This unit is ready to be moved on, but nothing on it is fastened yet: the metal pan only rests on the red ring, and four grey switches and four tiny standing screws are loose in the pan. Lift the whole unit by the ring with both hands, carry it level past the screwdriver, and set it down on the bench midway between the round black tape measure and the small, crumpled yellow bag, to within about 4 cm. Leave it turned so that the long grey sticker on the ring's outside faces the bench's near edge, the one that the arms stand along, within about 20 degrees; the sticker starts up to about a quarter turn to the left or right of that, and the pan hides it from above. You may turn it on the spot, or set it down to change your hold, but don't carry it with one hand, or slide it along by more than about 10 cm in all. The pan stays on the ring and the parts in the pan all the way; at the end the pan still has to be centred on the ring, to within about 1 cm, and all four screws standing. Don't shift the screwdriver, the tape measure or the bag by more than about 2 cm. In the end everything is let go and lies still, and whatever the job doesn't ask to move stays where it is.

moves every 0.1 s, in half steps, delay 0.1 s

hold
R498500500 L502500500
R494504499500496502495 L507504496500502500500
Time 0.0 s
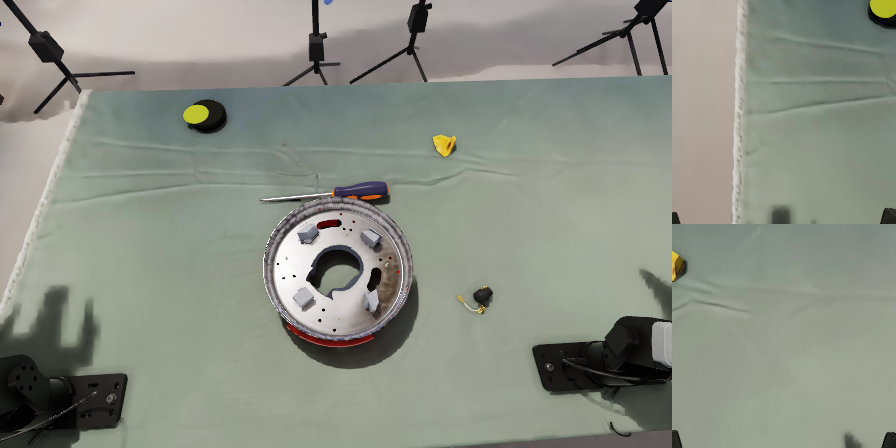C564 R620570331496588547600502505092 L383568318496587549600500508092

R490506500500494502495 L511506493502504500500
R479510499503488503492 L521510487504508499491
R469508501508482506495 L533506482508510498491
R453510501511472510491 L549508474512516497488
R440510498513466511493 L559512471513520495492
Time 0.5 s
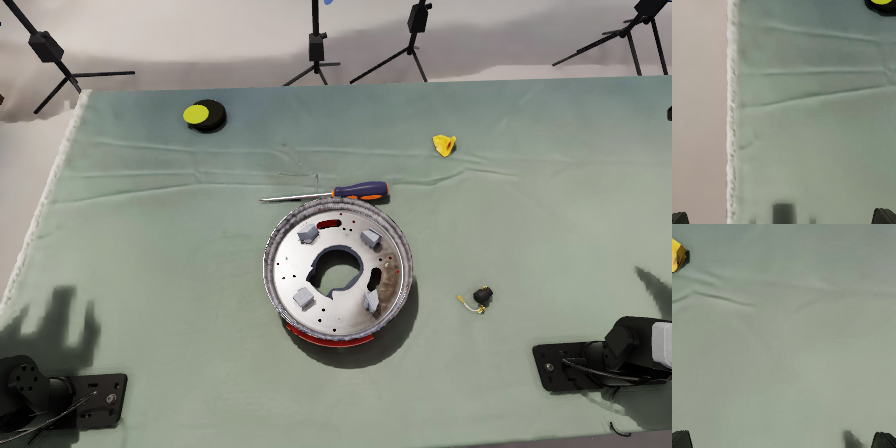C564 R618574331493589545600504509081 L386571316498588548600500505082

R427516497514460513489 L568520465513522495488
R423520496514458515492 L573524463513522493492
R439512496512466514500 L557518472511516493500
R439512496512466514491 L555518472510514491491
R434514498512464516491 L559524471510516491491
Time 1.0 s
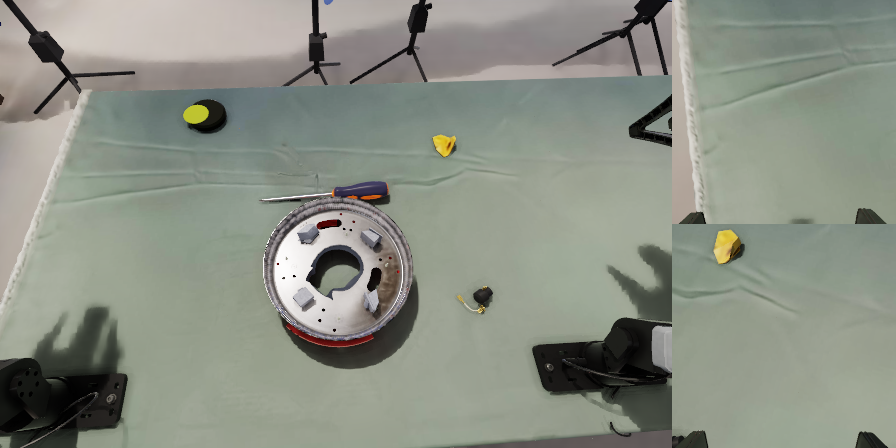C564 R607580331477586546595509530066 L398577309507584554599498490067

R437512495512466514500 L555522472508514492495
R435514493512464514490 L554522470508514492490
R431516494514462515490 L558528469508514492490
R439512494512466514500 L549526472507512494495
R438516492510464516491 L547526472509510494490
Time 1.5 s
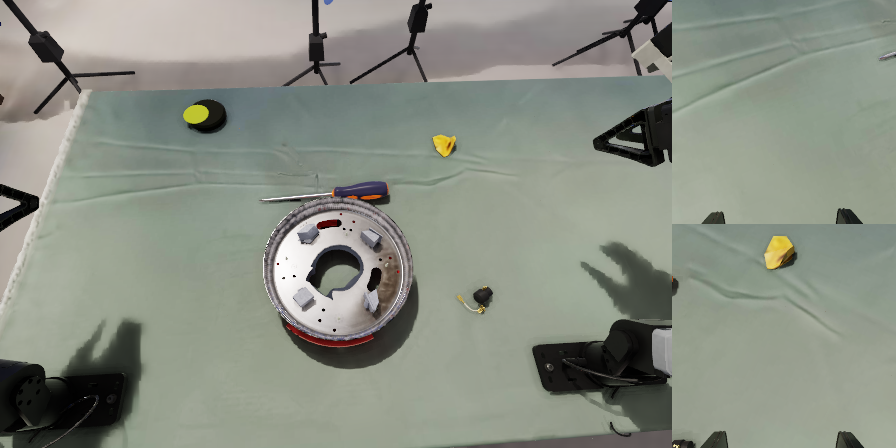C564 R597586331463582543586514549051 L411584303519581555597494475052

R433518494512462516491 L551530473509510494490
R438516491510466514495 L543528475507508494495
R436516489510464516490 L541528475507506494490
R435518493513462518491 L547532474509508494490
R442516492510466516500 L537528476507506496495
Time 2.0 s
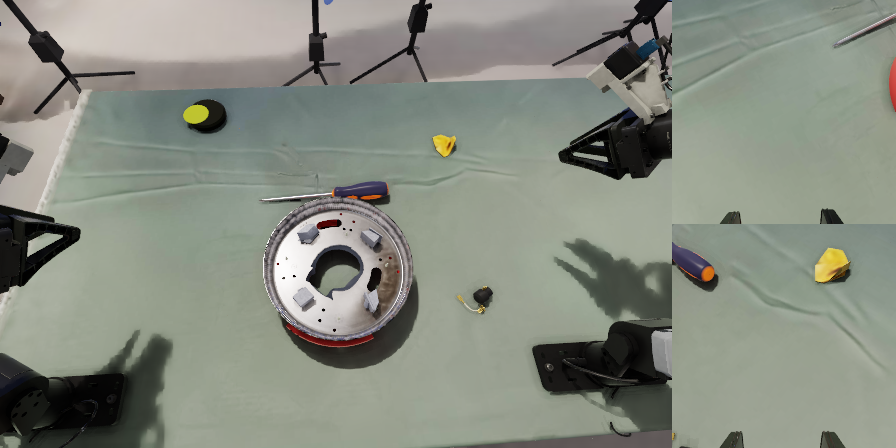C564 R587593331449578538574517565035 L423590297530577556592493461035

R439520488510462516491 L536530479507504494491
R434526491510460516491 L542532479511506493491
R442524490506464515500 L535530481507504494500
R440526490506464515492 L535530481507504494491
R436528491509460518492 L543532481511506493491
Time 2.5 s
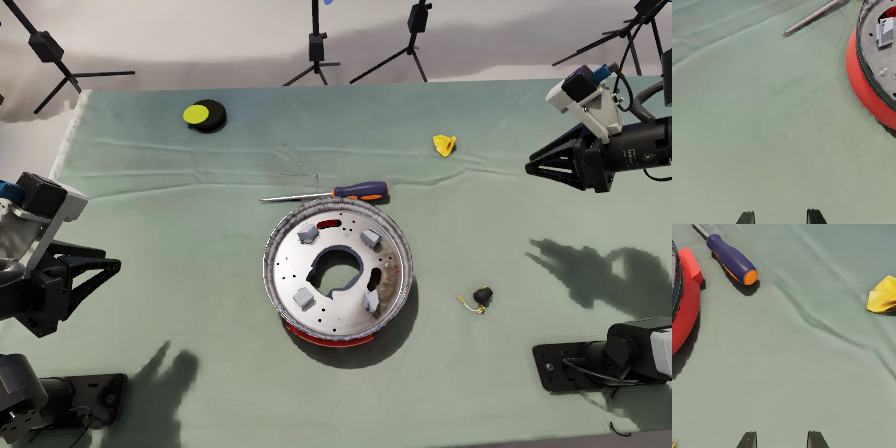C564 R577600330437572529558518580022 L434598291540574555586492449023

R446522489506466515500 L533526484509504496500
R445526485506462515493 L532530486509504496493
R437526489511458518493 L542532486510506491493
R450522488508466517500 L530528488507506494500
R451526483506464517500 L530532487507508496500
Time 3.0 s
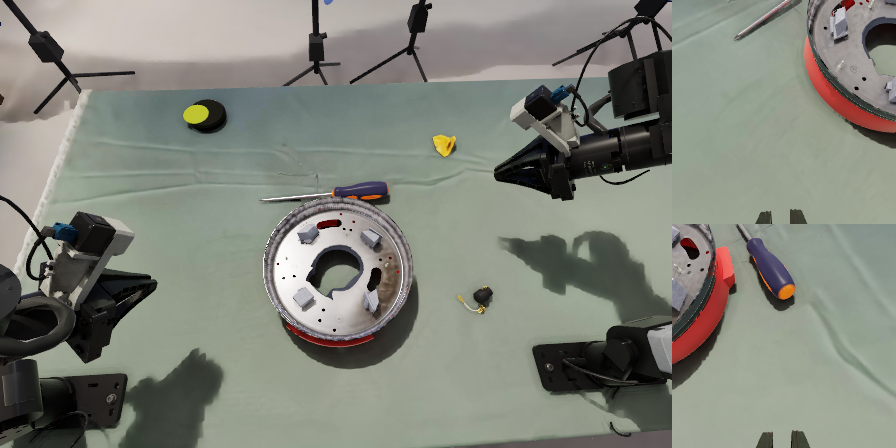C564 R567607330428567518538518591010 L444605286548569553579491440010

R443526485509458518500 L542534486511512493500
R437536485509450520495 L548546478511518495500
R436542481510448522495 L544552479510518500500
R440536482514448523495 L541552482512518499490
R442532481514448523500 L541550484512520499490
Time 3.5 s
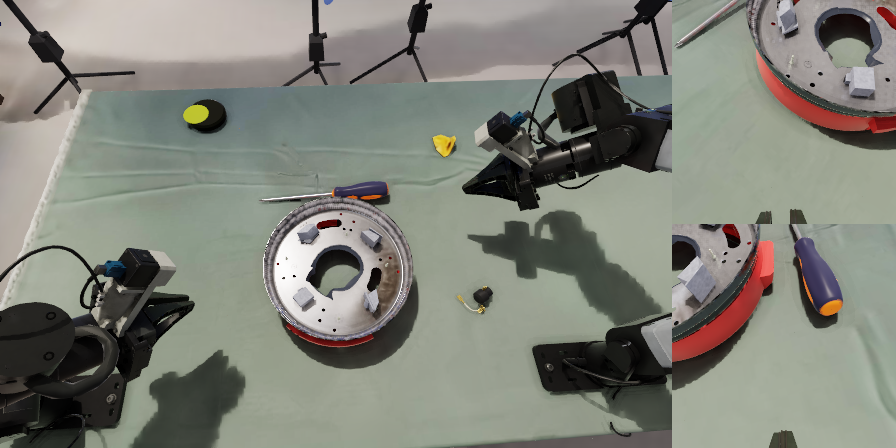C564 R558617328421561500513517598000 L455613281559563550570490430005

R445528485514448525500 L536552487515522501500
R445518493519448528500 L534550488515526501500
R457494502521462526500 L519536487511520503500
R461492501521464526500 L518534487510522506500
R464494503516466525500 L520530489511522502500
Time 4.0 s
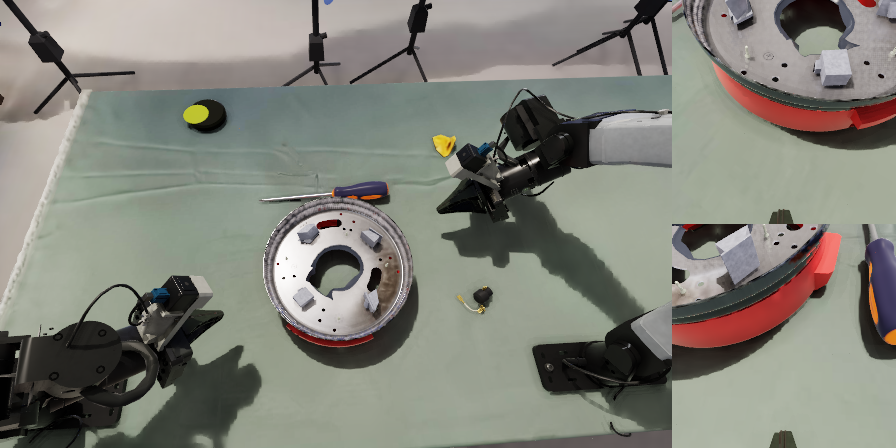C564 R550627325419554479484514598000 L463623280566559547561494421000

R464498505513468521500 L518526489508522500500
R468498504513470521500 L512530491509520502500
R470492505516472523500 L513524495509518502500
R473492507515476521500 L509522496507516502500
R475492506513480519500 L505516497505514503500
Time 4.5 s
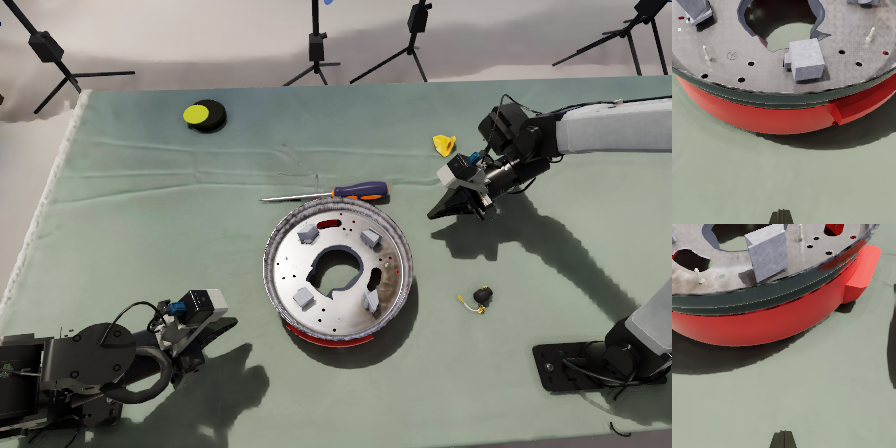C564 R547631323420550466467510594000 L467628279572556542552497415000

R477490508513482518500 L506514499506512501500
R477492508511482518500 L508514498506514499500
R477492508510484516500 L504514499504512501500
R479492507508486517500 L501512498505510503500
R481490507508488515500 L506506499506510501500
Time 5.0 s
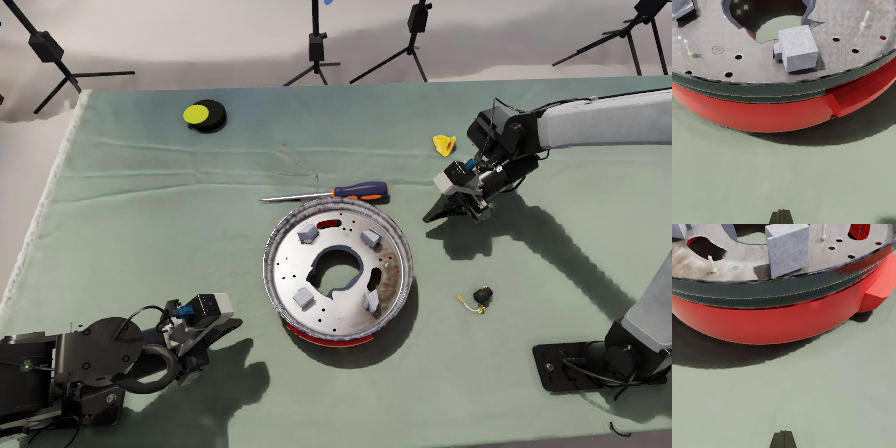C564 R545634323422548459457505590000 L468631279574555539547499412000

R482488509508490515500 L504504499504508499500
R482486511505494513500 L500506500502506501500
R482484511505496511500
R484484510503498512500
R483484508502498510500
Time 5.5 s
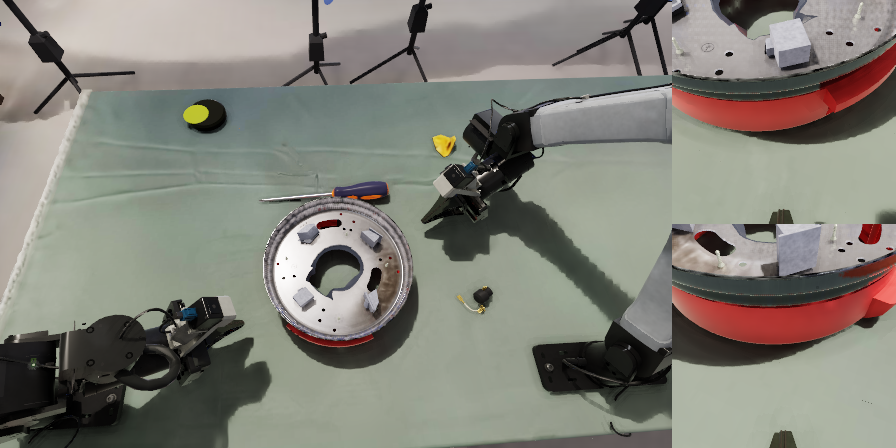C564 R545634322423547457453502588000 L468632279575555537545500411000

R483484508500498510500
R486484510500498510500
R486484510500500510500
R484484510502500510500
R486484510500500508500
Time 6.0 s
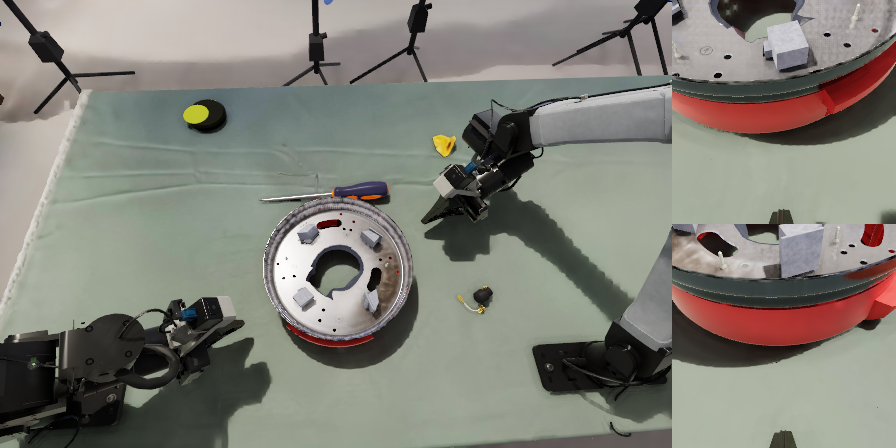C564 R545634322423547457452502588000 L468632279575554537544500410000

R486484510500500508500
R484484510502500510500
R486484510502500510500
R486484510500500508500
R486484510500500508500
R484484510502500510500
R486484510502500510500
R486484510500500508500
R486484510500500508500
R486484510502500510500
R486484510502500510500
R486484510500500508500
R486484510500500508500
R484484510502500510500
R484484510502500510500
R486484510500500508500
R485484508500500508500
R479490505502500510500 L505504505
R472494503502500510500 L512508507
R465502492498502509500 L517518510
R462508480493502506500 L522520513500502500500
R464510472488504503500 L524522515
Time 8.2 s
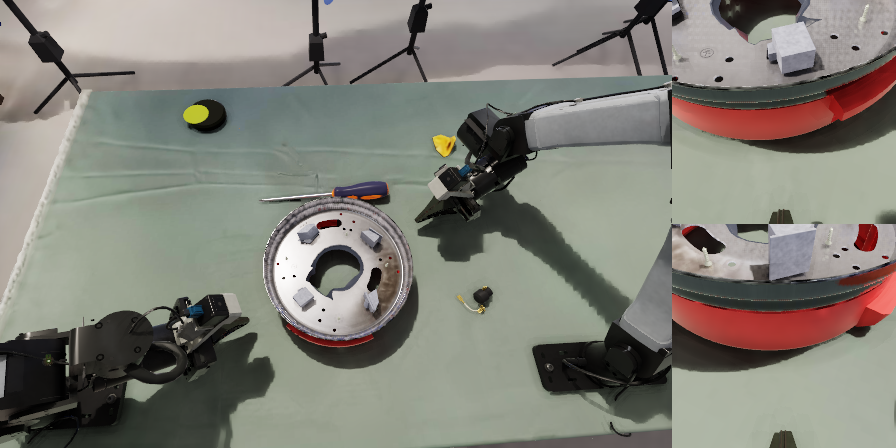C564 R542636323422547459451496587000 L470634280576554538545500411000

R465506474488504503500 L524520515
R472500480486504503500 L523512511500506502500
R475492483489504505500 L525500510502506500500
R476490485491504506500 L531490511503506495500
R477490483491502504500 L532488513503504495500
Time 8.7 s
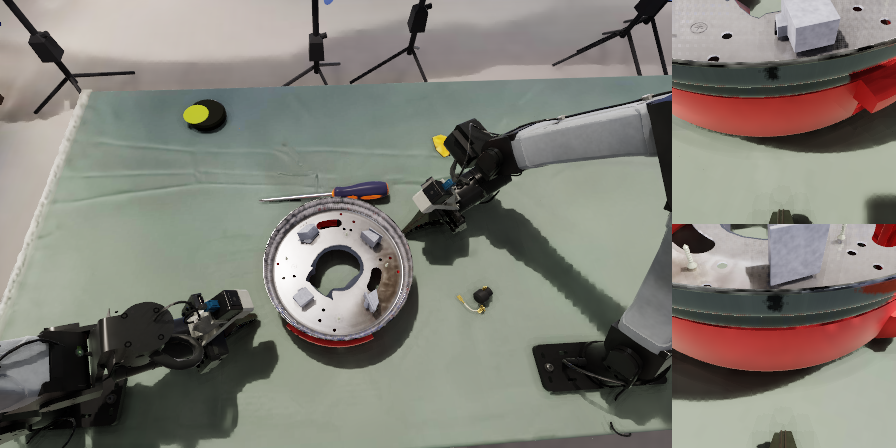C564 R537640319422547459452498588000 L472640283574556537544500410000

R478486485491502504500 L530490511503504495500
R478484487493500506500 L530486511503504495500
R478484485495500505500 L530484511503504495500
R480484486 L530484511
R487484489 L525484508
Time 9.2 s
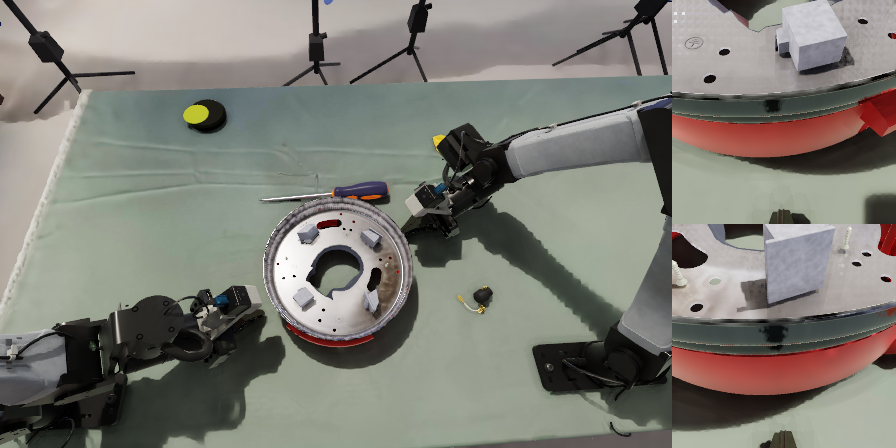C564 R533641317421545458453499588000 L475640284575556536544500410000

R492484492 L520484507
R492484494 L518484506
R492484494 L518484506
R492484494 L520484505
R492484494 L520484505
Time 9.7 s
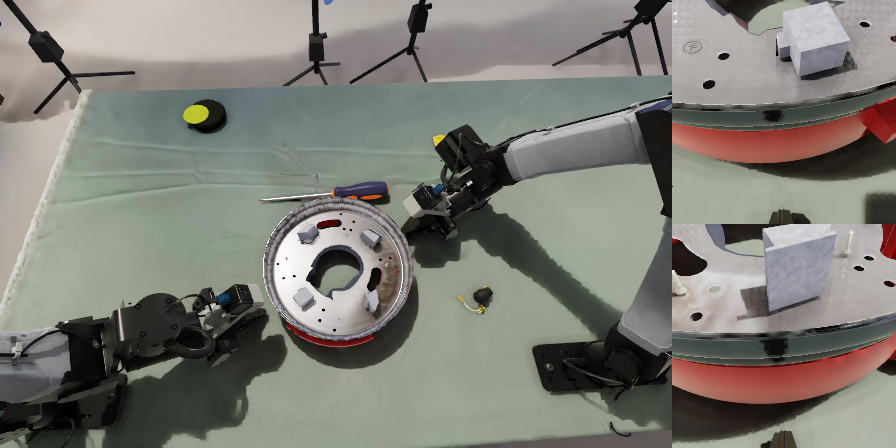C564 R533641317421545458454501589000 L475640285575556536543500410000

R493484496 L520484505
R493484496 L517484504
R493484498 L517484504
R494484499 L513488503
R494484501 L513490501
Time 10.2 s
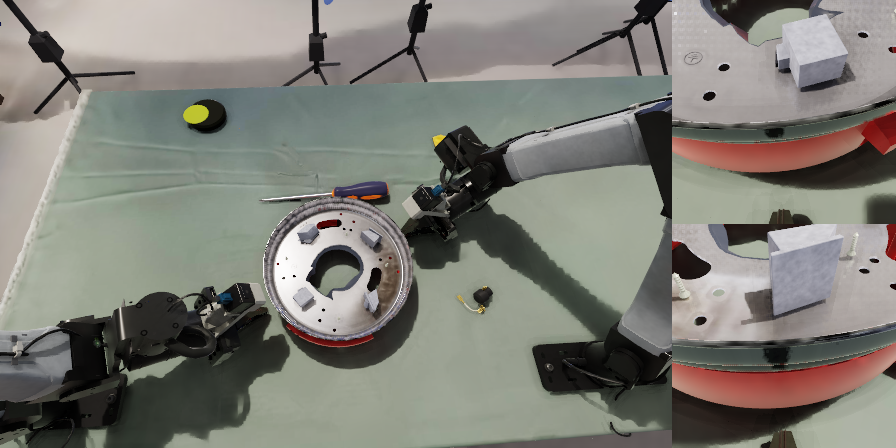C564 R533641316421545458453501588000 L476639285576555536543500410000

R494484501 L511490503
R494484501 L511490503
R494484501 L511490502
R494484501 L511490503
R494484501 L511490503
R494486501 L511490503
R496490501 L511490503
R498494500 L511490502
R498494500 L509494502
R498494500 L506496501
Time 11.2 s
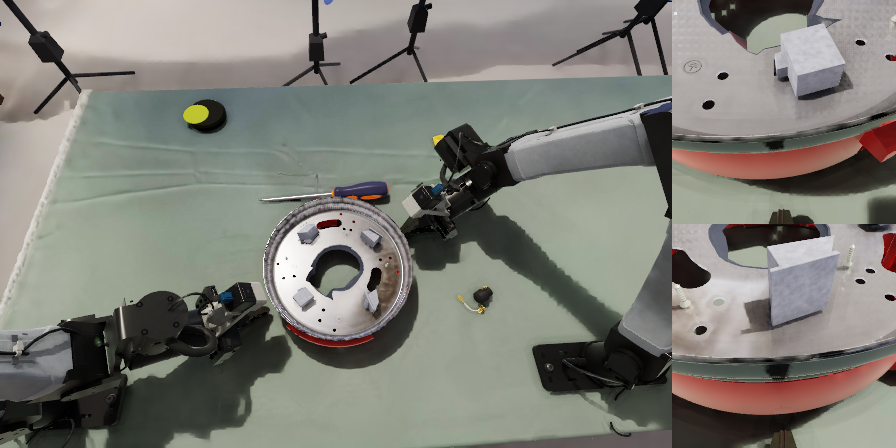C564 R532639316421545458453500588000 L477639285576554536543500410000

R498494500 L506496501
R498494500 L506494501
R498494500 L506494501
R498494500 L506494501
R493496496 L512494505
R488496493 L518494508
R484498485 L521496511
R484500483 L521496511
R487498482494500499500 L517492512502500500500
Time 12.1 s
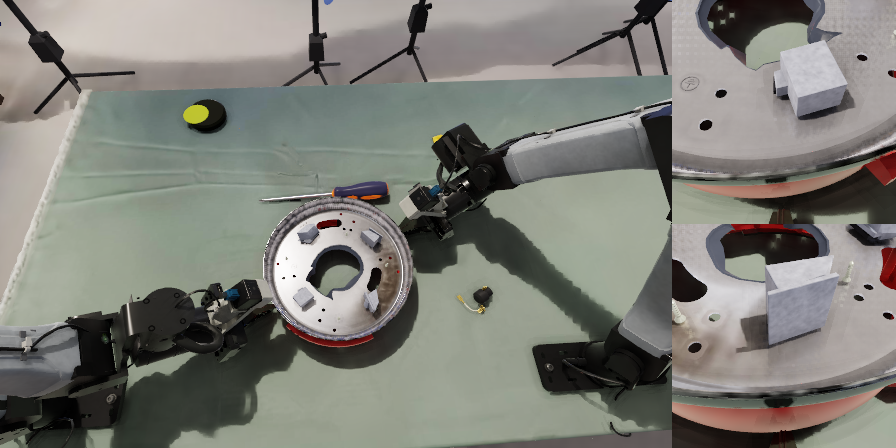C564 R530638316420544458453498588000 L479638286576554536543500410000

R490496484492498500500 L515490511501500498500
R489496482492496502500 L513488511503498497500
R488492478495494503500 L516482515505498495500
R485488473493492506500 L521474518506496492500
R482486469494490508500 L524468521506496490500
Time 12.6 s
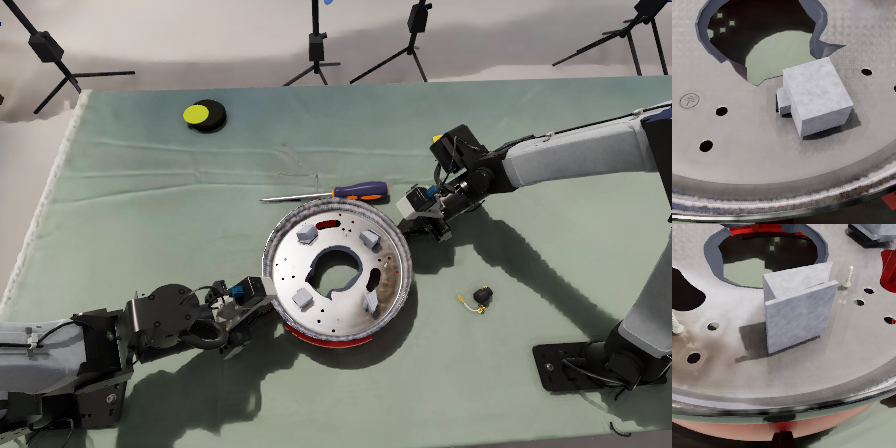C564 R529638315420544459454500589000 L480638287576553536542500409000

R480478462495488512500 L525464527507494488500
R477470456493486514500 L525458533509494487500
R480470453495492512500 L521462536511498487500
R484470450495496512500 L518464539512504489500
R488472443494502508500 L515462546514512488500
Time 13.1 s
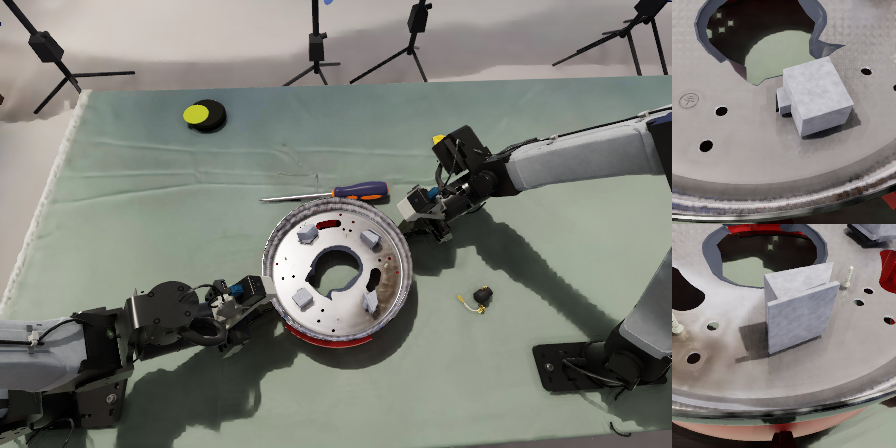C564 R529638315419545462456497590000 L480638288577553534541500409000

R491472436491504506500 L516458548515520486500
R492474432489510505500 L518460547515526486500
R490474434488512503500 L521460542515534486500
R489476437486516501500 L526460539515538486500
R488478443488518501500 L529460534515542484500
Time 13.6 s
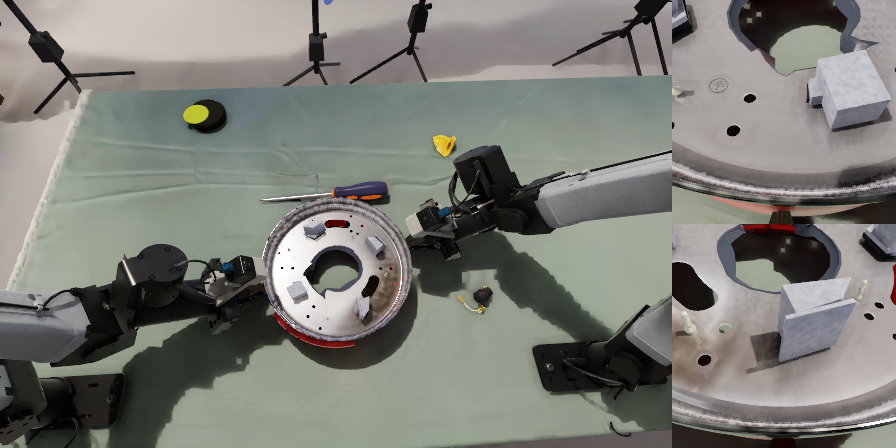C564 R532637309415546475469493595000 L476639295581553527531500405000

R486478450489520498500 L531460527514546482500
R483478455491522498500 L532462523512548483500
R479476466494526501500 L533462519512550483500
R477476475496530501500 L533462510512552481500
R475474483498534500500 L536462505509552479500
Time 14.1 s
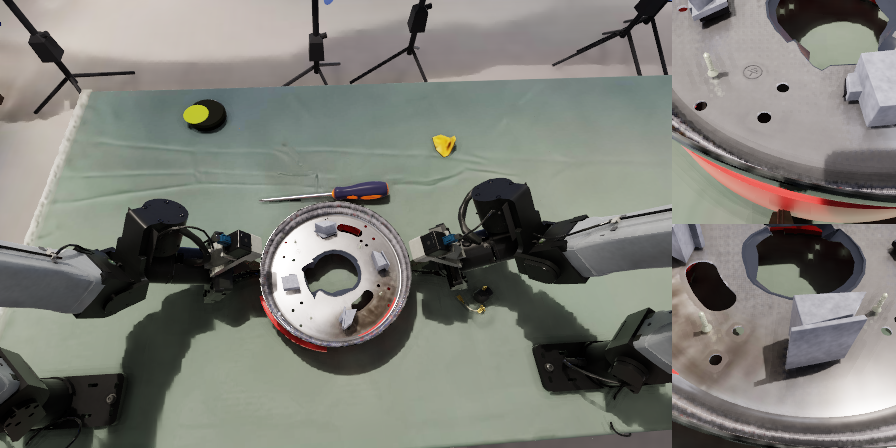C564 R532636298414549487483497599000 L475640304584552512515499401000

R476472494500540500500 L535462502507554478500
R474470502502544501500 L537462499506554476500
R474470511503546503500 L538462495506554474500
R477472524505540503500 L535462485506546476500
R479472532505540505500 L534462479506542476500
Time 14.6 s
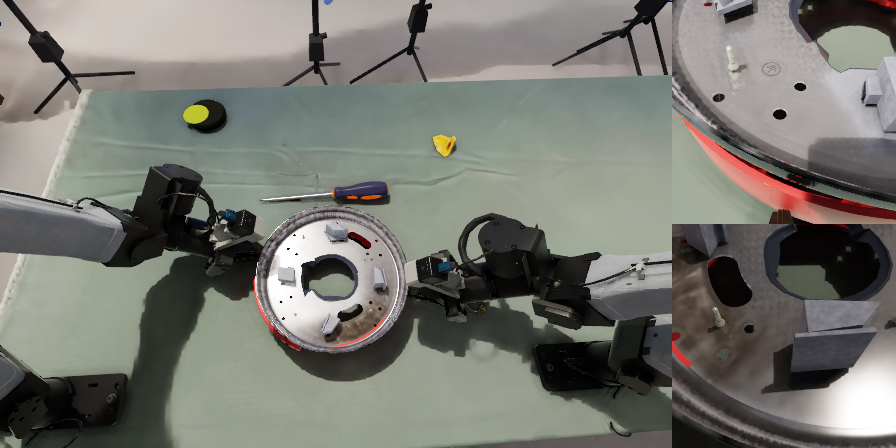C564 R531636289415552498498501600000 L477640311586550495496498400000

R479470534507540504500 L532464478503540477500
R480470528507538504500 L534464479500538475500
R479468534508532506500 L532464478500534475500
R480468536508534506500 L533464475498532476500
R479468534508534506500 L533464473496532476500
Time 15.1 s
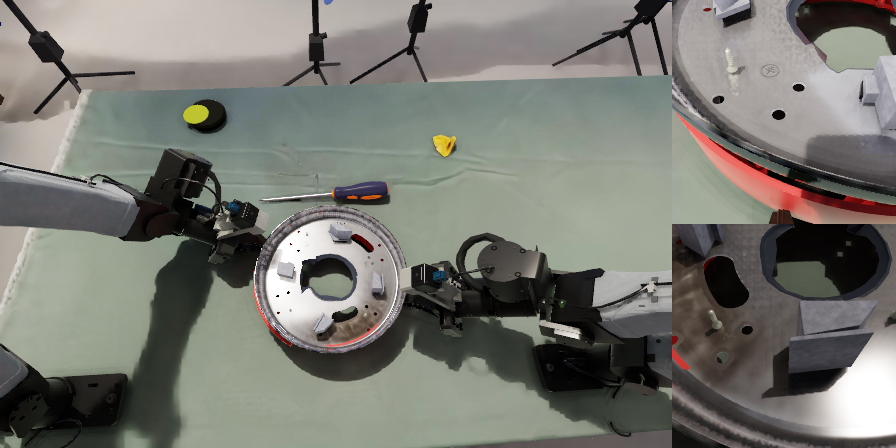C564 R530636286417555508511502599000 L478640313586548486484500401000

R478466536510530508500 L532464472497530478500
R479464540511526510500 L530464470497526478500
R479462542511524510500 L529464468497524478500
R479462542511520510500 L529464466495522479500
R479462540511518512500 L526466465493520479500
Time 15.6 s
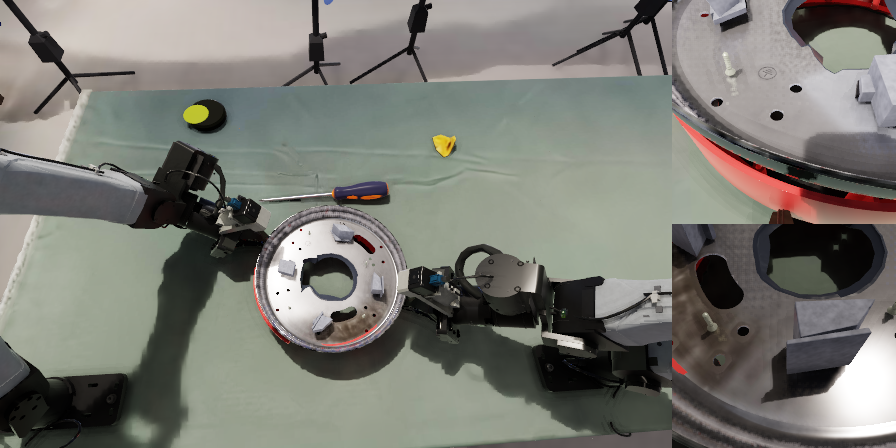C564 R529636285419557513518503598000 L479640315586548482479501402000

R479462540513516511500 L526466463491520480500
R479462540513516509500 L526466463491520480500
R479462540513516511500 L526466463491518480500
R478462538513514511500 L526466463491518482500
R478462538513514511500 L526466463491518482500
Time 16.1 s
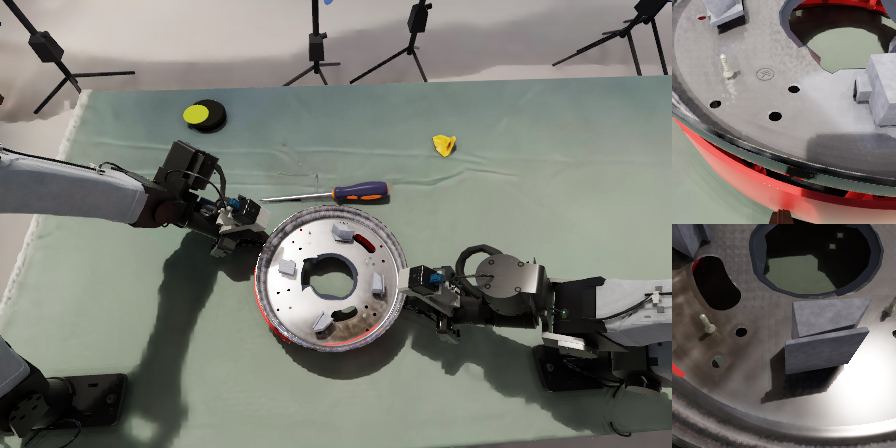C564 R530636286419557514519503598000 L479640315586547481478502402000

R478462538513514511500 L526466463491518482500
R482474535512514507500 L524470465492516483500
R487484532509514504500 L521474468492516485500
R489496531508512500500 L520478470492514485500
R491504529507512496500 L518480473493512487500
R493510529507512494500 L518482473491512488500
R491504529508510492500 L518482473491512488500
R487494530510510489500 L517482475493512489500
R482486529509508487500 L517484475493510489500
R480478528509506487500 L515486478494510491500
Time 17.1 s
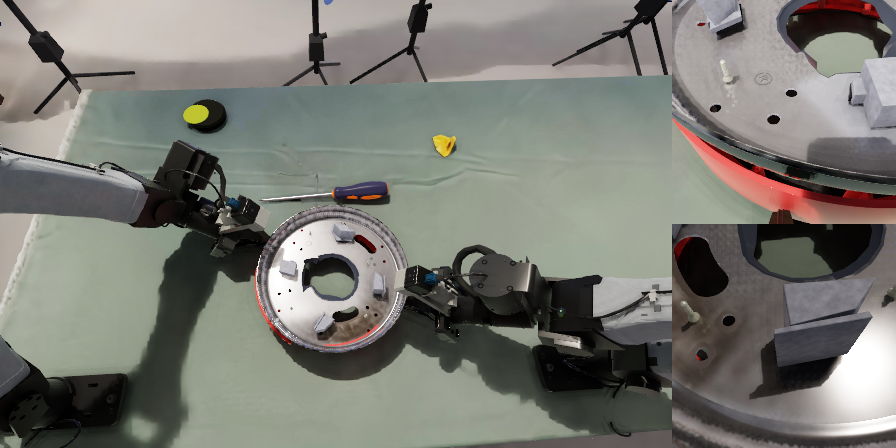C564 R530638286423562515521503598000 L480639314587546480477502403000

R478472528511504487500 L515488478494510491500
R478470526511504487500 L515488478494510493500
R478474526511504487500 L515488478492510494500
R478476526511504487500 L515488478494510493500
R478480526511502487500 L515488478494510491500
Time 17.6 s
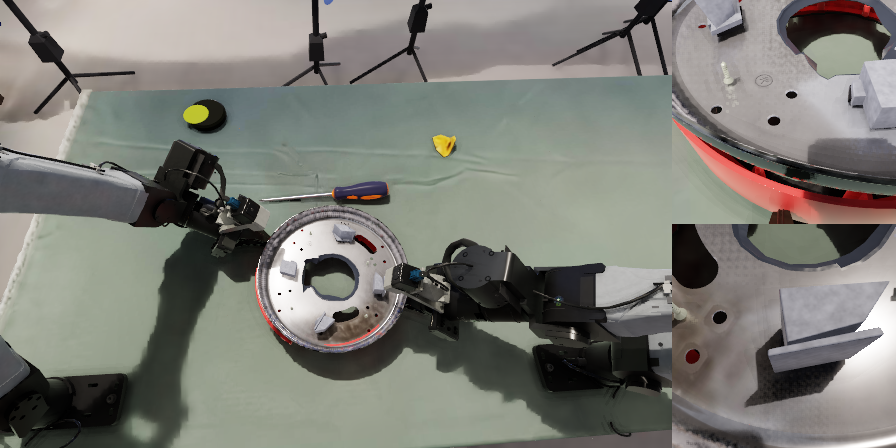C564 R531639286433573513521502598000 L480639314587545480477502403000

R478484526511502487500 L515488478494510491500
R478486526512502489500 L515490478494510493500
R478488526513502493500 L515490478494510493500
R478488526512504497500 L515488478494510491500
R478488526512504499500 L515488478494510491500
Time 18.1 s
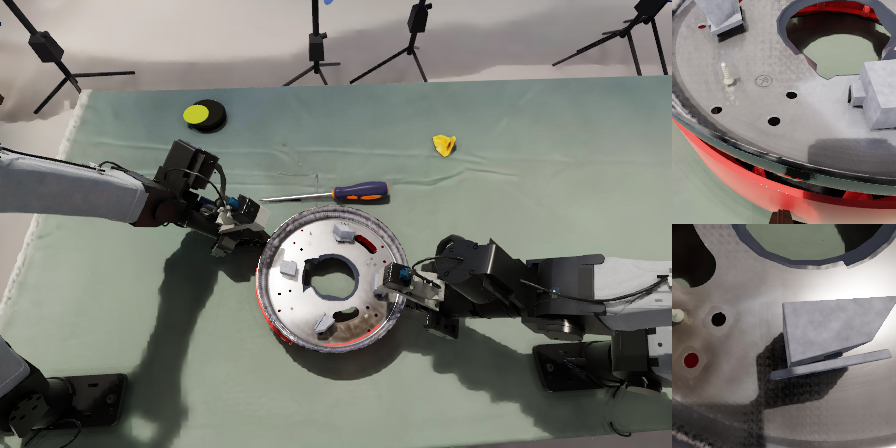C564 R531638286439579511520501598000 L480639314587545480477501403000

R478488526512504499500 L515490478494510493500
R478488526512504499500 L515488478494510493500
R478488526513504501500 L515488478494510491500
R478488526513504501500 L515488478494510491500
R480488526511504502500 L515490478494510493500
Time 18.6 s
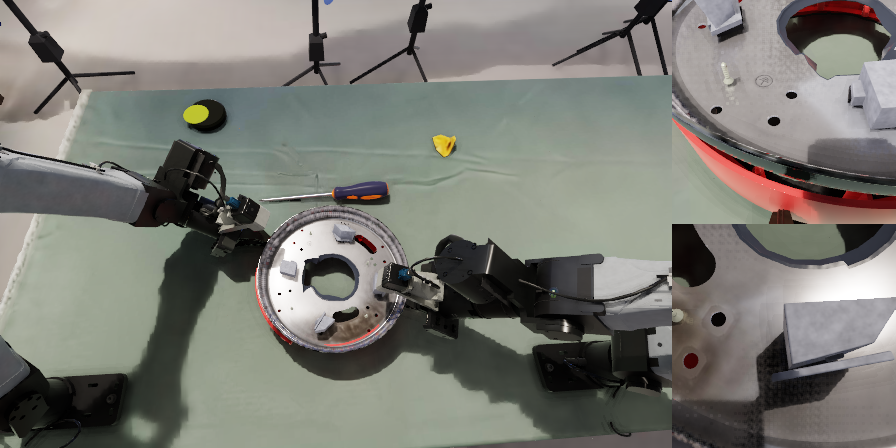C564 R531638286440579512520501598000 L480639314587545480477501403000

R480488526511504502500 L515488478494510493500
R480488526511504502500 L515488478494510491500
R480488526511504502500 L515488478494510491500
R480488526511504502500 L515490478494510493500
R479486524511504502500 L515490478494510493500
R479486524511504502500 L515490478494510493500
R479486524511504502500 L515490478494510493500
R479484524511504503500 L515490478494510493500
R479484524511504503500 L515490478494510493500
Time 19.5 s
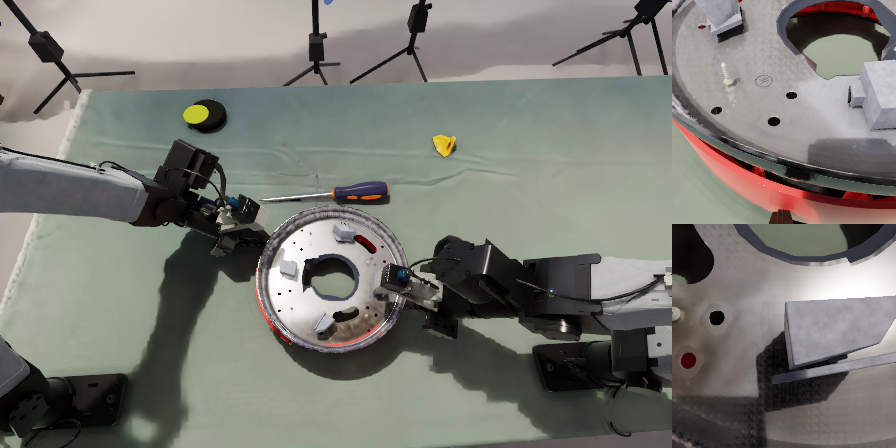C564 R531639286441580512520500598000 L480639314587545480477501403000

R479484524511504503500 L513490478494508491500
R486494520508502500500 L509492485497506495500
R495502514507502496500 L504496493497502497500
R506504507506504499500 L503496495
R515504502506506501500 L501498498498500499500
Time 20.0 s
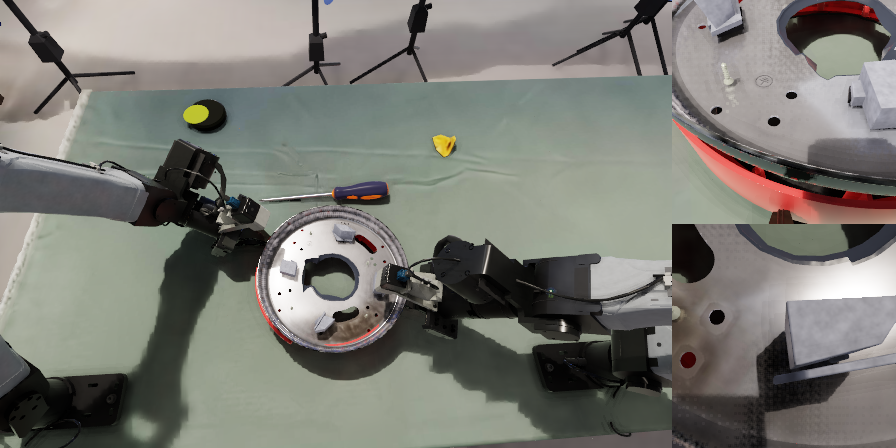C564 R531639286441580512519500598000 L480639314587545480477502403000

R526496496509510510500
R536486489509514518500
R541478490508520523500 L501498498
R535474493506524525500 L501498496
R527474500504524526500 L501500496
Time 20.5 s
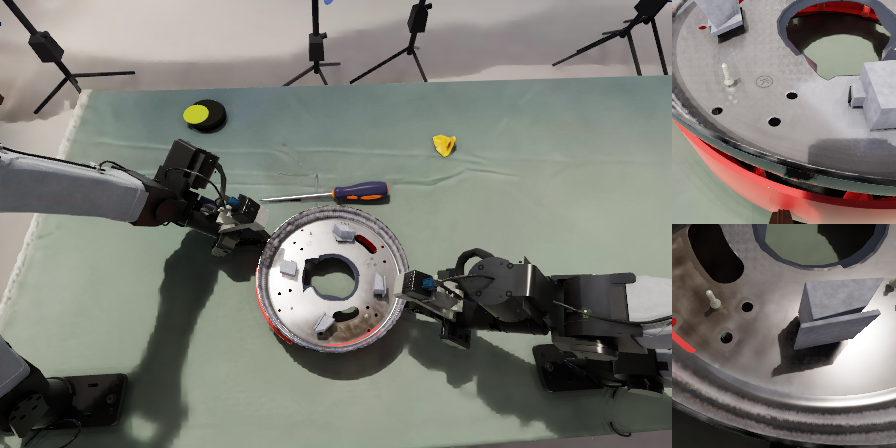C564 R534633283430570518523498597000 L480639314587545480477502403000

R522478505504524524500 L501500496
R518494508501520512500 L501500494
R516500508501518506500 L501502494
R515500509501516504500 L501502494498502500500
R511500512500512502500 L501502494
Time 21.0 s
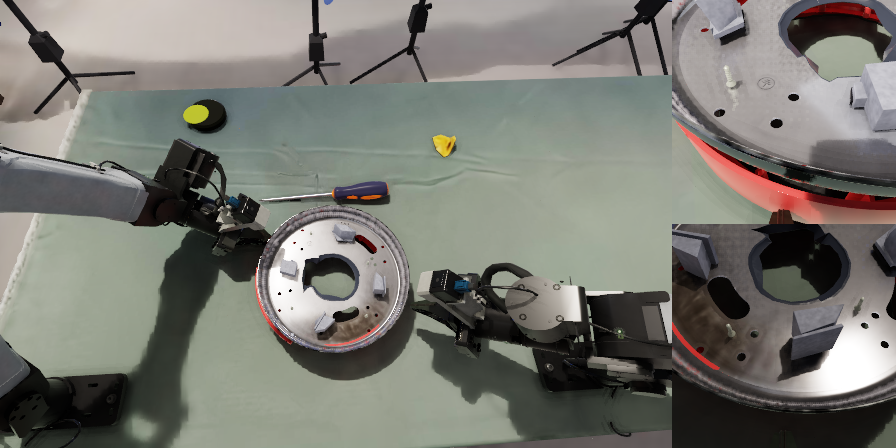C564 R535627282422557525531501595000 L480639315587545480476503403000

R507504513502510500500 L501502494
R503510514501508498500 L501502494
R501510514501508498500 L501502494
R499514515501506496500 L501502494
R498514515501506496500 L501500496
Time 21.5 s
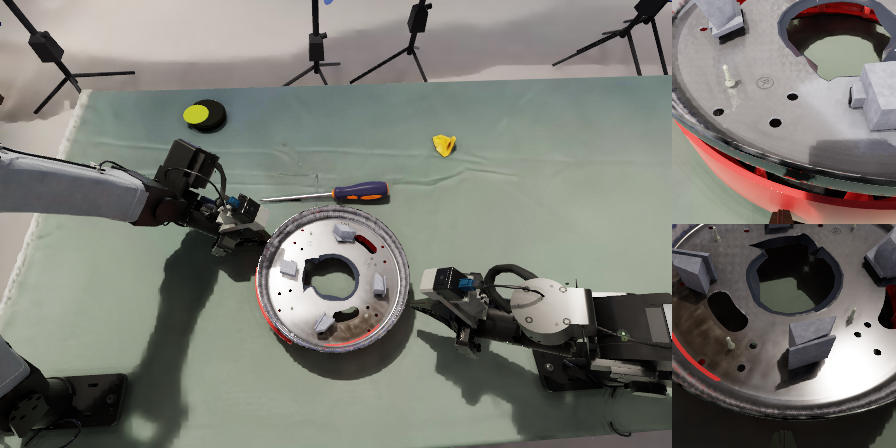C564 R534625283421555527533502594000 L480639314587545480476502403000

R496510516501506496500 L501500496
R496508516501506496500
R492502516501506498500
R490498517502506500500
R488494517502506501500
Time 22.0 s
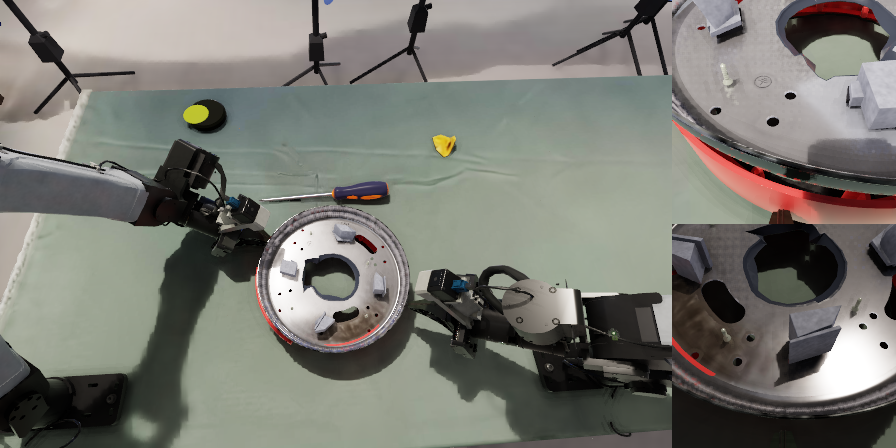C564 R534628283422557527533501594000 L480639314587545480476502403000

R488494517502506500500
R492494516
R494494516
R496496516
R496496516
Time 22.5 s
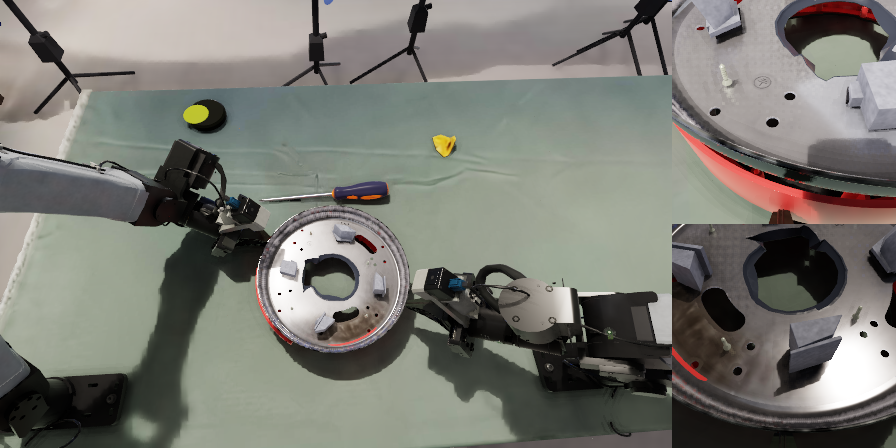C564 R533627283422557527533501594000 L480639314587545479476502403000

R496496516
R496496516
R496496516
R497496513
R498498509
R499498506
R499498506
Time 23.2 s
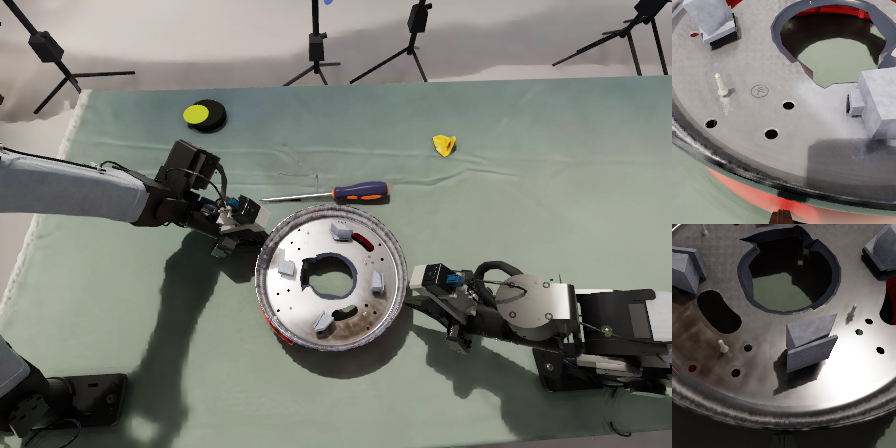C564 R532627284423557528535501594000 L480639314587545479476501403000

R499498506
R499498506
R499500504
R499500504
R501500504
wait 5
R504506501501500498500 L495504505500498502500
R510514498501498496500 L490508509501496504500
R517514494 L476508518
R524516490 L463508526501496504500
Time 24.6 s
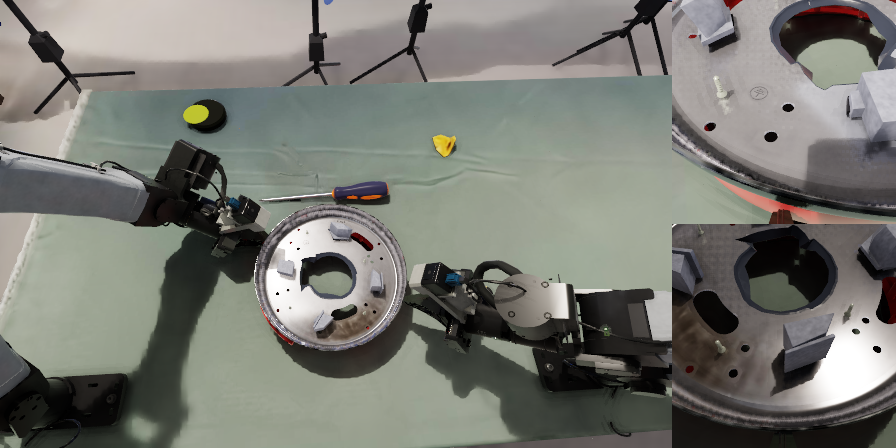C564 R532627285423557529535501594000 L480639313586545478475501403000

R534518488 L451502537
R542522486 L445496544506498501500
R545532489499494494514 L445486536510498498500
R544540493499488494507 L447478527514498497500
R539544507498476492508 L455474503512492497500
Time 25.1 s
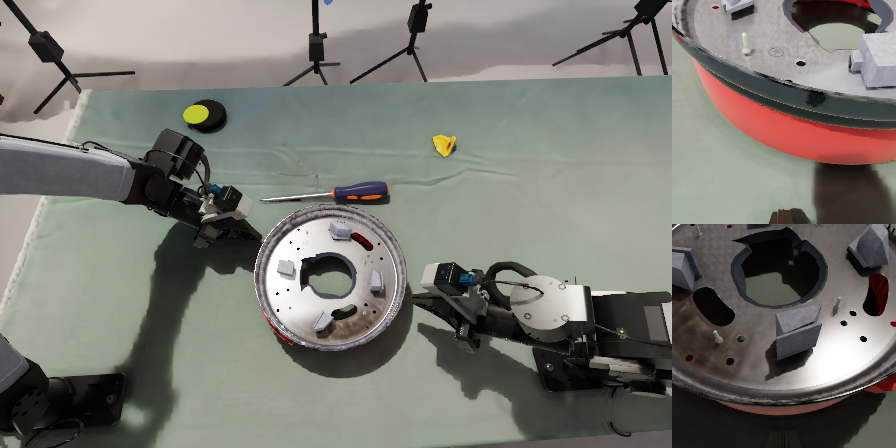C564 R536626285422555530537500593006 L471638317586546478477496403000

R530542515499464494500 L464466486514488497500
R521534518501450496517 L468464461510482500500
R517538510501438494514 L466472446502478501500
R510530506499430494521 L468486438493474506500
R493506506500426502515 L472498437490470509500
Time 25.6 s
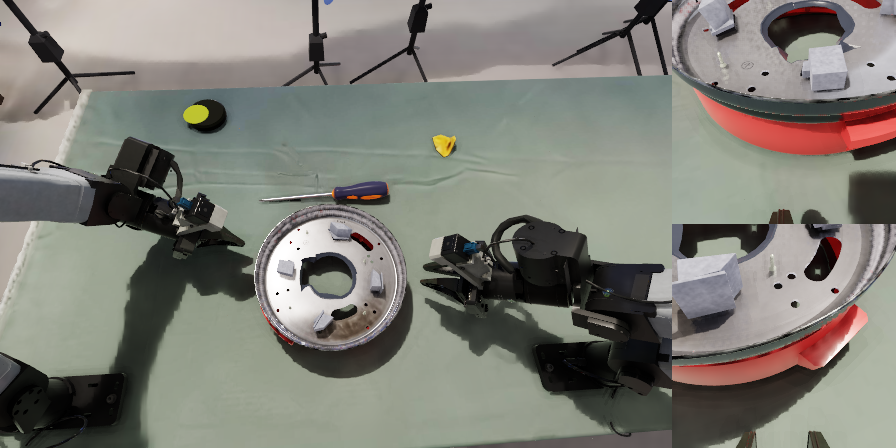C564 R542633298423560522527499596029 L466632311589544487482506402000

R483488508502424508522 L476506438488468509500
R482486509502424510515 L482510434486466510500
R479484513503426514520 L486514435484464510500
R476480518506428517513 L491516438482464513500
R474480521507432519515 L494518444482462511500
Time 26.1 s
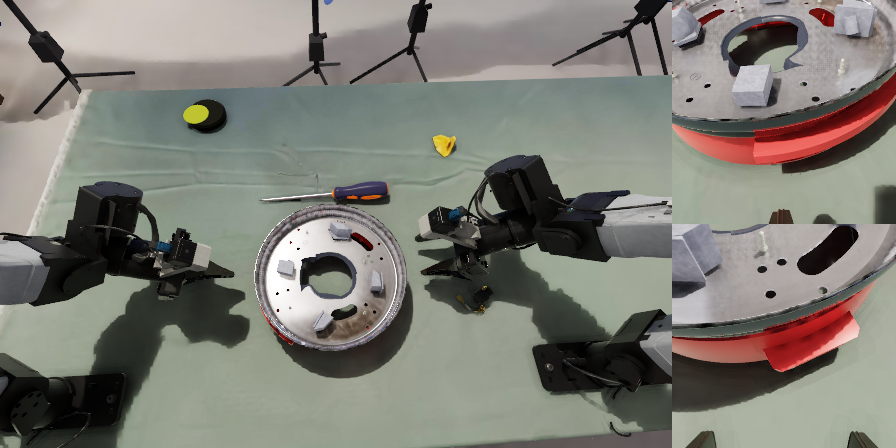C564 R542635307424565491492505600064 L464630296590543498494508401000

R473480523509434518509 L496518451484460510500
R469486516509444520508 L498522466484460510500
R466490512510452522500 L502524481486460510500
R468498494505466519500 L504530501488464509500
R467506481502476516500 L503534512490468509500
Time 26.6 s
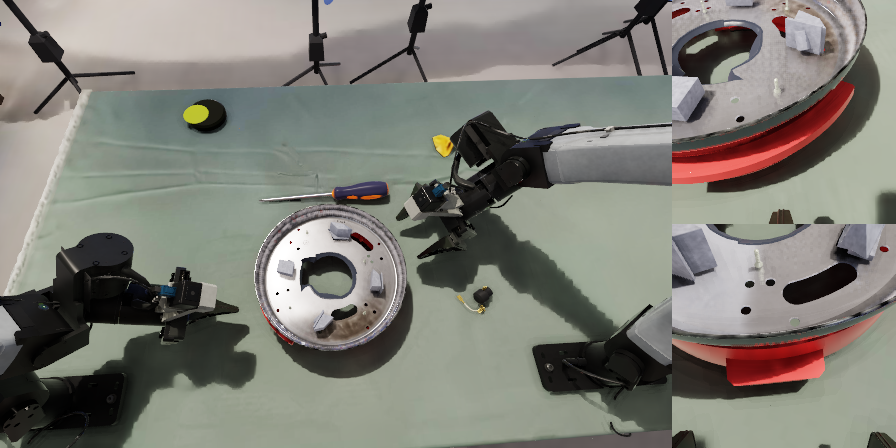C564 R537634315429563468461502592079 L468631283590544505503504400000

R468510469497486511500 L501538520492472510500
R465512465494490510500 L498540517492478510500
R471510464492492508500 L496534517494480508500
R480514462486494503500 L496528517496484507500
R486518460484496502500 L498522517497484505500
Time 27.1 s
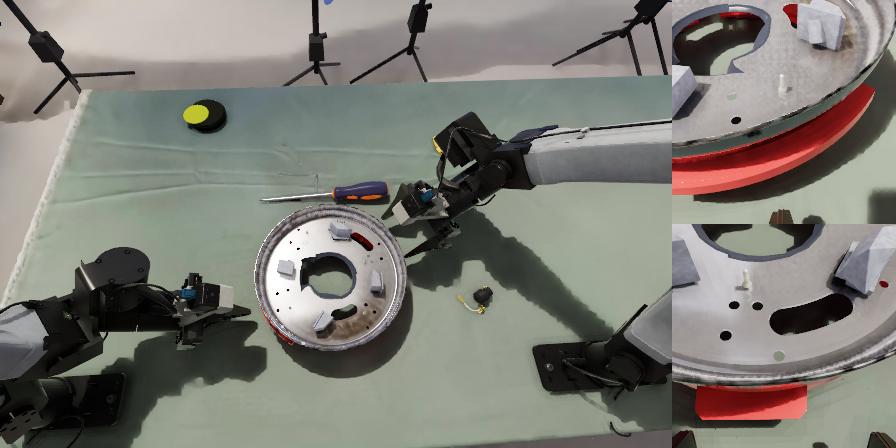C564 R531635315428562468455494589079 L471635284588546509509502400000

R486518460484496502500 L500518516499486504500
R488520460484496500500 L500514518499486504500
R491524457484496500500 L501512520501486504500
R491526455483496498500 L504506524502486501500
R497528455483496498500 L502504524502486500500
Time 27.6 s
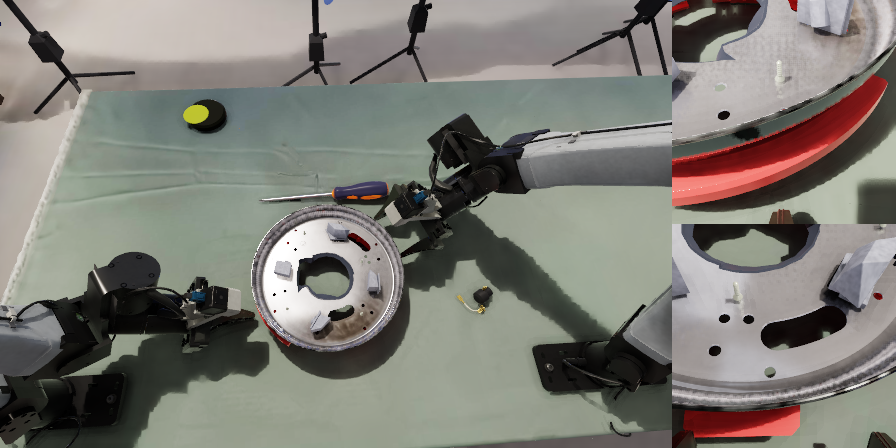C564 R527635315427560468455493589079 L472639283587548509510500400000

R504528456483496496500 L499502523502486500500
R507530455484496496500 L497500521500486502500
R508530457484494496500 L495500520500486502500
R507530455484494494500 L495498522502486501500
R508528457484494494500 L497496521502488501500
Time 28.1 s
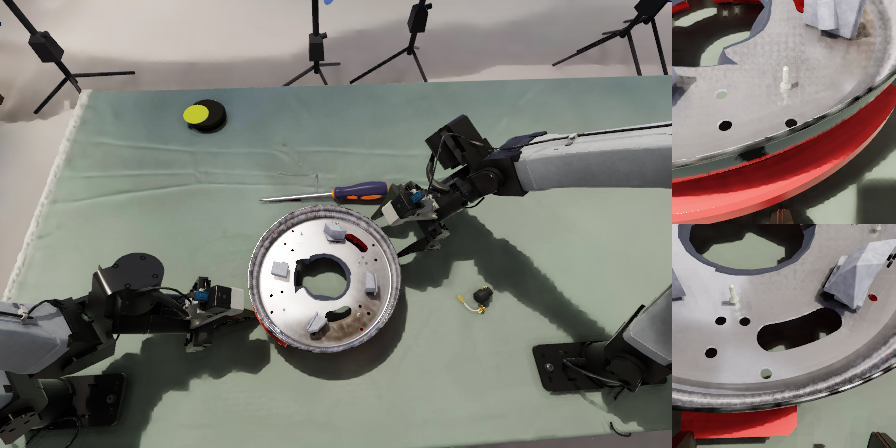C564 R526635314426559468456493590079 L472639283587548509511500401000

R508528457484494496500 L497496521502488501500
R508528457484494496500 L497496521504488499500
R508528457484494494500 L497494521504488499500
R508528457484494494500 L495496520502488500500
R508528457484494496500 L494500518502488501500
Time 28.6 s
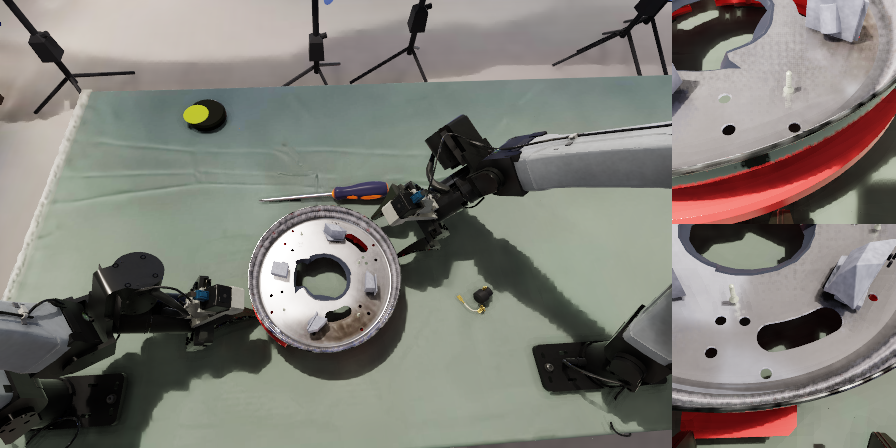C564 R526635314426559468456493590079 L473639284587548510511500401000

R508528457484494496500 L494500518502488501500
R508528457484494494500 L494498518502488501500
R508528457484494494500 L494498518502488501500
R508528457484494496500 L494498518502488501500
R508528457484494496500 L494498518502488501500
R508528457484494496500 L494498518502488501500
R508528457484494494500 L496498516502490500500
R508528457484494494500 L495498512500492500500
R508528457484494496500 L496498507
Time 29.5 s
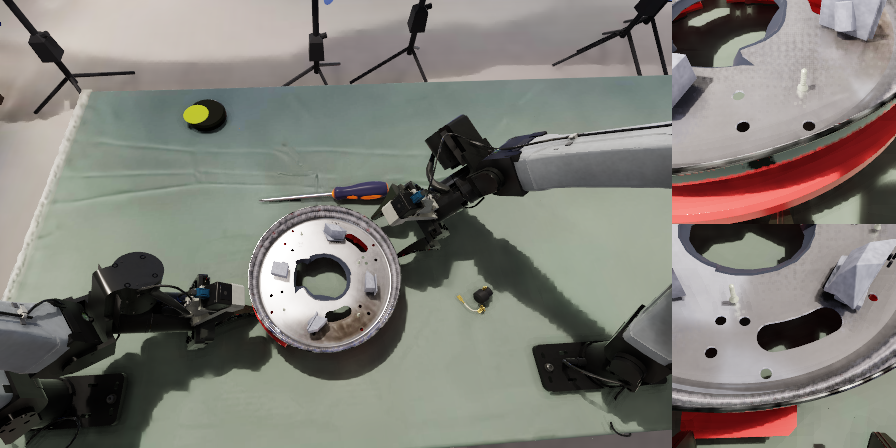C564 R526635314426559468456493590079 L472639285587548513514501401000

R508528457484494496500 L497498505
R508528457484494496500 L497498505
R508528457484494494500 L497498505
R508528457484494494500 L497498503
R508528457484494496500 L497498503
R508528457484494496500 L497498505
R509504479491496496513 L497498505
R509480504498498499513 L497498503
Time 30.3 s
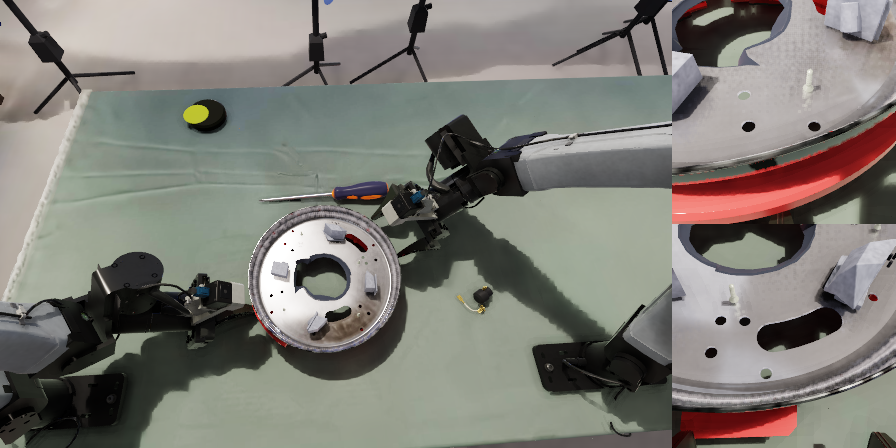C564 R526635314426559468456493590083 L472639286586548513515501401000

R509478504498496500506
R507476502499494504500 L499498502
R511488485493494504500 L497500503
R510492475491492504500 L497500503
R506498468491492504500 L497500503
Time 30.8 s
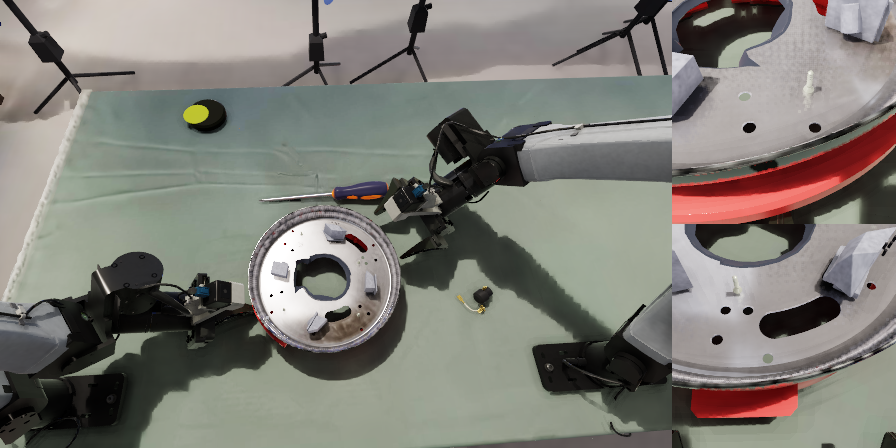C564 R528634315429562467456497590092 L472639286587548514515501401000

R505504464491492504500 L497500503
R499512461491494506500 L497500503
R496520458489494505500 L497500503
R500520457486494503500
R497522455484494502500
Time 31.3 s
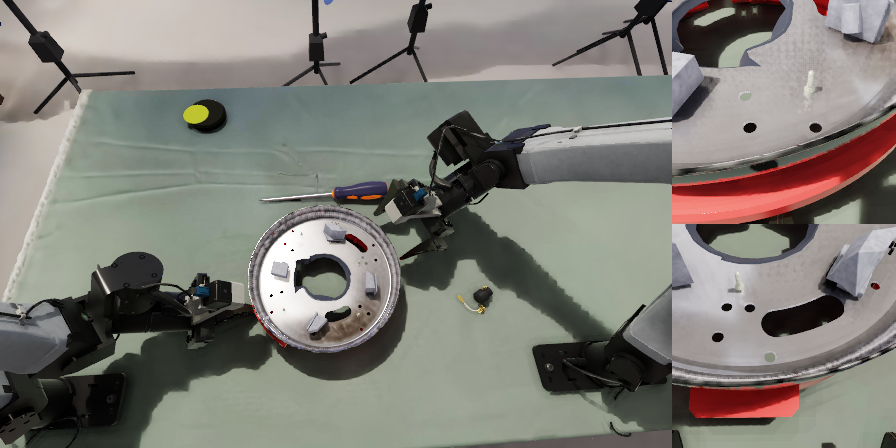C564 R528634315428561467455494589092 L472639286586548514515501401000

R495524456484496500500
R493528454484496500500
R499526455483496498500
R499526455483496496500
R495528454483494496500
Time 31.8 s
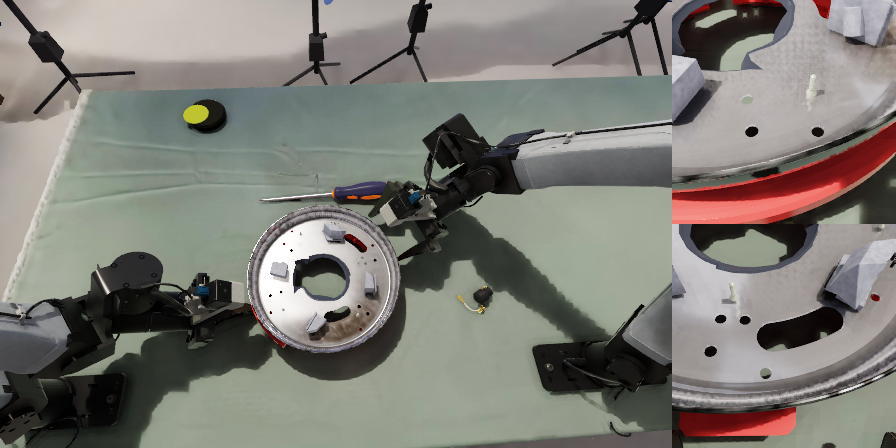C564 R526635314427560468455493589092 L472639286587548514515501401000

R497528453483494498500
R500528457484494496500
R502528458484494496500
R502528458486494495500
R502528458486494495500
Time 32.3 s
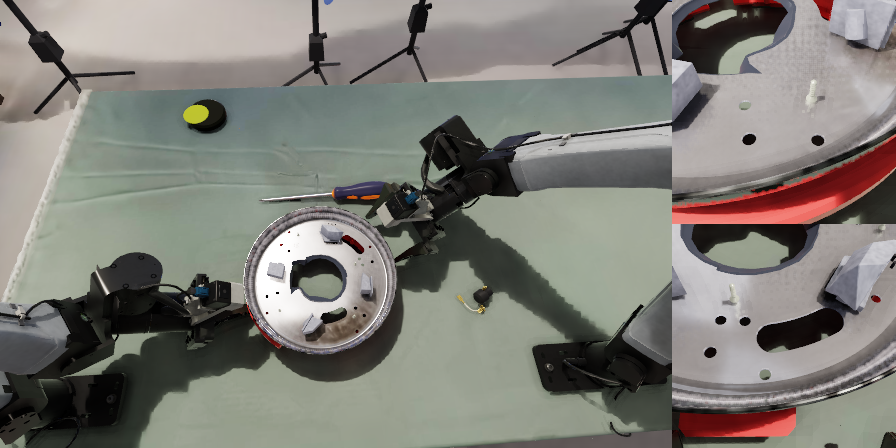C564 R524635314427559467455494589092 L472639286586548514515501401000

R505526460487494497500
R505526462487494497500
R505526462487494497500
R505526462487494497500
R505526462487494497500
R505526462487494497500
R507526463488494495500
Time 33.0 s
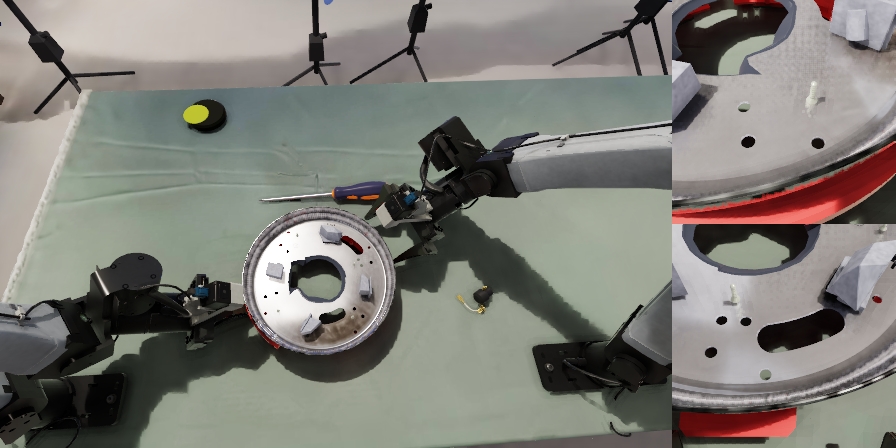C564 R524635313426559467455494589092 L472639285586549514515501401000

R507526463488494495500
R507526463488496495500
R507526463488494495500
R507526463488494495500
R507526463488494495500
R507526463488494495500
R507526463488494495500
R507526463488494495500
R507526463488494495500
R507526463488494495500
R507526463488494495500
R507526463488494495500
R507526463488494495500
R507526463488494495500
R507526463488494495500
R507526463488494495500
R511508487493498498500
R516492508498500499500
R526490506
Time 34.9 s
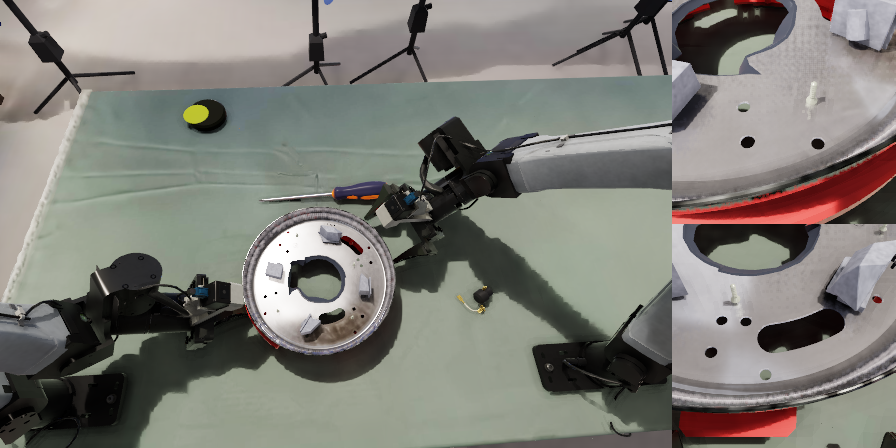C564 R524635313427559466455496589092 L472639285586549514516501401000

R528486505498498500500
R528490497499496502500
R525492486499494504500
R517490486499496506500
R517498477497496505500
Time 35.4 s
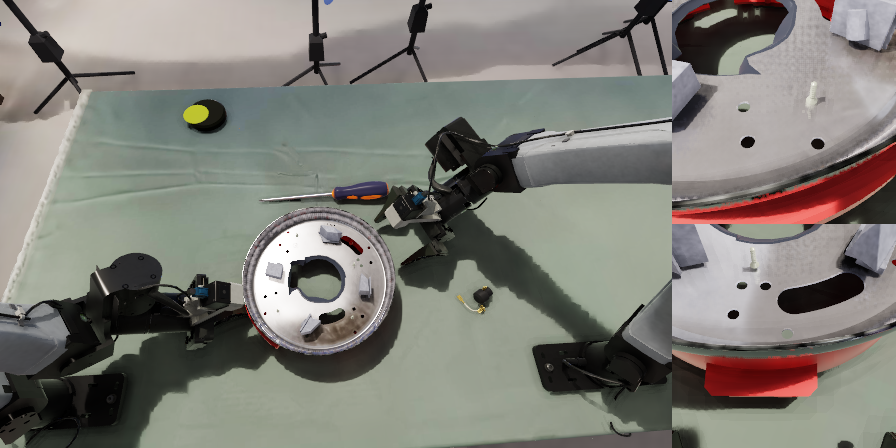C564 R529637313429561464455499589092 L472639285586549514516501401000

R518502473495498503500
R516502473495498505500
R510500481498498507500
R504500484498498507500
R503496487498498507500
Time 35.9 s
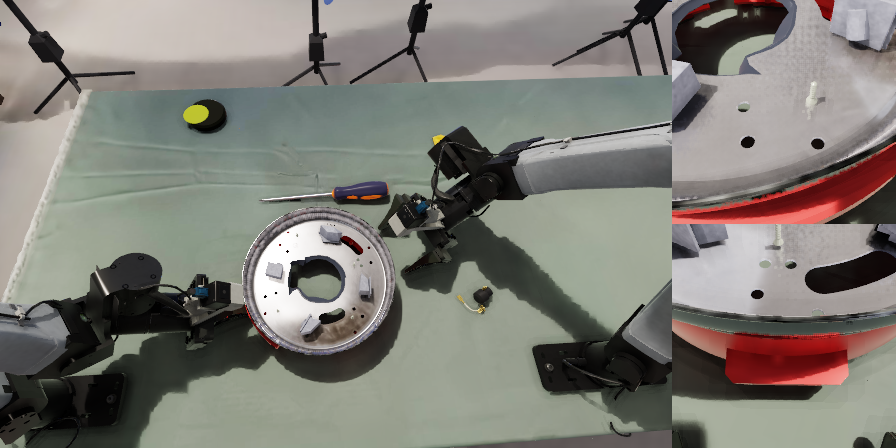C564 R531639311430561464454500589092 L472639285586549514516501401000

R501494485495498505500
R496492484495498503500
R495490487495498503500
R497490488495498503500
R497490488495498503500
R497490488495498503500
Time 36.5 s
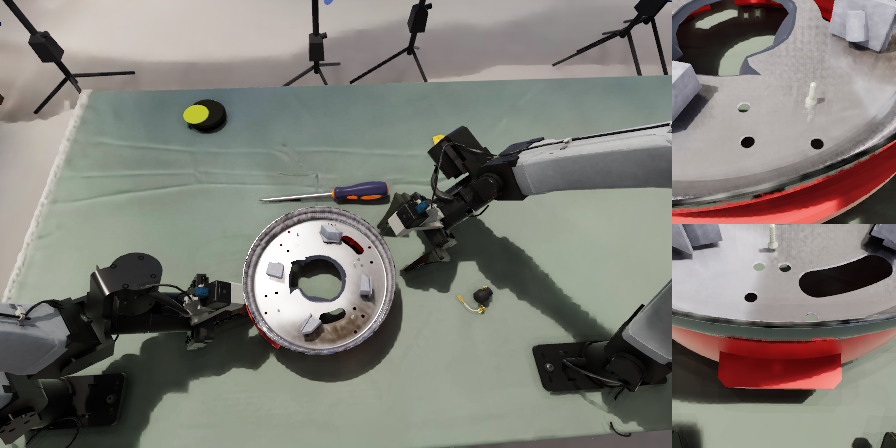C564 R531639311429561464454499589092 L472639286586548514516501401000

R495490489495498505500
R497490488495498503500
R497490488495498503500
R495490489495498505500
R497490488495498505500
R497490488495498503500
R497490488495498503500
R497490488495498505500
R497490488495498505500
R497490488495498503500
R497490488495498503500
R497490488495498503500
R497490488495498505500
R497490488495498505500
R497490488495498503500
R497490488495498503500
R497490488495498505500
R497490488495498505500
R497490488495498503500
R497490488495498503500
R497490488495498503500
R497490488495498505500
R493490487495498505500
R488490484495498503500
R483492480495498503500
R478492479495500503500
R486492483495500503500
R489496482492500500500
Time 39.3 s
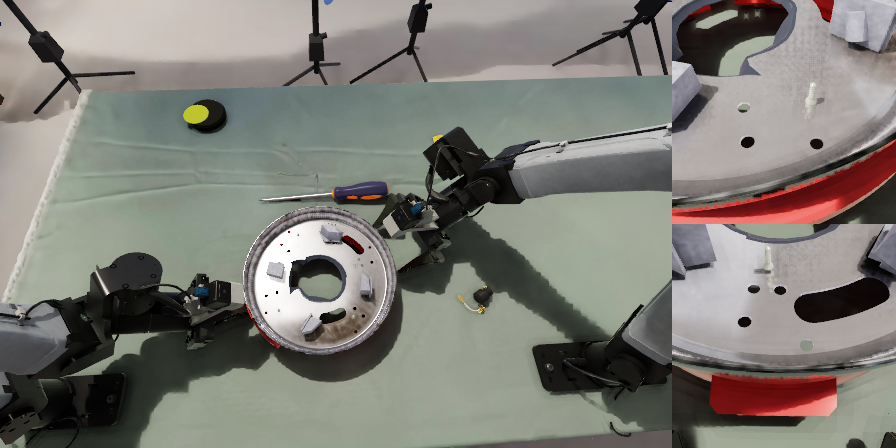C564 R528639311428560465454497589092 L472639286586548514516501401000

R489496480492500500500
R489496482494500501500
R489498482494500501500
R492498483494500501500
R495500481494500499500
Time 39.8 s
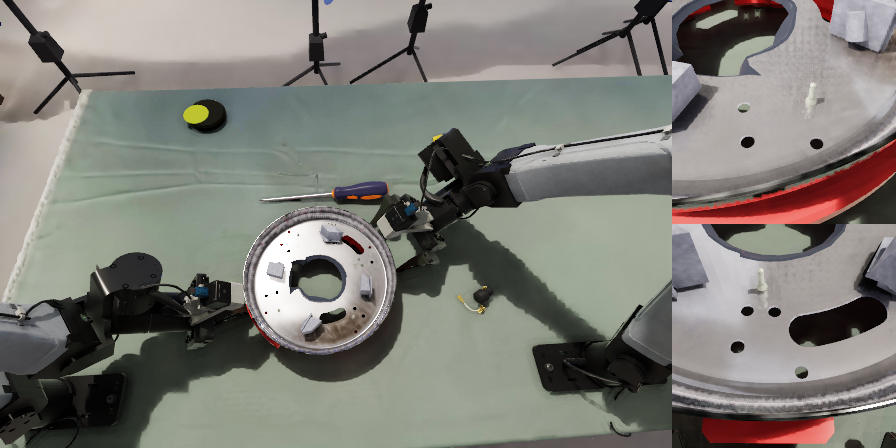C564 R525638310428560465455498589092 L472639286586548514516501401000

R498500482494500499500
R502500483494500499500
R502500483494500499500
R504500483494498501500
R504500483494498501500
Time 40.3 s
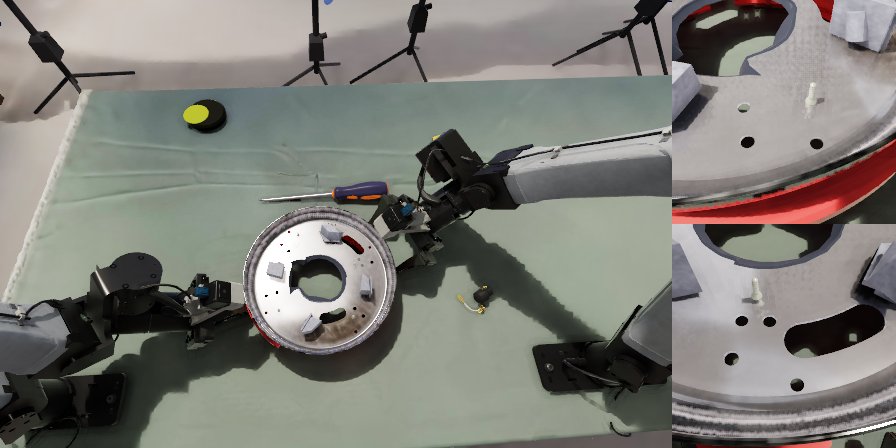C564 R524638310428560466456498590092 L472639286586548514516501401000

R504500483494498501500
R504500483494498501500
R504500483494498499500
R505502480494498499500
R505500480494498499500
R505500480494498499500
R505500480494498499500
R506500482494498501500
R505500480494498501500
R504498484494498501500
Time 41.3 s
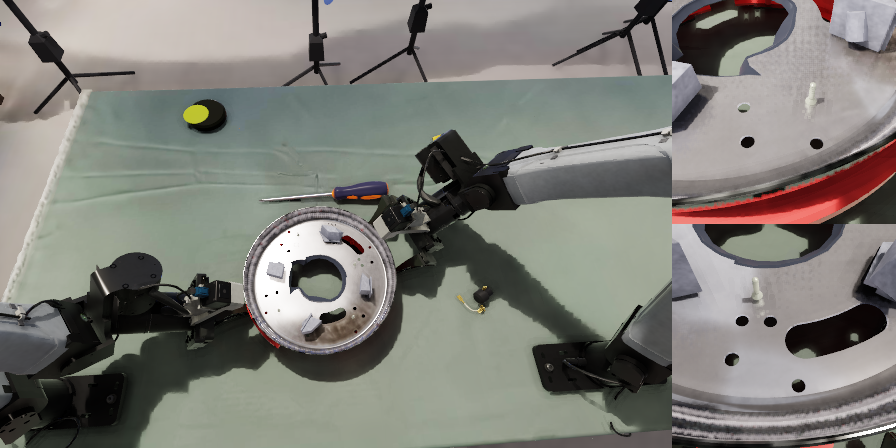C564 R524639309428560466456498590092 L472639286586548514516501401000

R502496485494498501500
R501496487494498501500
R501496487
R501496487
R501496487495498503500
R501496487
R503496487
R503496487
R501496487
R501496487
R501496487
R499496486497496503487
R496496484497496503486
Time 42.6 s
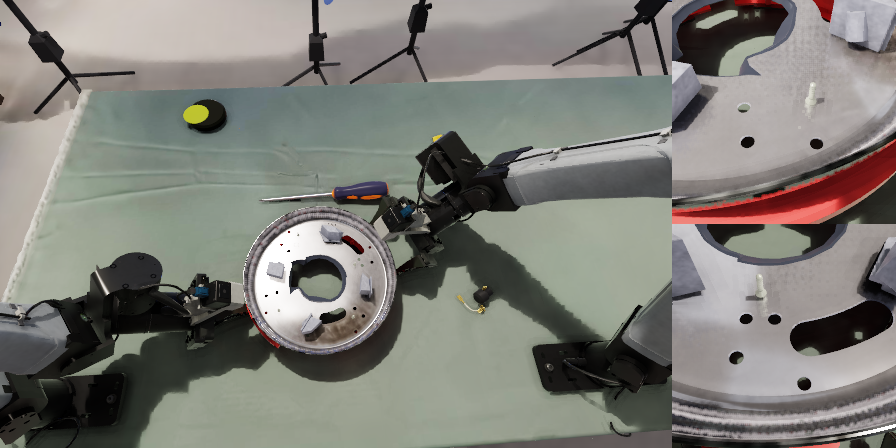C564 R524639309428560465456499590088 L472639286586548514516501401000

R494494485497496503479 L500500502
R492494485497496503486 L501498504
R495492487495498505489 L503496503502500500500
R495490489495498505495 L503494505
R497492488495498505460 L504494507
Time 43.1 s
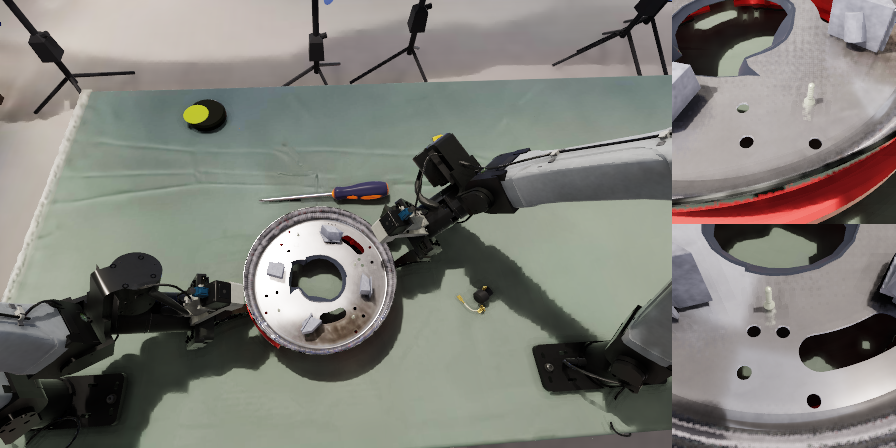C564 R523639308428560464455499589061 L472639285587548514515501401000

R497492486495496503460 L504494507503498497500
R496490484495496505460 L507492511
R494488483496494507460 L507492513505498497500
R490484478494492508460 L510486516507498496500
R487480474492490510490 L513482519507496494500
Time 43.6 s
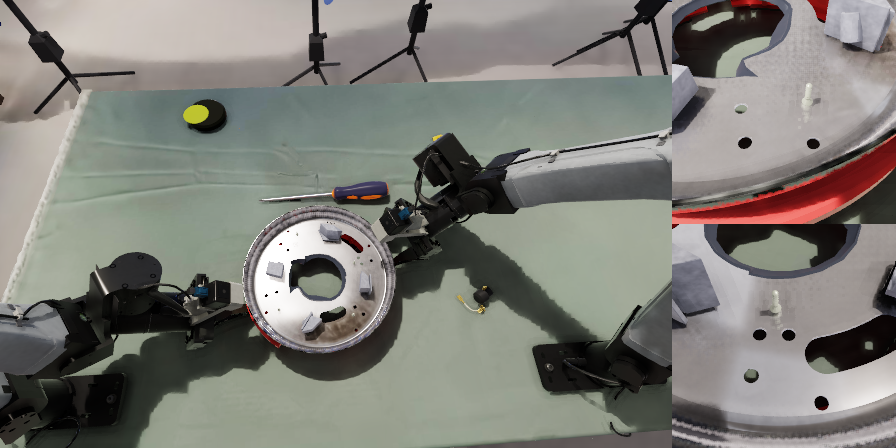C564 R523639308428559464455499589054 L472639285587548514515501401000

R484476469493488512490 L516478523509496494500
R481472465491486515490 L519472528510494491500
R481472465491486515490 L519472528510496491500
R481472465491488515490 L519474526510496491500
R481472465491488515490 L519474526510496491500
R481474465491488515490 L519474526510496491500
R481474465491488515490 L519474526510496491500
R481474465491486515490 L519474526510496491500
R481474465491486515490 L519474526510496491500
R481472465491486515490 L519474526511496493500
R480456478496488516490 L514470525511496493500
R477438491498490519490 L513466526510496491500
R477424499501490520490 L513450530510496491500
R479410507503490522490 L512440534512496491500
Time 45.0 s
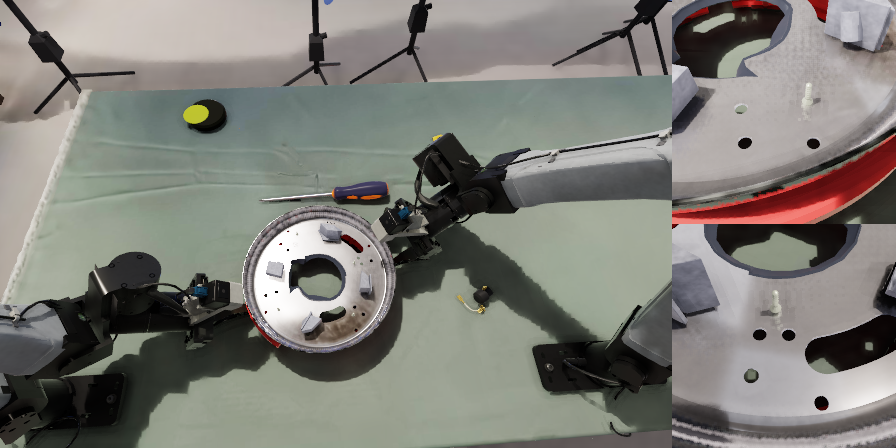C564 R523638307428559464455501590054 L472638285587548513515500401000

R480400511505492521490 L513428538512498491500
R481396513508492523490 L513424538514498490500
R482396513508490523490 L515426535515500492500
R482398511506490523490 L514428534515500492500
R482404511506490523490 L514434532513500493500
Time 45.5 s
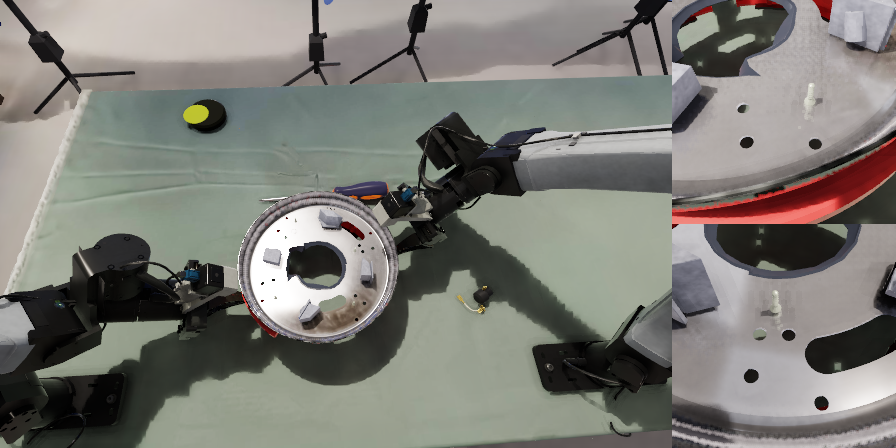C564 R523630310428559464456502590054 L472630288586548514516500401000

R483408506506490523490 L513438528513500493500
R482420500506490523490 L512452524513502493500
R481430498506490523490 L513460521513502493500
R483436496505490521490 L513470518511502493500
R482438494505490521490 L512470516511500493500
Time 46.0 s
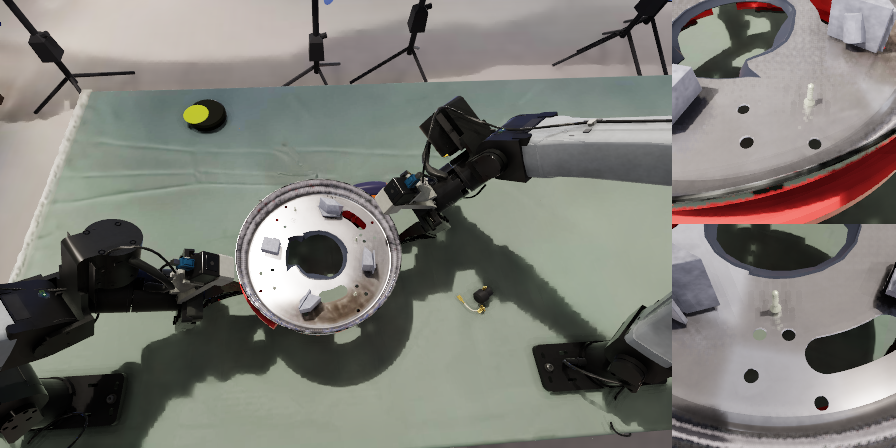C564 R523625312428559464456501590054 L472625290587547515516501401000

R482438494505490521490 L513472518509500494500
R482440494505490521490 L511472518509500494500
R482440494505490521490 L513472518509500494500
R482440494503492522490 L513472518511500495500
R482440494503492522490 L511472518511498495500
R482440494503492522490 L511472518511498495500
R482440494503490522490 L511472518511498495500
R482440494503490522490 L511474518509498496500
R482440494503492522490 L511474518509498496500
R482440494503492522490 L511476518509498496500
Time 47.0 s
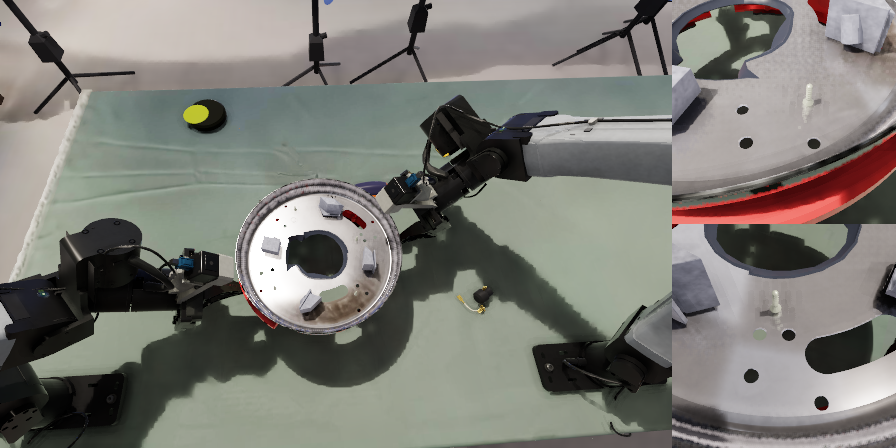C564 R523625312428559464455500590054 L472624290587547514516501401000

R482442492503492520490 L510476516509498496500
R482442492505492519490 L510476516509498496500
R479434489503488522490 L513472521509498496500
R475428483504488524490 L517468527510496498500
R476426494504490524490 L516466539510496498500
R478424501501490522490 L514464548510496498500
R478430520499494523490 L513464571510494498500
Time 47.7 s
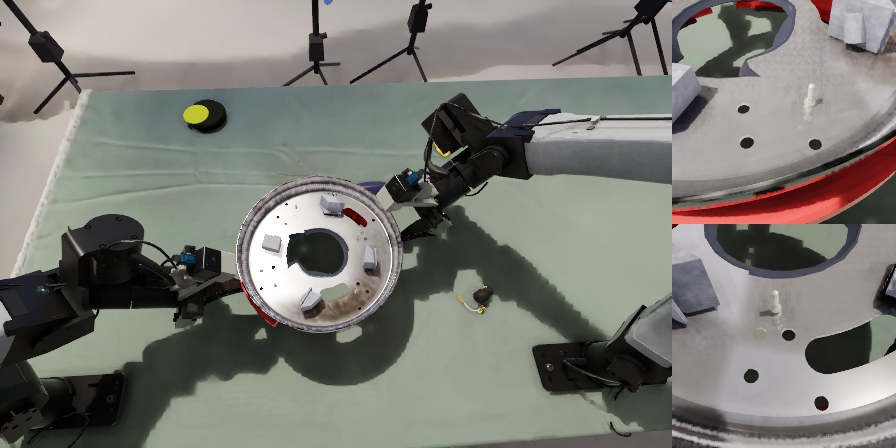C564 R524624313428559465456500590054 L472624292586548515517501401000

R477440532499496521490 L512468583508494498500
R478450543497496521490 L512478592505496497500
R477458547495496522490 L515482593505498497500
R477460532495494522490 L516484574505502497500
R477458532497494521490 L518482572507502494500
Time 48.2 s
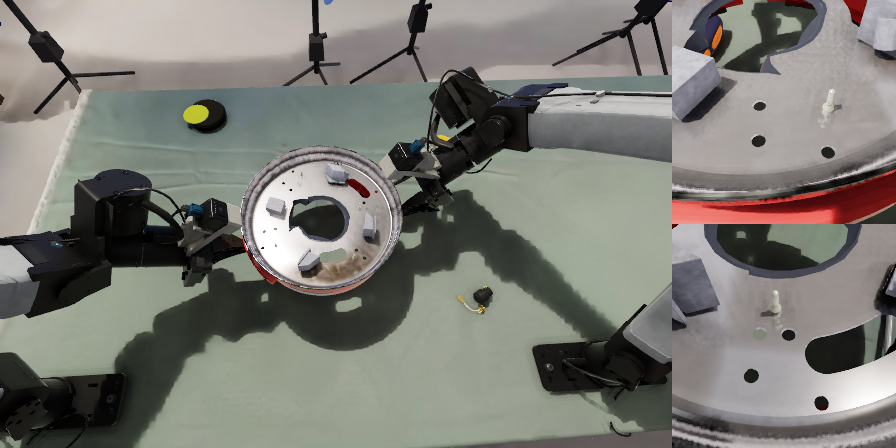C564 R525621326425560471463500593054 L472622308584549522524501403000

R476456535497494521490 L519484576507502494500
R475458531497494521490 L519486568505502495500
R474458535497494523490 L520484573504502493500
R475456539497496521490 L521486577504504493500
R471458534497494521490 L521488567502504493500
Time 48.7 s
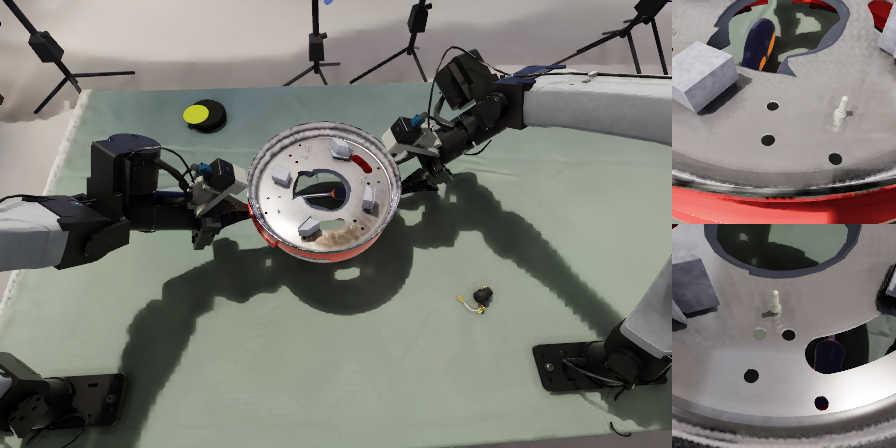C564 R527622337424560476470500595054 L472622324583549526529501404000

R471458534497496521490 L523488567503504495500
R470458536497496521490 L525490568501504496500
R470458530497496521490 L527490561502506493500
R469460532497496519490 L527492561502506493500
R467460535495496520490 L530494563501506494500
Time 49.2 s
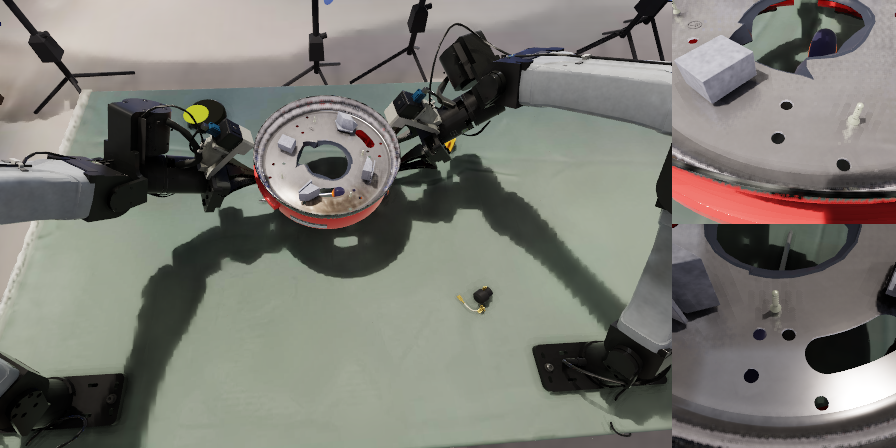C564 R528622350422559482476499597054 L472621340582548531535501406000

R467460533497496519490 L531494558501506494500
R465460533497496519490 L535494557499506494500
R465460535496498517490 L538496561499506494500
R464462531496496517490 L538496554499506494500
R463464532496498517490 L542502554497506495500
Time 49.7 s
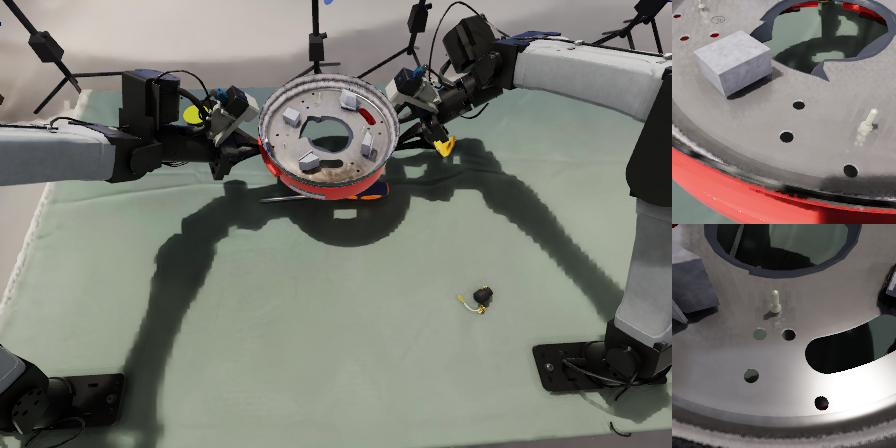C564 R529622362420559487483499599054 L472621357580548535539502408000

R462468536498498517490 L544506555497506495500
R461468526498496517490 L546506544496506493500
R459476525498496517490 L548514538494508493500
R459482527498496517490 L553522539492508494500
R456490523498494517490 L555530532494510493500
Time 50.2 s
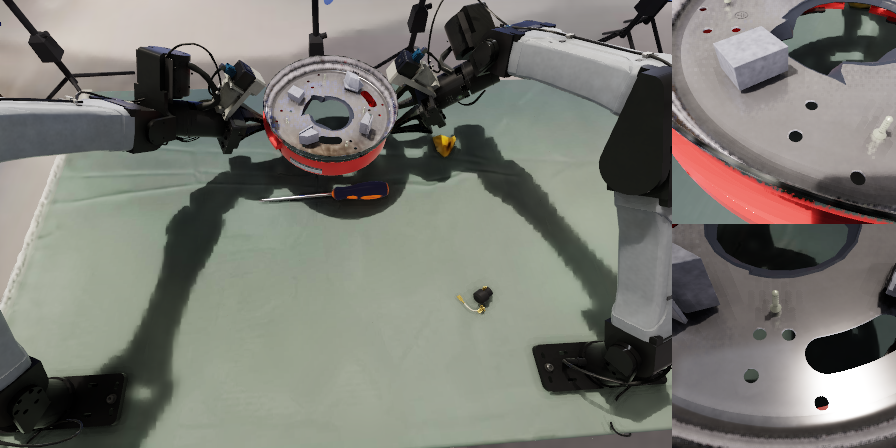C564 R530623374419559493490499600054 L473623372578548540544502410000

R454496513500492516490 L556536517496510491500
R453506495498490515490 L554542495494514491500
R454512482498488515490 L553544481494516493500
R455510476498488515490 L552544469492516494500
R456510472498488515490 L552548460492518494500
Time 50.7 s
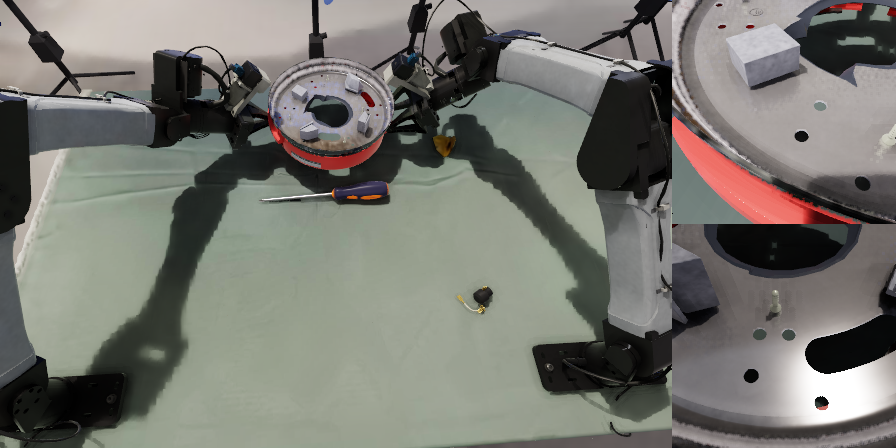C564 R530630380419559495494499600054 L473630380577548542547502412000

R456512465496486516490 L553550456490518494500
R458516463493486514490 L552556450488520495500
R458512463493486514490 L551552448488520495500
R458510463493486514490 L551550446488520495500
R456506463493484514490 L551546446490520494500
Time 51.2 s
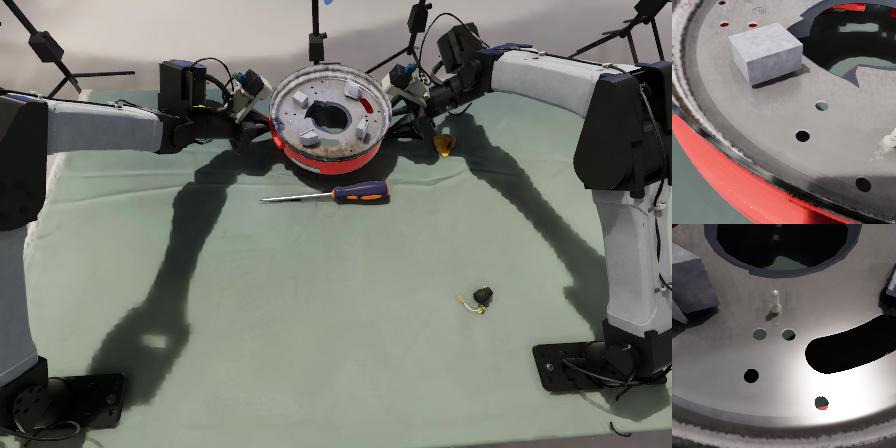C564 R530635380419559497494498600054 L473635381577548543548502412000

R458506463493484514490 L551546446488520495500
R461506466495486514490 L547546449488518495500
R463502468495486514490 L542542453488516495500
R464498470495488514490 L542538453490516494500
R464500470495488512490 L541542451489516497500
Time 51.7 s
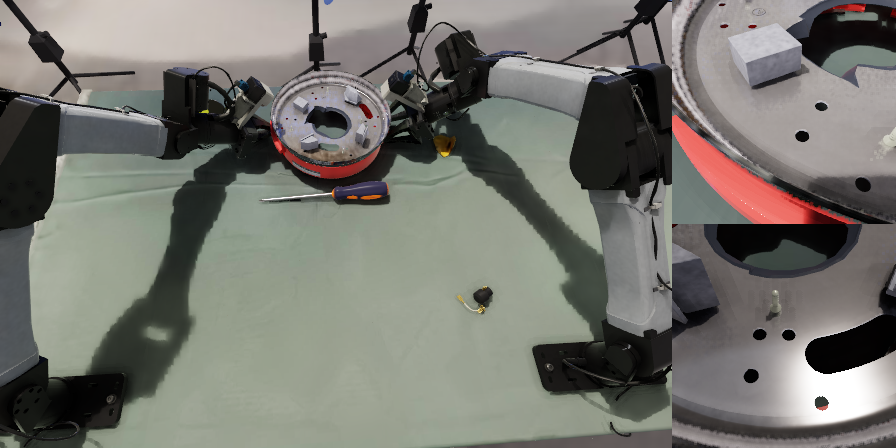C564 R530639380419559496494499600054 L473639381577547543548502412000

R465506467495488512490 L539546449487516497500
R465510467494488510490 L539552447485514498500
R467514467494488510490 L539556447485514498500
R467514467494488510490 L538556445483516498500
R467512467494488510490 L538556445481516498500
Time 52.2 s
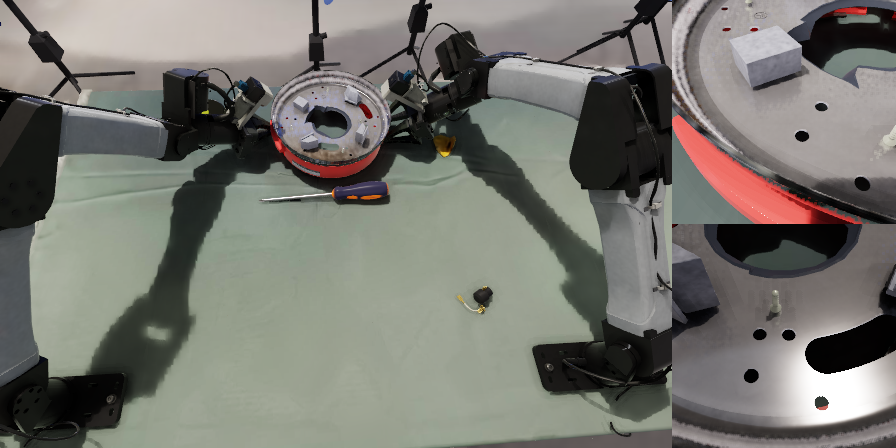C564 R530639380419558496495499600054 L473638382577546544548504412000

R467512467494488508490 L538556445481516498500
R467514467494488508490 L538556445483516498500
R467512467496488507490 L540554445483516498500
R467512467494488508490 L538554445481516498500
R467512467494488508490 L538556445481516498500
R467512467494488508490 L538554445483516498500
R467506475496488509514 L538554445483516498500
R469500481496490509506 L538556445481516498500
R467500481497488511509 L540554443481516498500
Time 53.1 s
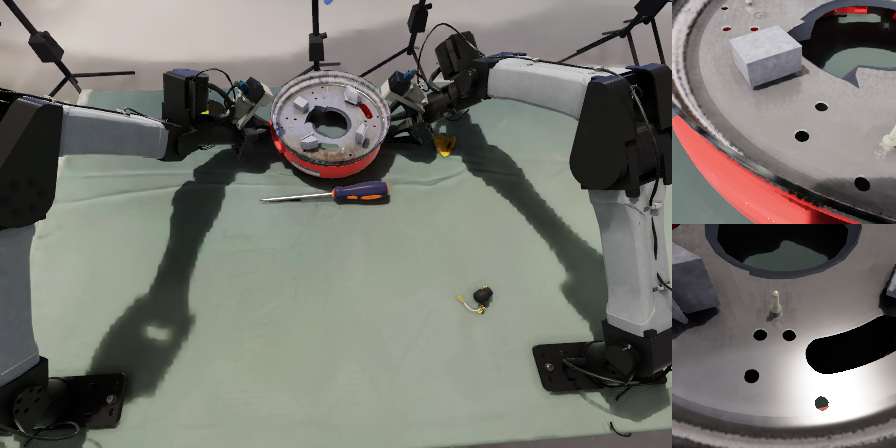C564 R530639380419558496495500600059 L473639381577546544548503412000

R466496486498488511500 L542548444483516498500
R464486495500490510506 L549540439484520496500
R461476501505490511500 L555536431484524496500
R460474497505492511500 L559520428486524493500
R459474494503494512500 L563502423490526492500
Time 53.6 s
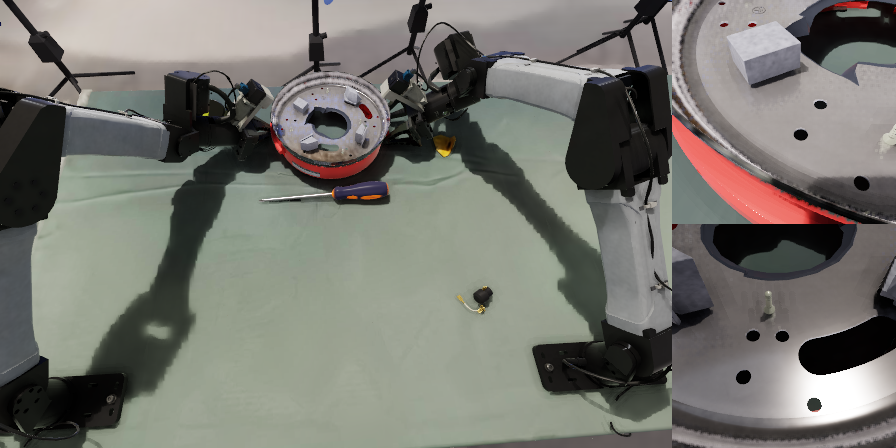C564 R530639381418557495494500600067 L473640381577547544548503412000

R460466497503498514500 L564498416492526492500
R459458502503502514500 L565494412492526492500
R460456497499504515500 L568492409494526491500
R459452494496504516500 L570490409494526491500
R459452492493506514500 L572488408494524491500
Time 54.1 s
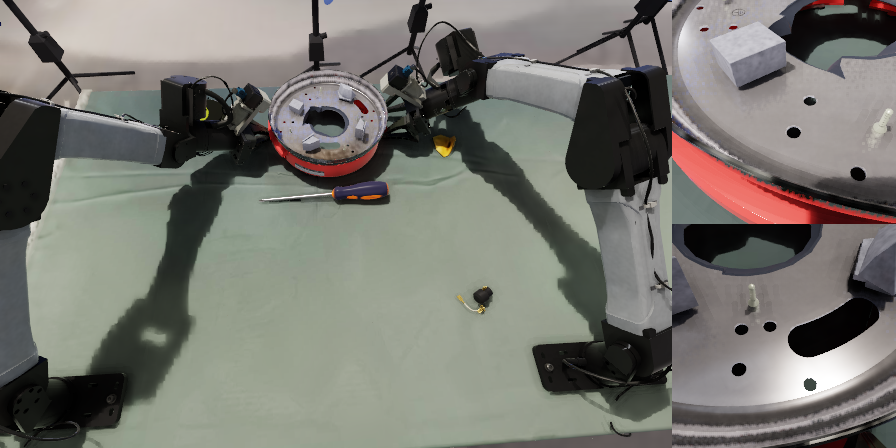C564 R530639386418557503500496600067 L471640379576547545549504413000

R455450493495506514500 L573488410494524491500
R450454490493506514500 L572486414494524493500
R445458487493504512500 L570486417496522493500
R441466477491502513500 L569484421496522493500
R437470470491498513500 L567484428496520493500
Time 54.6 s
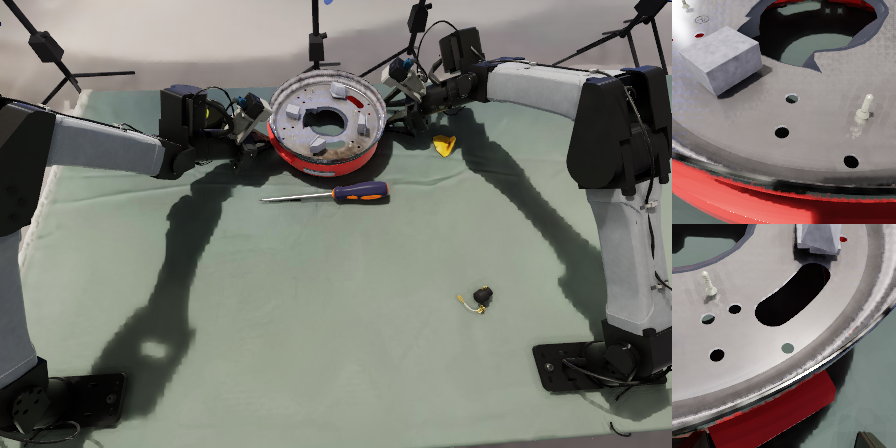C564 R531639392418556513513497599068 L473640373576547545549504413000

R435476462489494513500 L564484435496520493500
R431480455489488513500 L561484440498518492500
R428486450489486513500 L557484445498518492500
R425488446489484513500 L555482447498516492500
R425492444489482515500 L552482450498516492500
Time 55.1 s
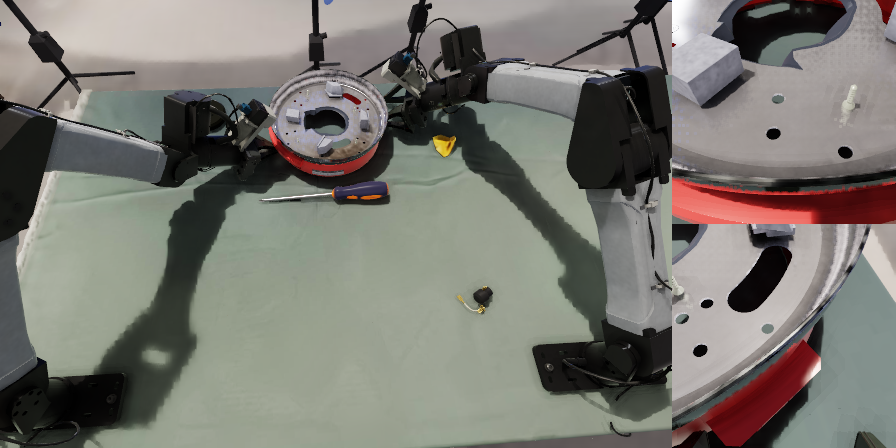C564 R531639395420557520522498597067 L475640370576547544548504413000

R421494439489478515500 L548482453498516492500
R422494435489476515500 L547482458499516494500
R422494433489474515500 L546482460499516494500
R422494433489474515500 L544482460499514494500
R422494433489474515500 L544482460499514494500
R422494433489474515500 L546482460499516494500
R422494433489474515500 L544482460499516494500
R422494433489474515500 L544482460499514494500
R422494433489474515500 L544482460499514494500
R445504452490482511500 L531494466497510497500
R468512469493490506500 L517504469494506499500
R476516477493494504500 L512508472494504499500
R494518483494496499500 L499514471492502502500
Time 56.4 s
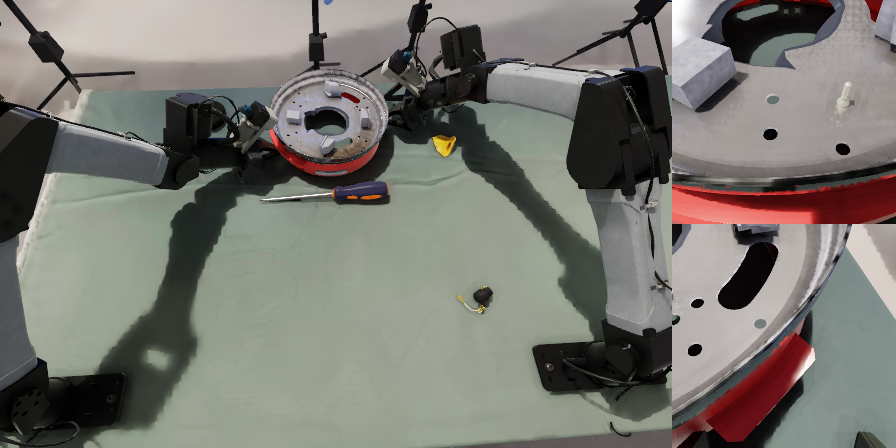C564 R531639396421557522525497597067 L475640369577547544548503412000

R512520491495500497500 L487518470490498502500
R527510491 L473514464492498502500
R539500492 L461510460492500502500
R550478496 L455500458494500501500
R566462500 L446490464
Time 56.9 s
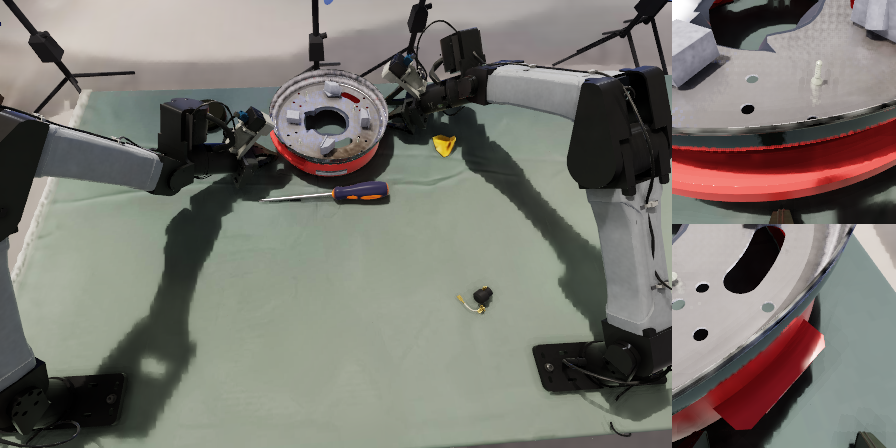C564 R533641395421558520525500597067 L473640365577548543548502412000

R571450505504498501500 L445476468
R565436507509498504500 L451468469500504502500
R552418504512496505500 L457456469
R542404502512494505500 L462452470
R533392502514494505500 L467448473500504502500
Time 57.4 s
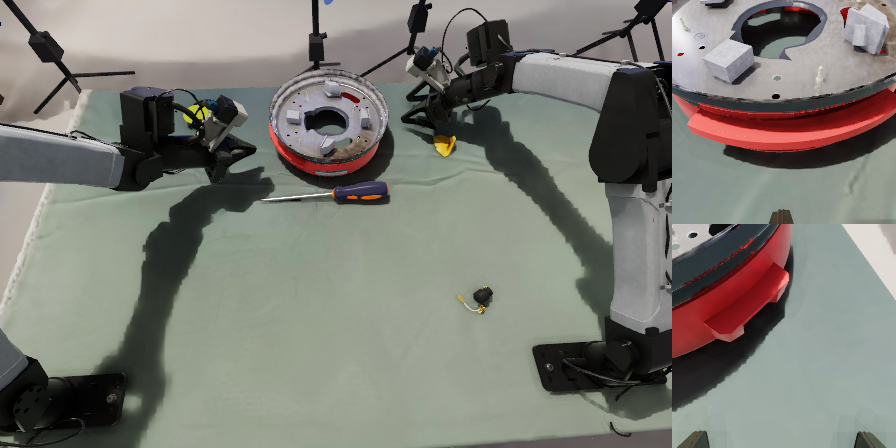C564 R545637395423561519526503596067 L464630362577547544549503413000

R529382509516494506500 L471448476
R524376515518494508500 L475458475
R521374518520496507500 L480468476
R516390515518496508500 L484476483
R511406512516496506500 L489482488
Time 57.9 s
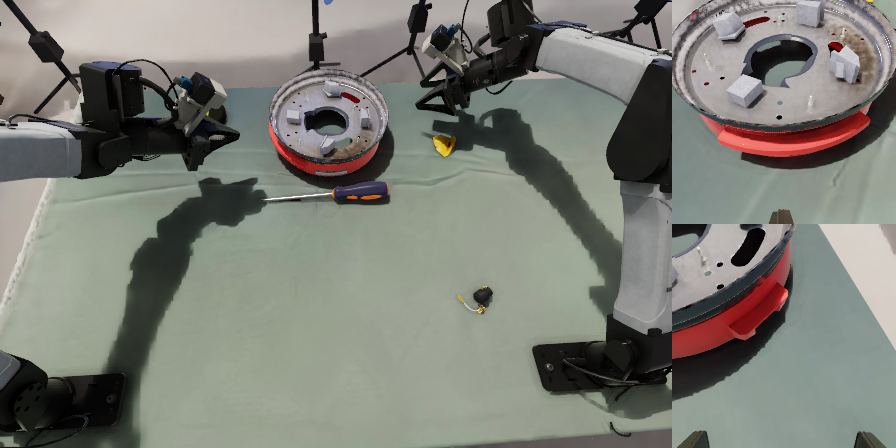C564 R550626395423561518525504597067 L459617359577546544548504412000

R510422508514496507500 L492488492
R508430508514498507500 L493490496
R510436506514498505500 L493494496
R510438506514498505500 L495498497
R508438508514498505500 L495500495
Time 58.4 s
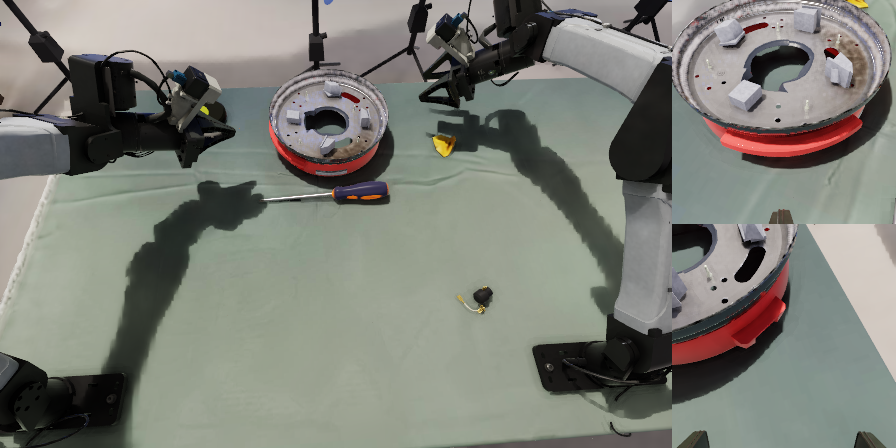C564 R550622395422560518524503597067 L459615359577547544547504412000

R508438508514498505500 L495502495
R508438508514498505500 L495502497
R508440508514498505500 L495502497
R508442508514498505500 L495502497
R508442508514498505500 L495504495
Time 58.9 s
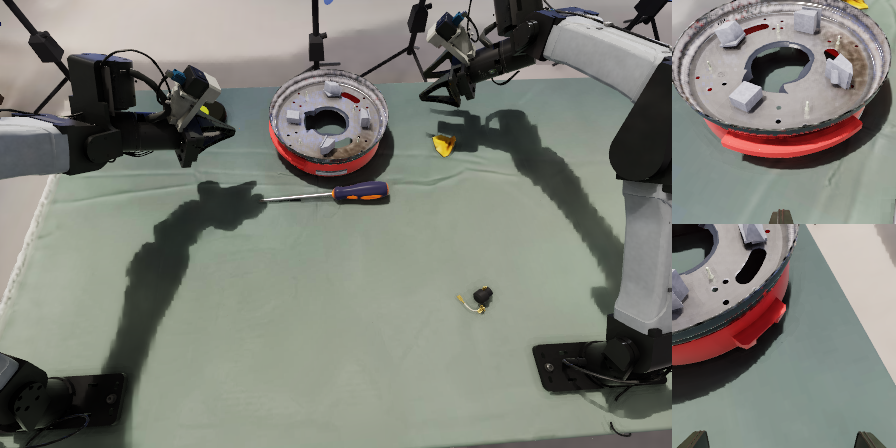C564 R550622395422560518524503597067 L459614359577546544547504412000

R508444508514498505500 L495504495
R508444508514498505500 L497502497
R508444508512498505500 L497502497
R508444508512498505500 L497502497
R508444508512498505500 L497502497
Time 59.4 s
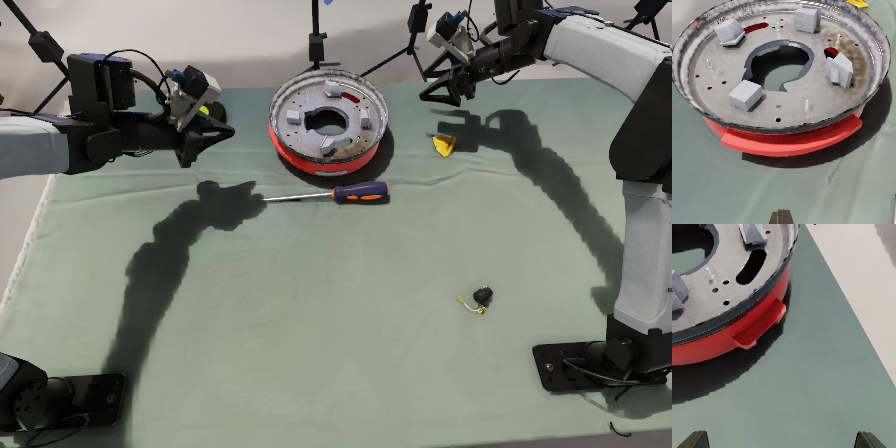C564 R550621396422560518524502597067 L458615359577547543547504412000

R510448506512500505500 L497502497
R510450506512500505500 L497502497
R510450506512498505500
R510452506512498505500
R510450506512498505500 L500504498
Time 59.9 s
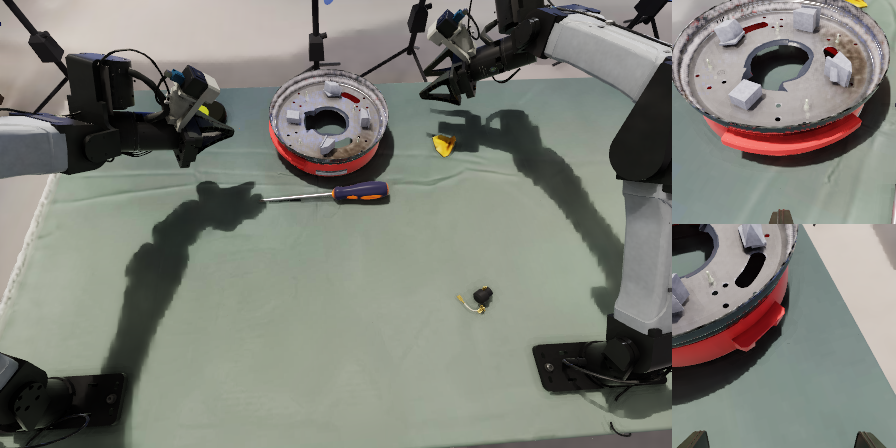C564 R550621396422560518524502597067 L458614358577547543547504412000

R509452504512498505500 L500504498
R507452504512498505500 L500504498
R507452504512498505500 L500504498
R507452504512498505500 L500504498
R507452504512498505500 L500504498
R507452504512498505500 L500504498
R507456504510500506500 L500504498
R505468503507500504500 L500504498
R502486500 L500504498
hold
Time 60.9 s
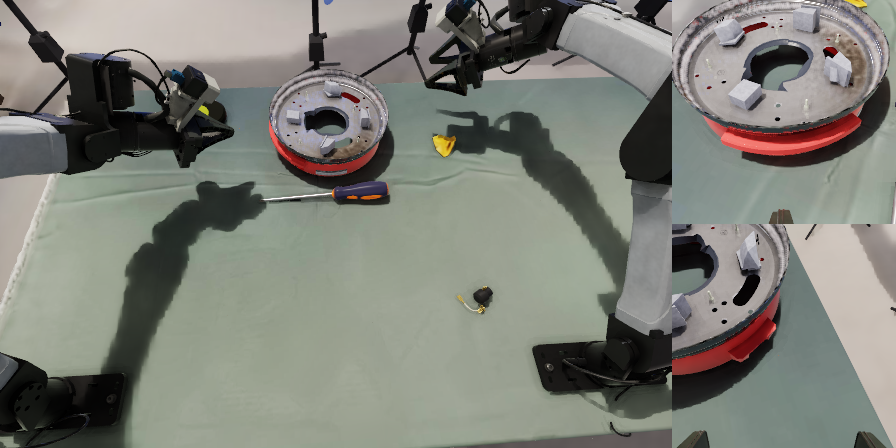C564 R551614397420557521524497597068 L458614358577547543547504412000

R501508498
R501508498 L500504498
R501508498
R501508498 L500504498
R502508500
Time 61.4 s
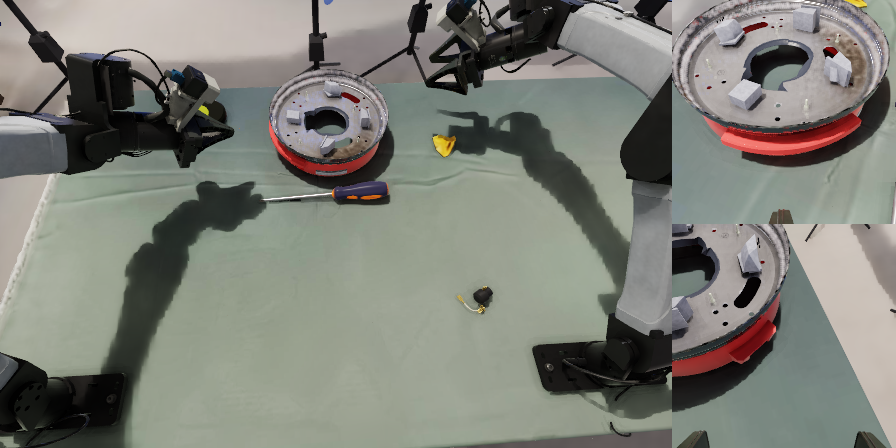C564 R551613397420557521524497597068 L458614358577547543547504412000

R502508500
R502508500
R500508500
R500508498
R500508498
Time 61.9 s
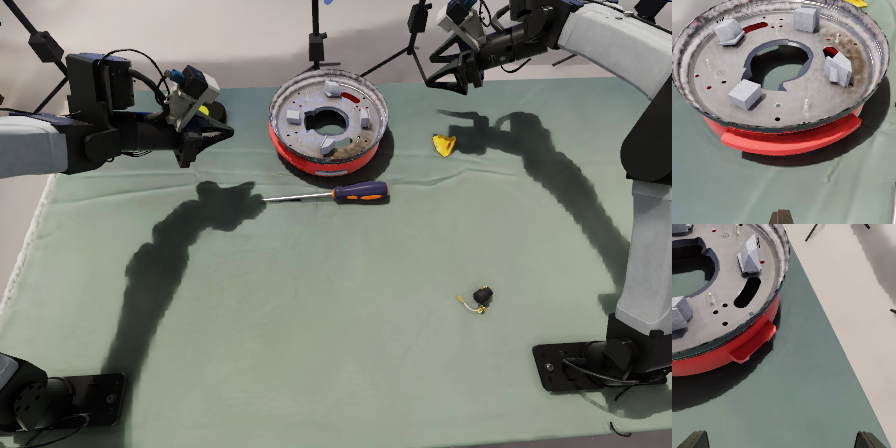C564 R551613397420557521524497597068 L458614358577547543547504412000

R500508498
R500508498
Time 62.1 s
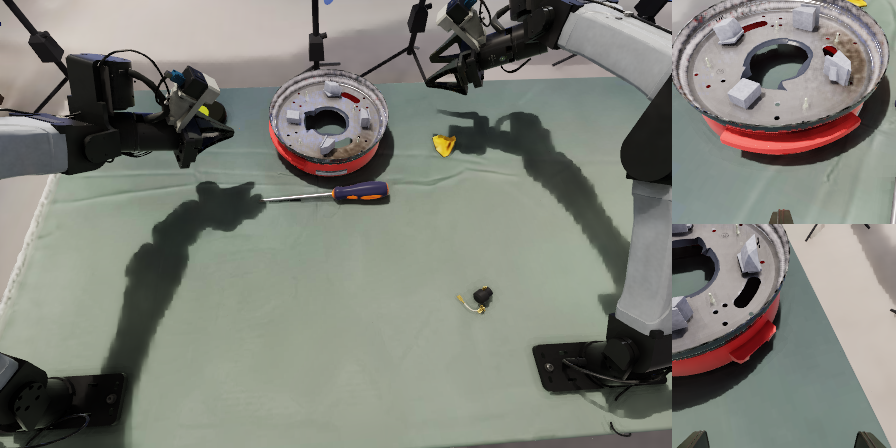C564 R551613397420557521524497597068 L458615358577547543547504412000

done
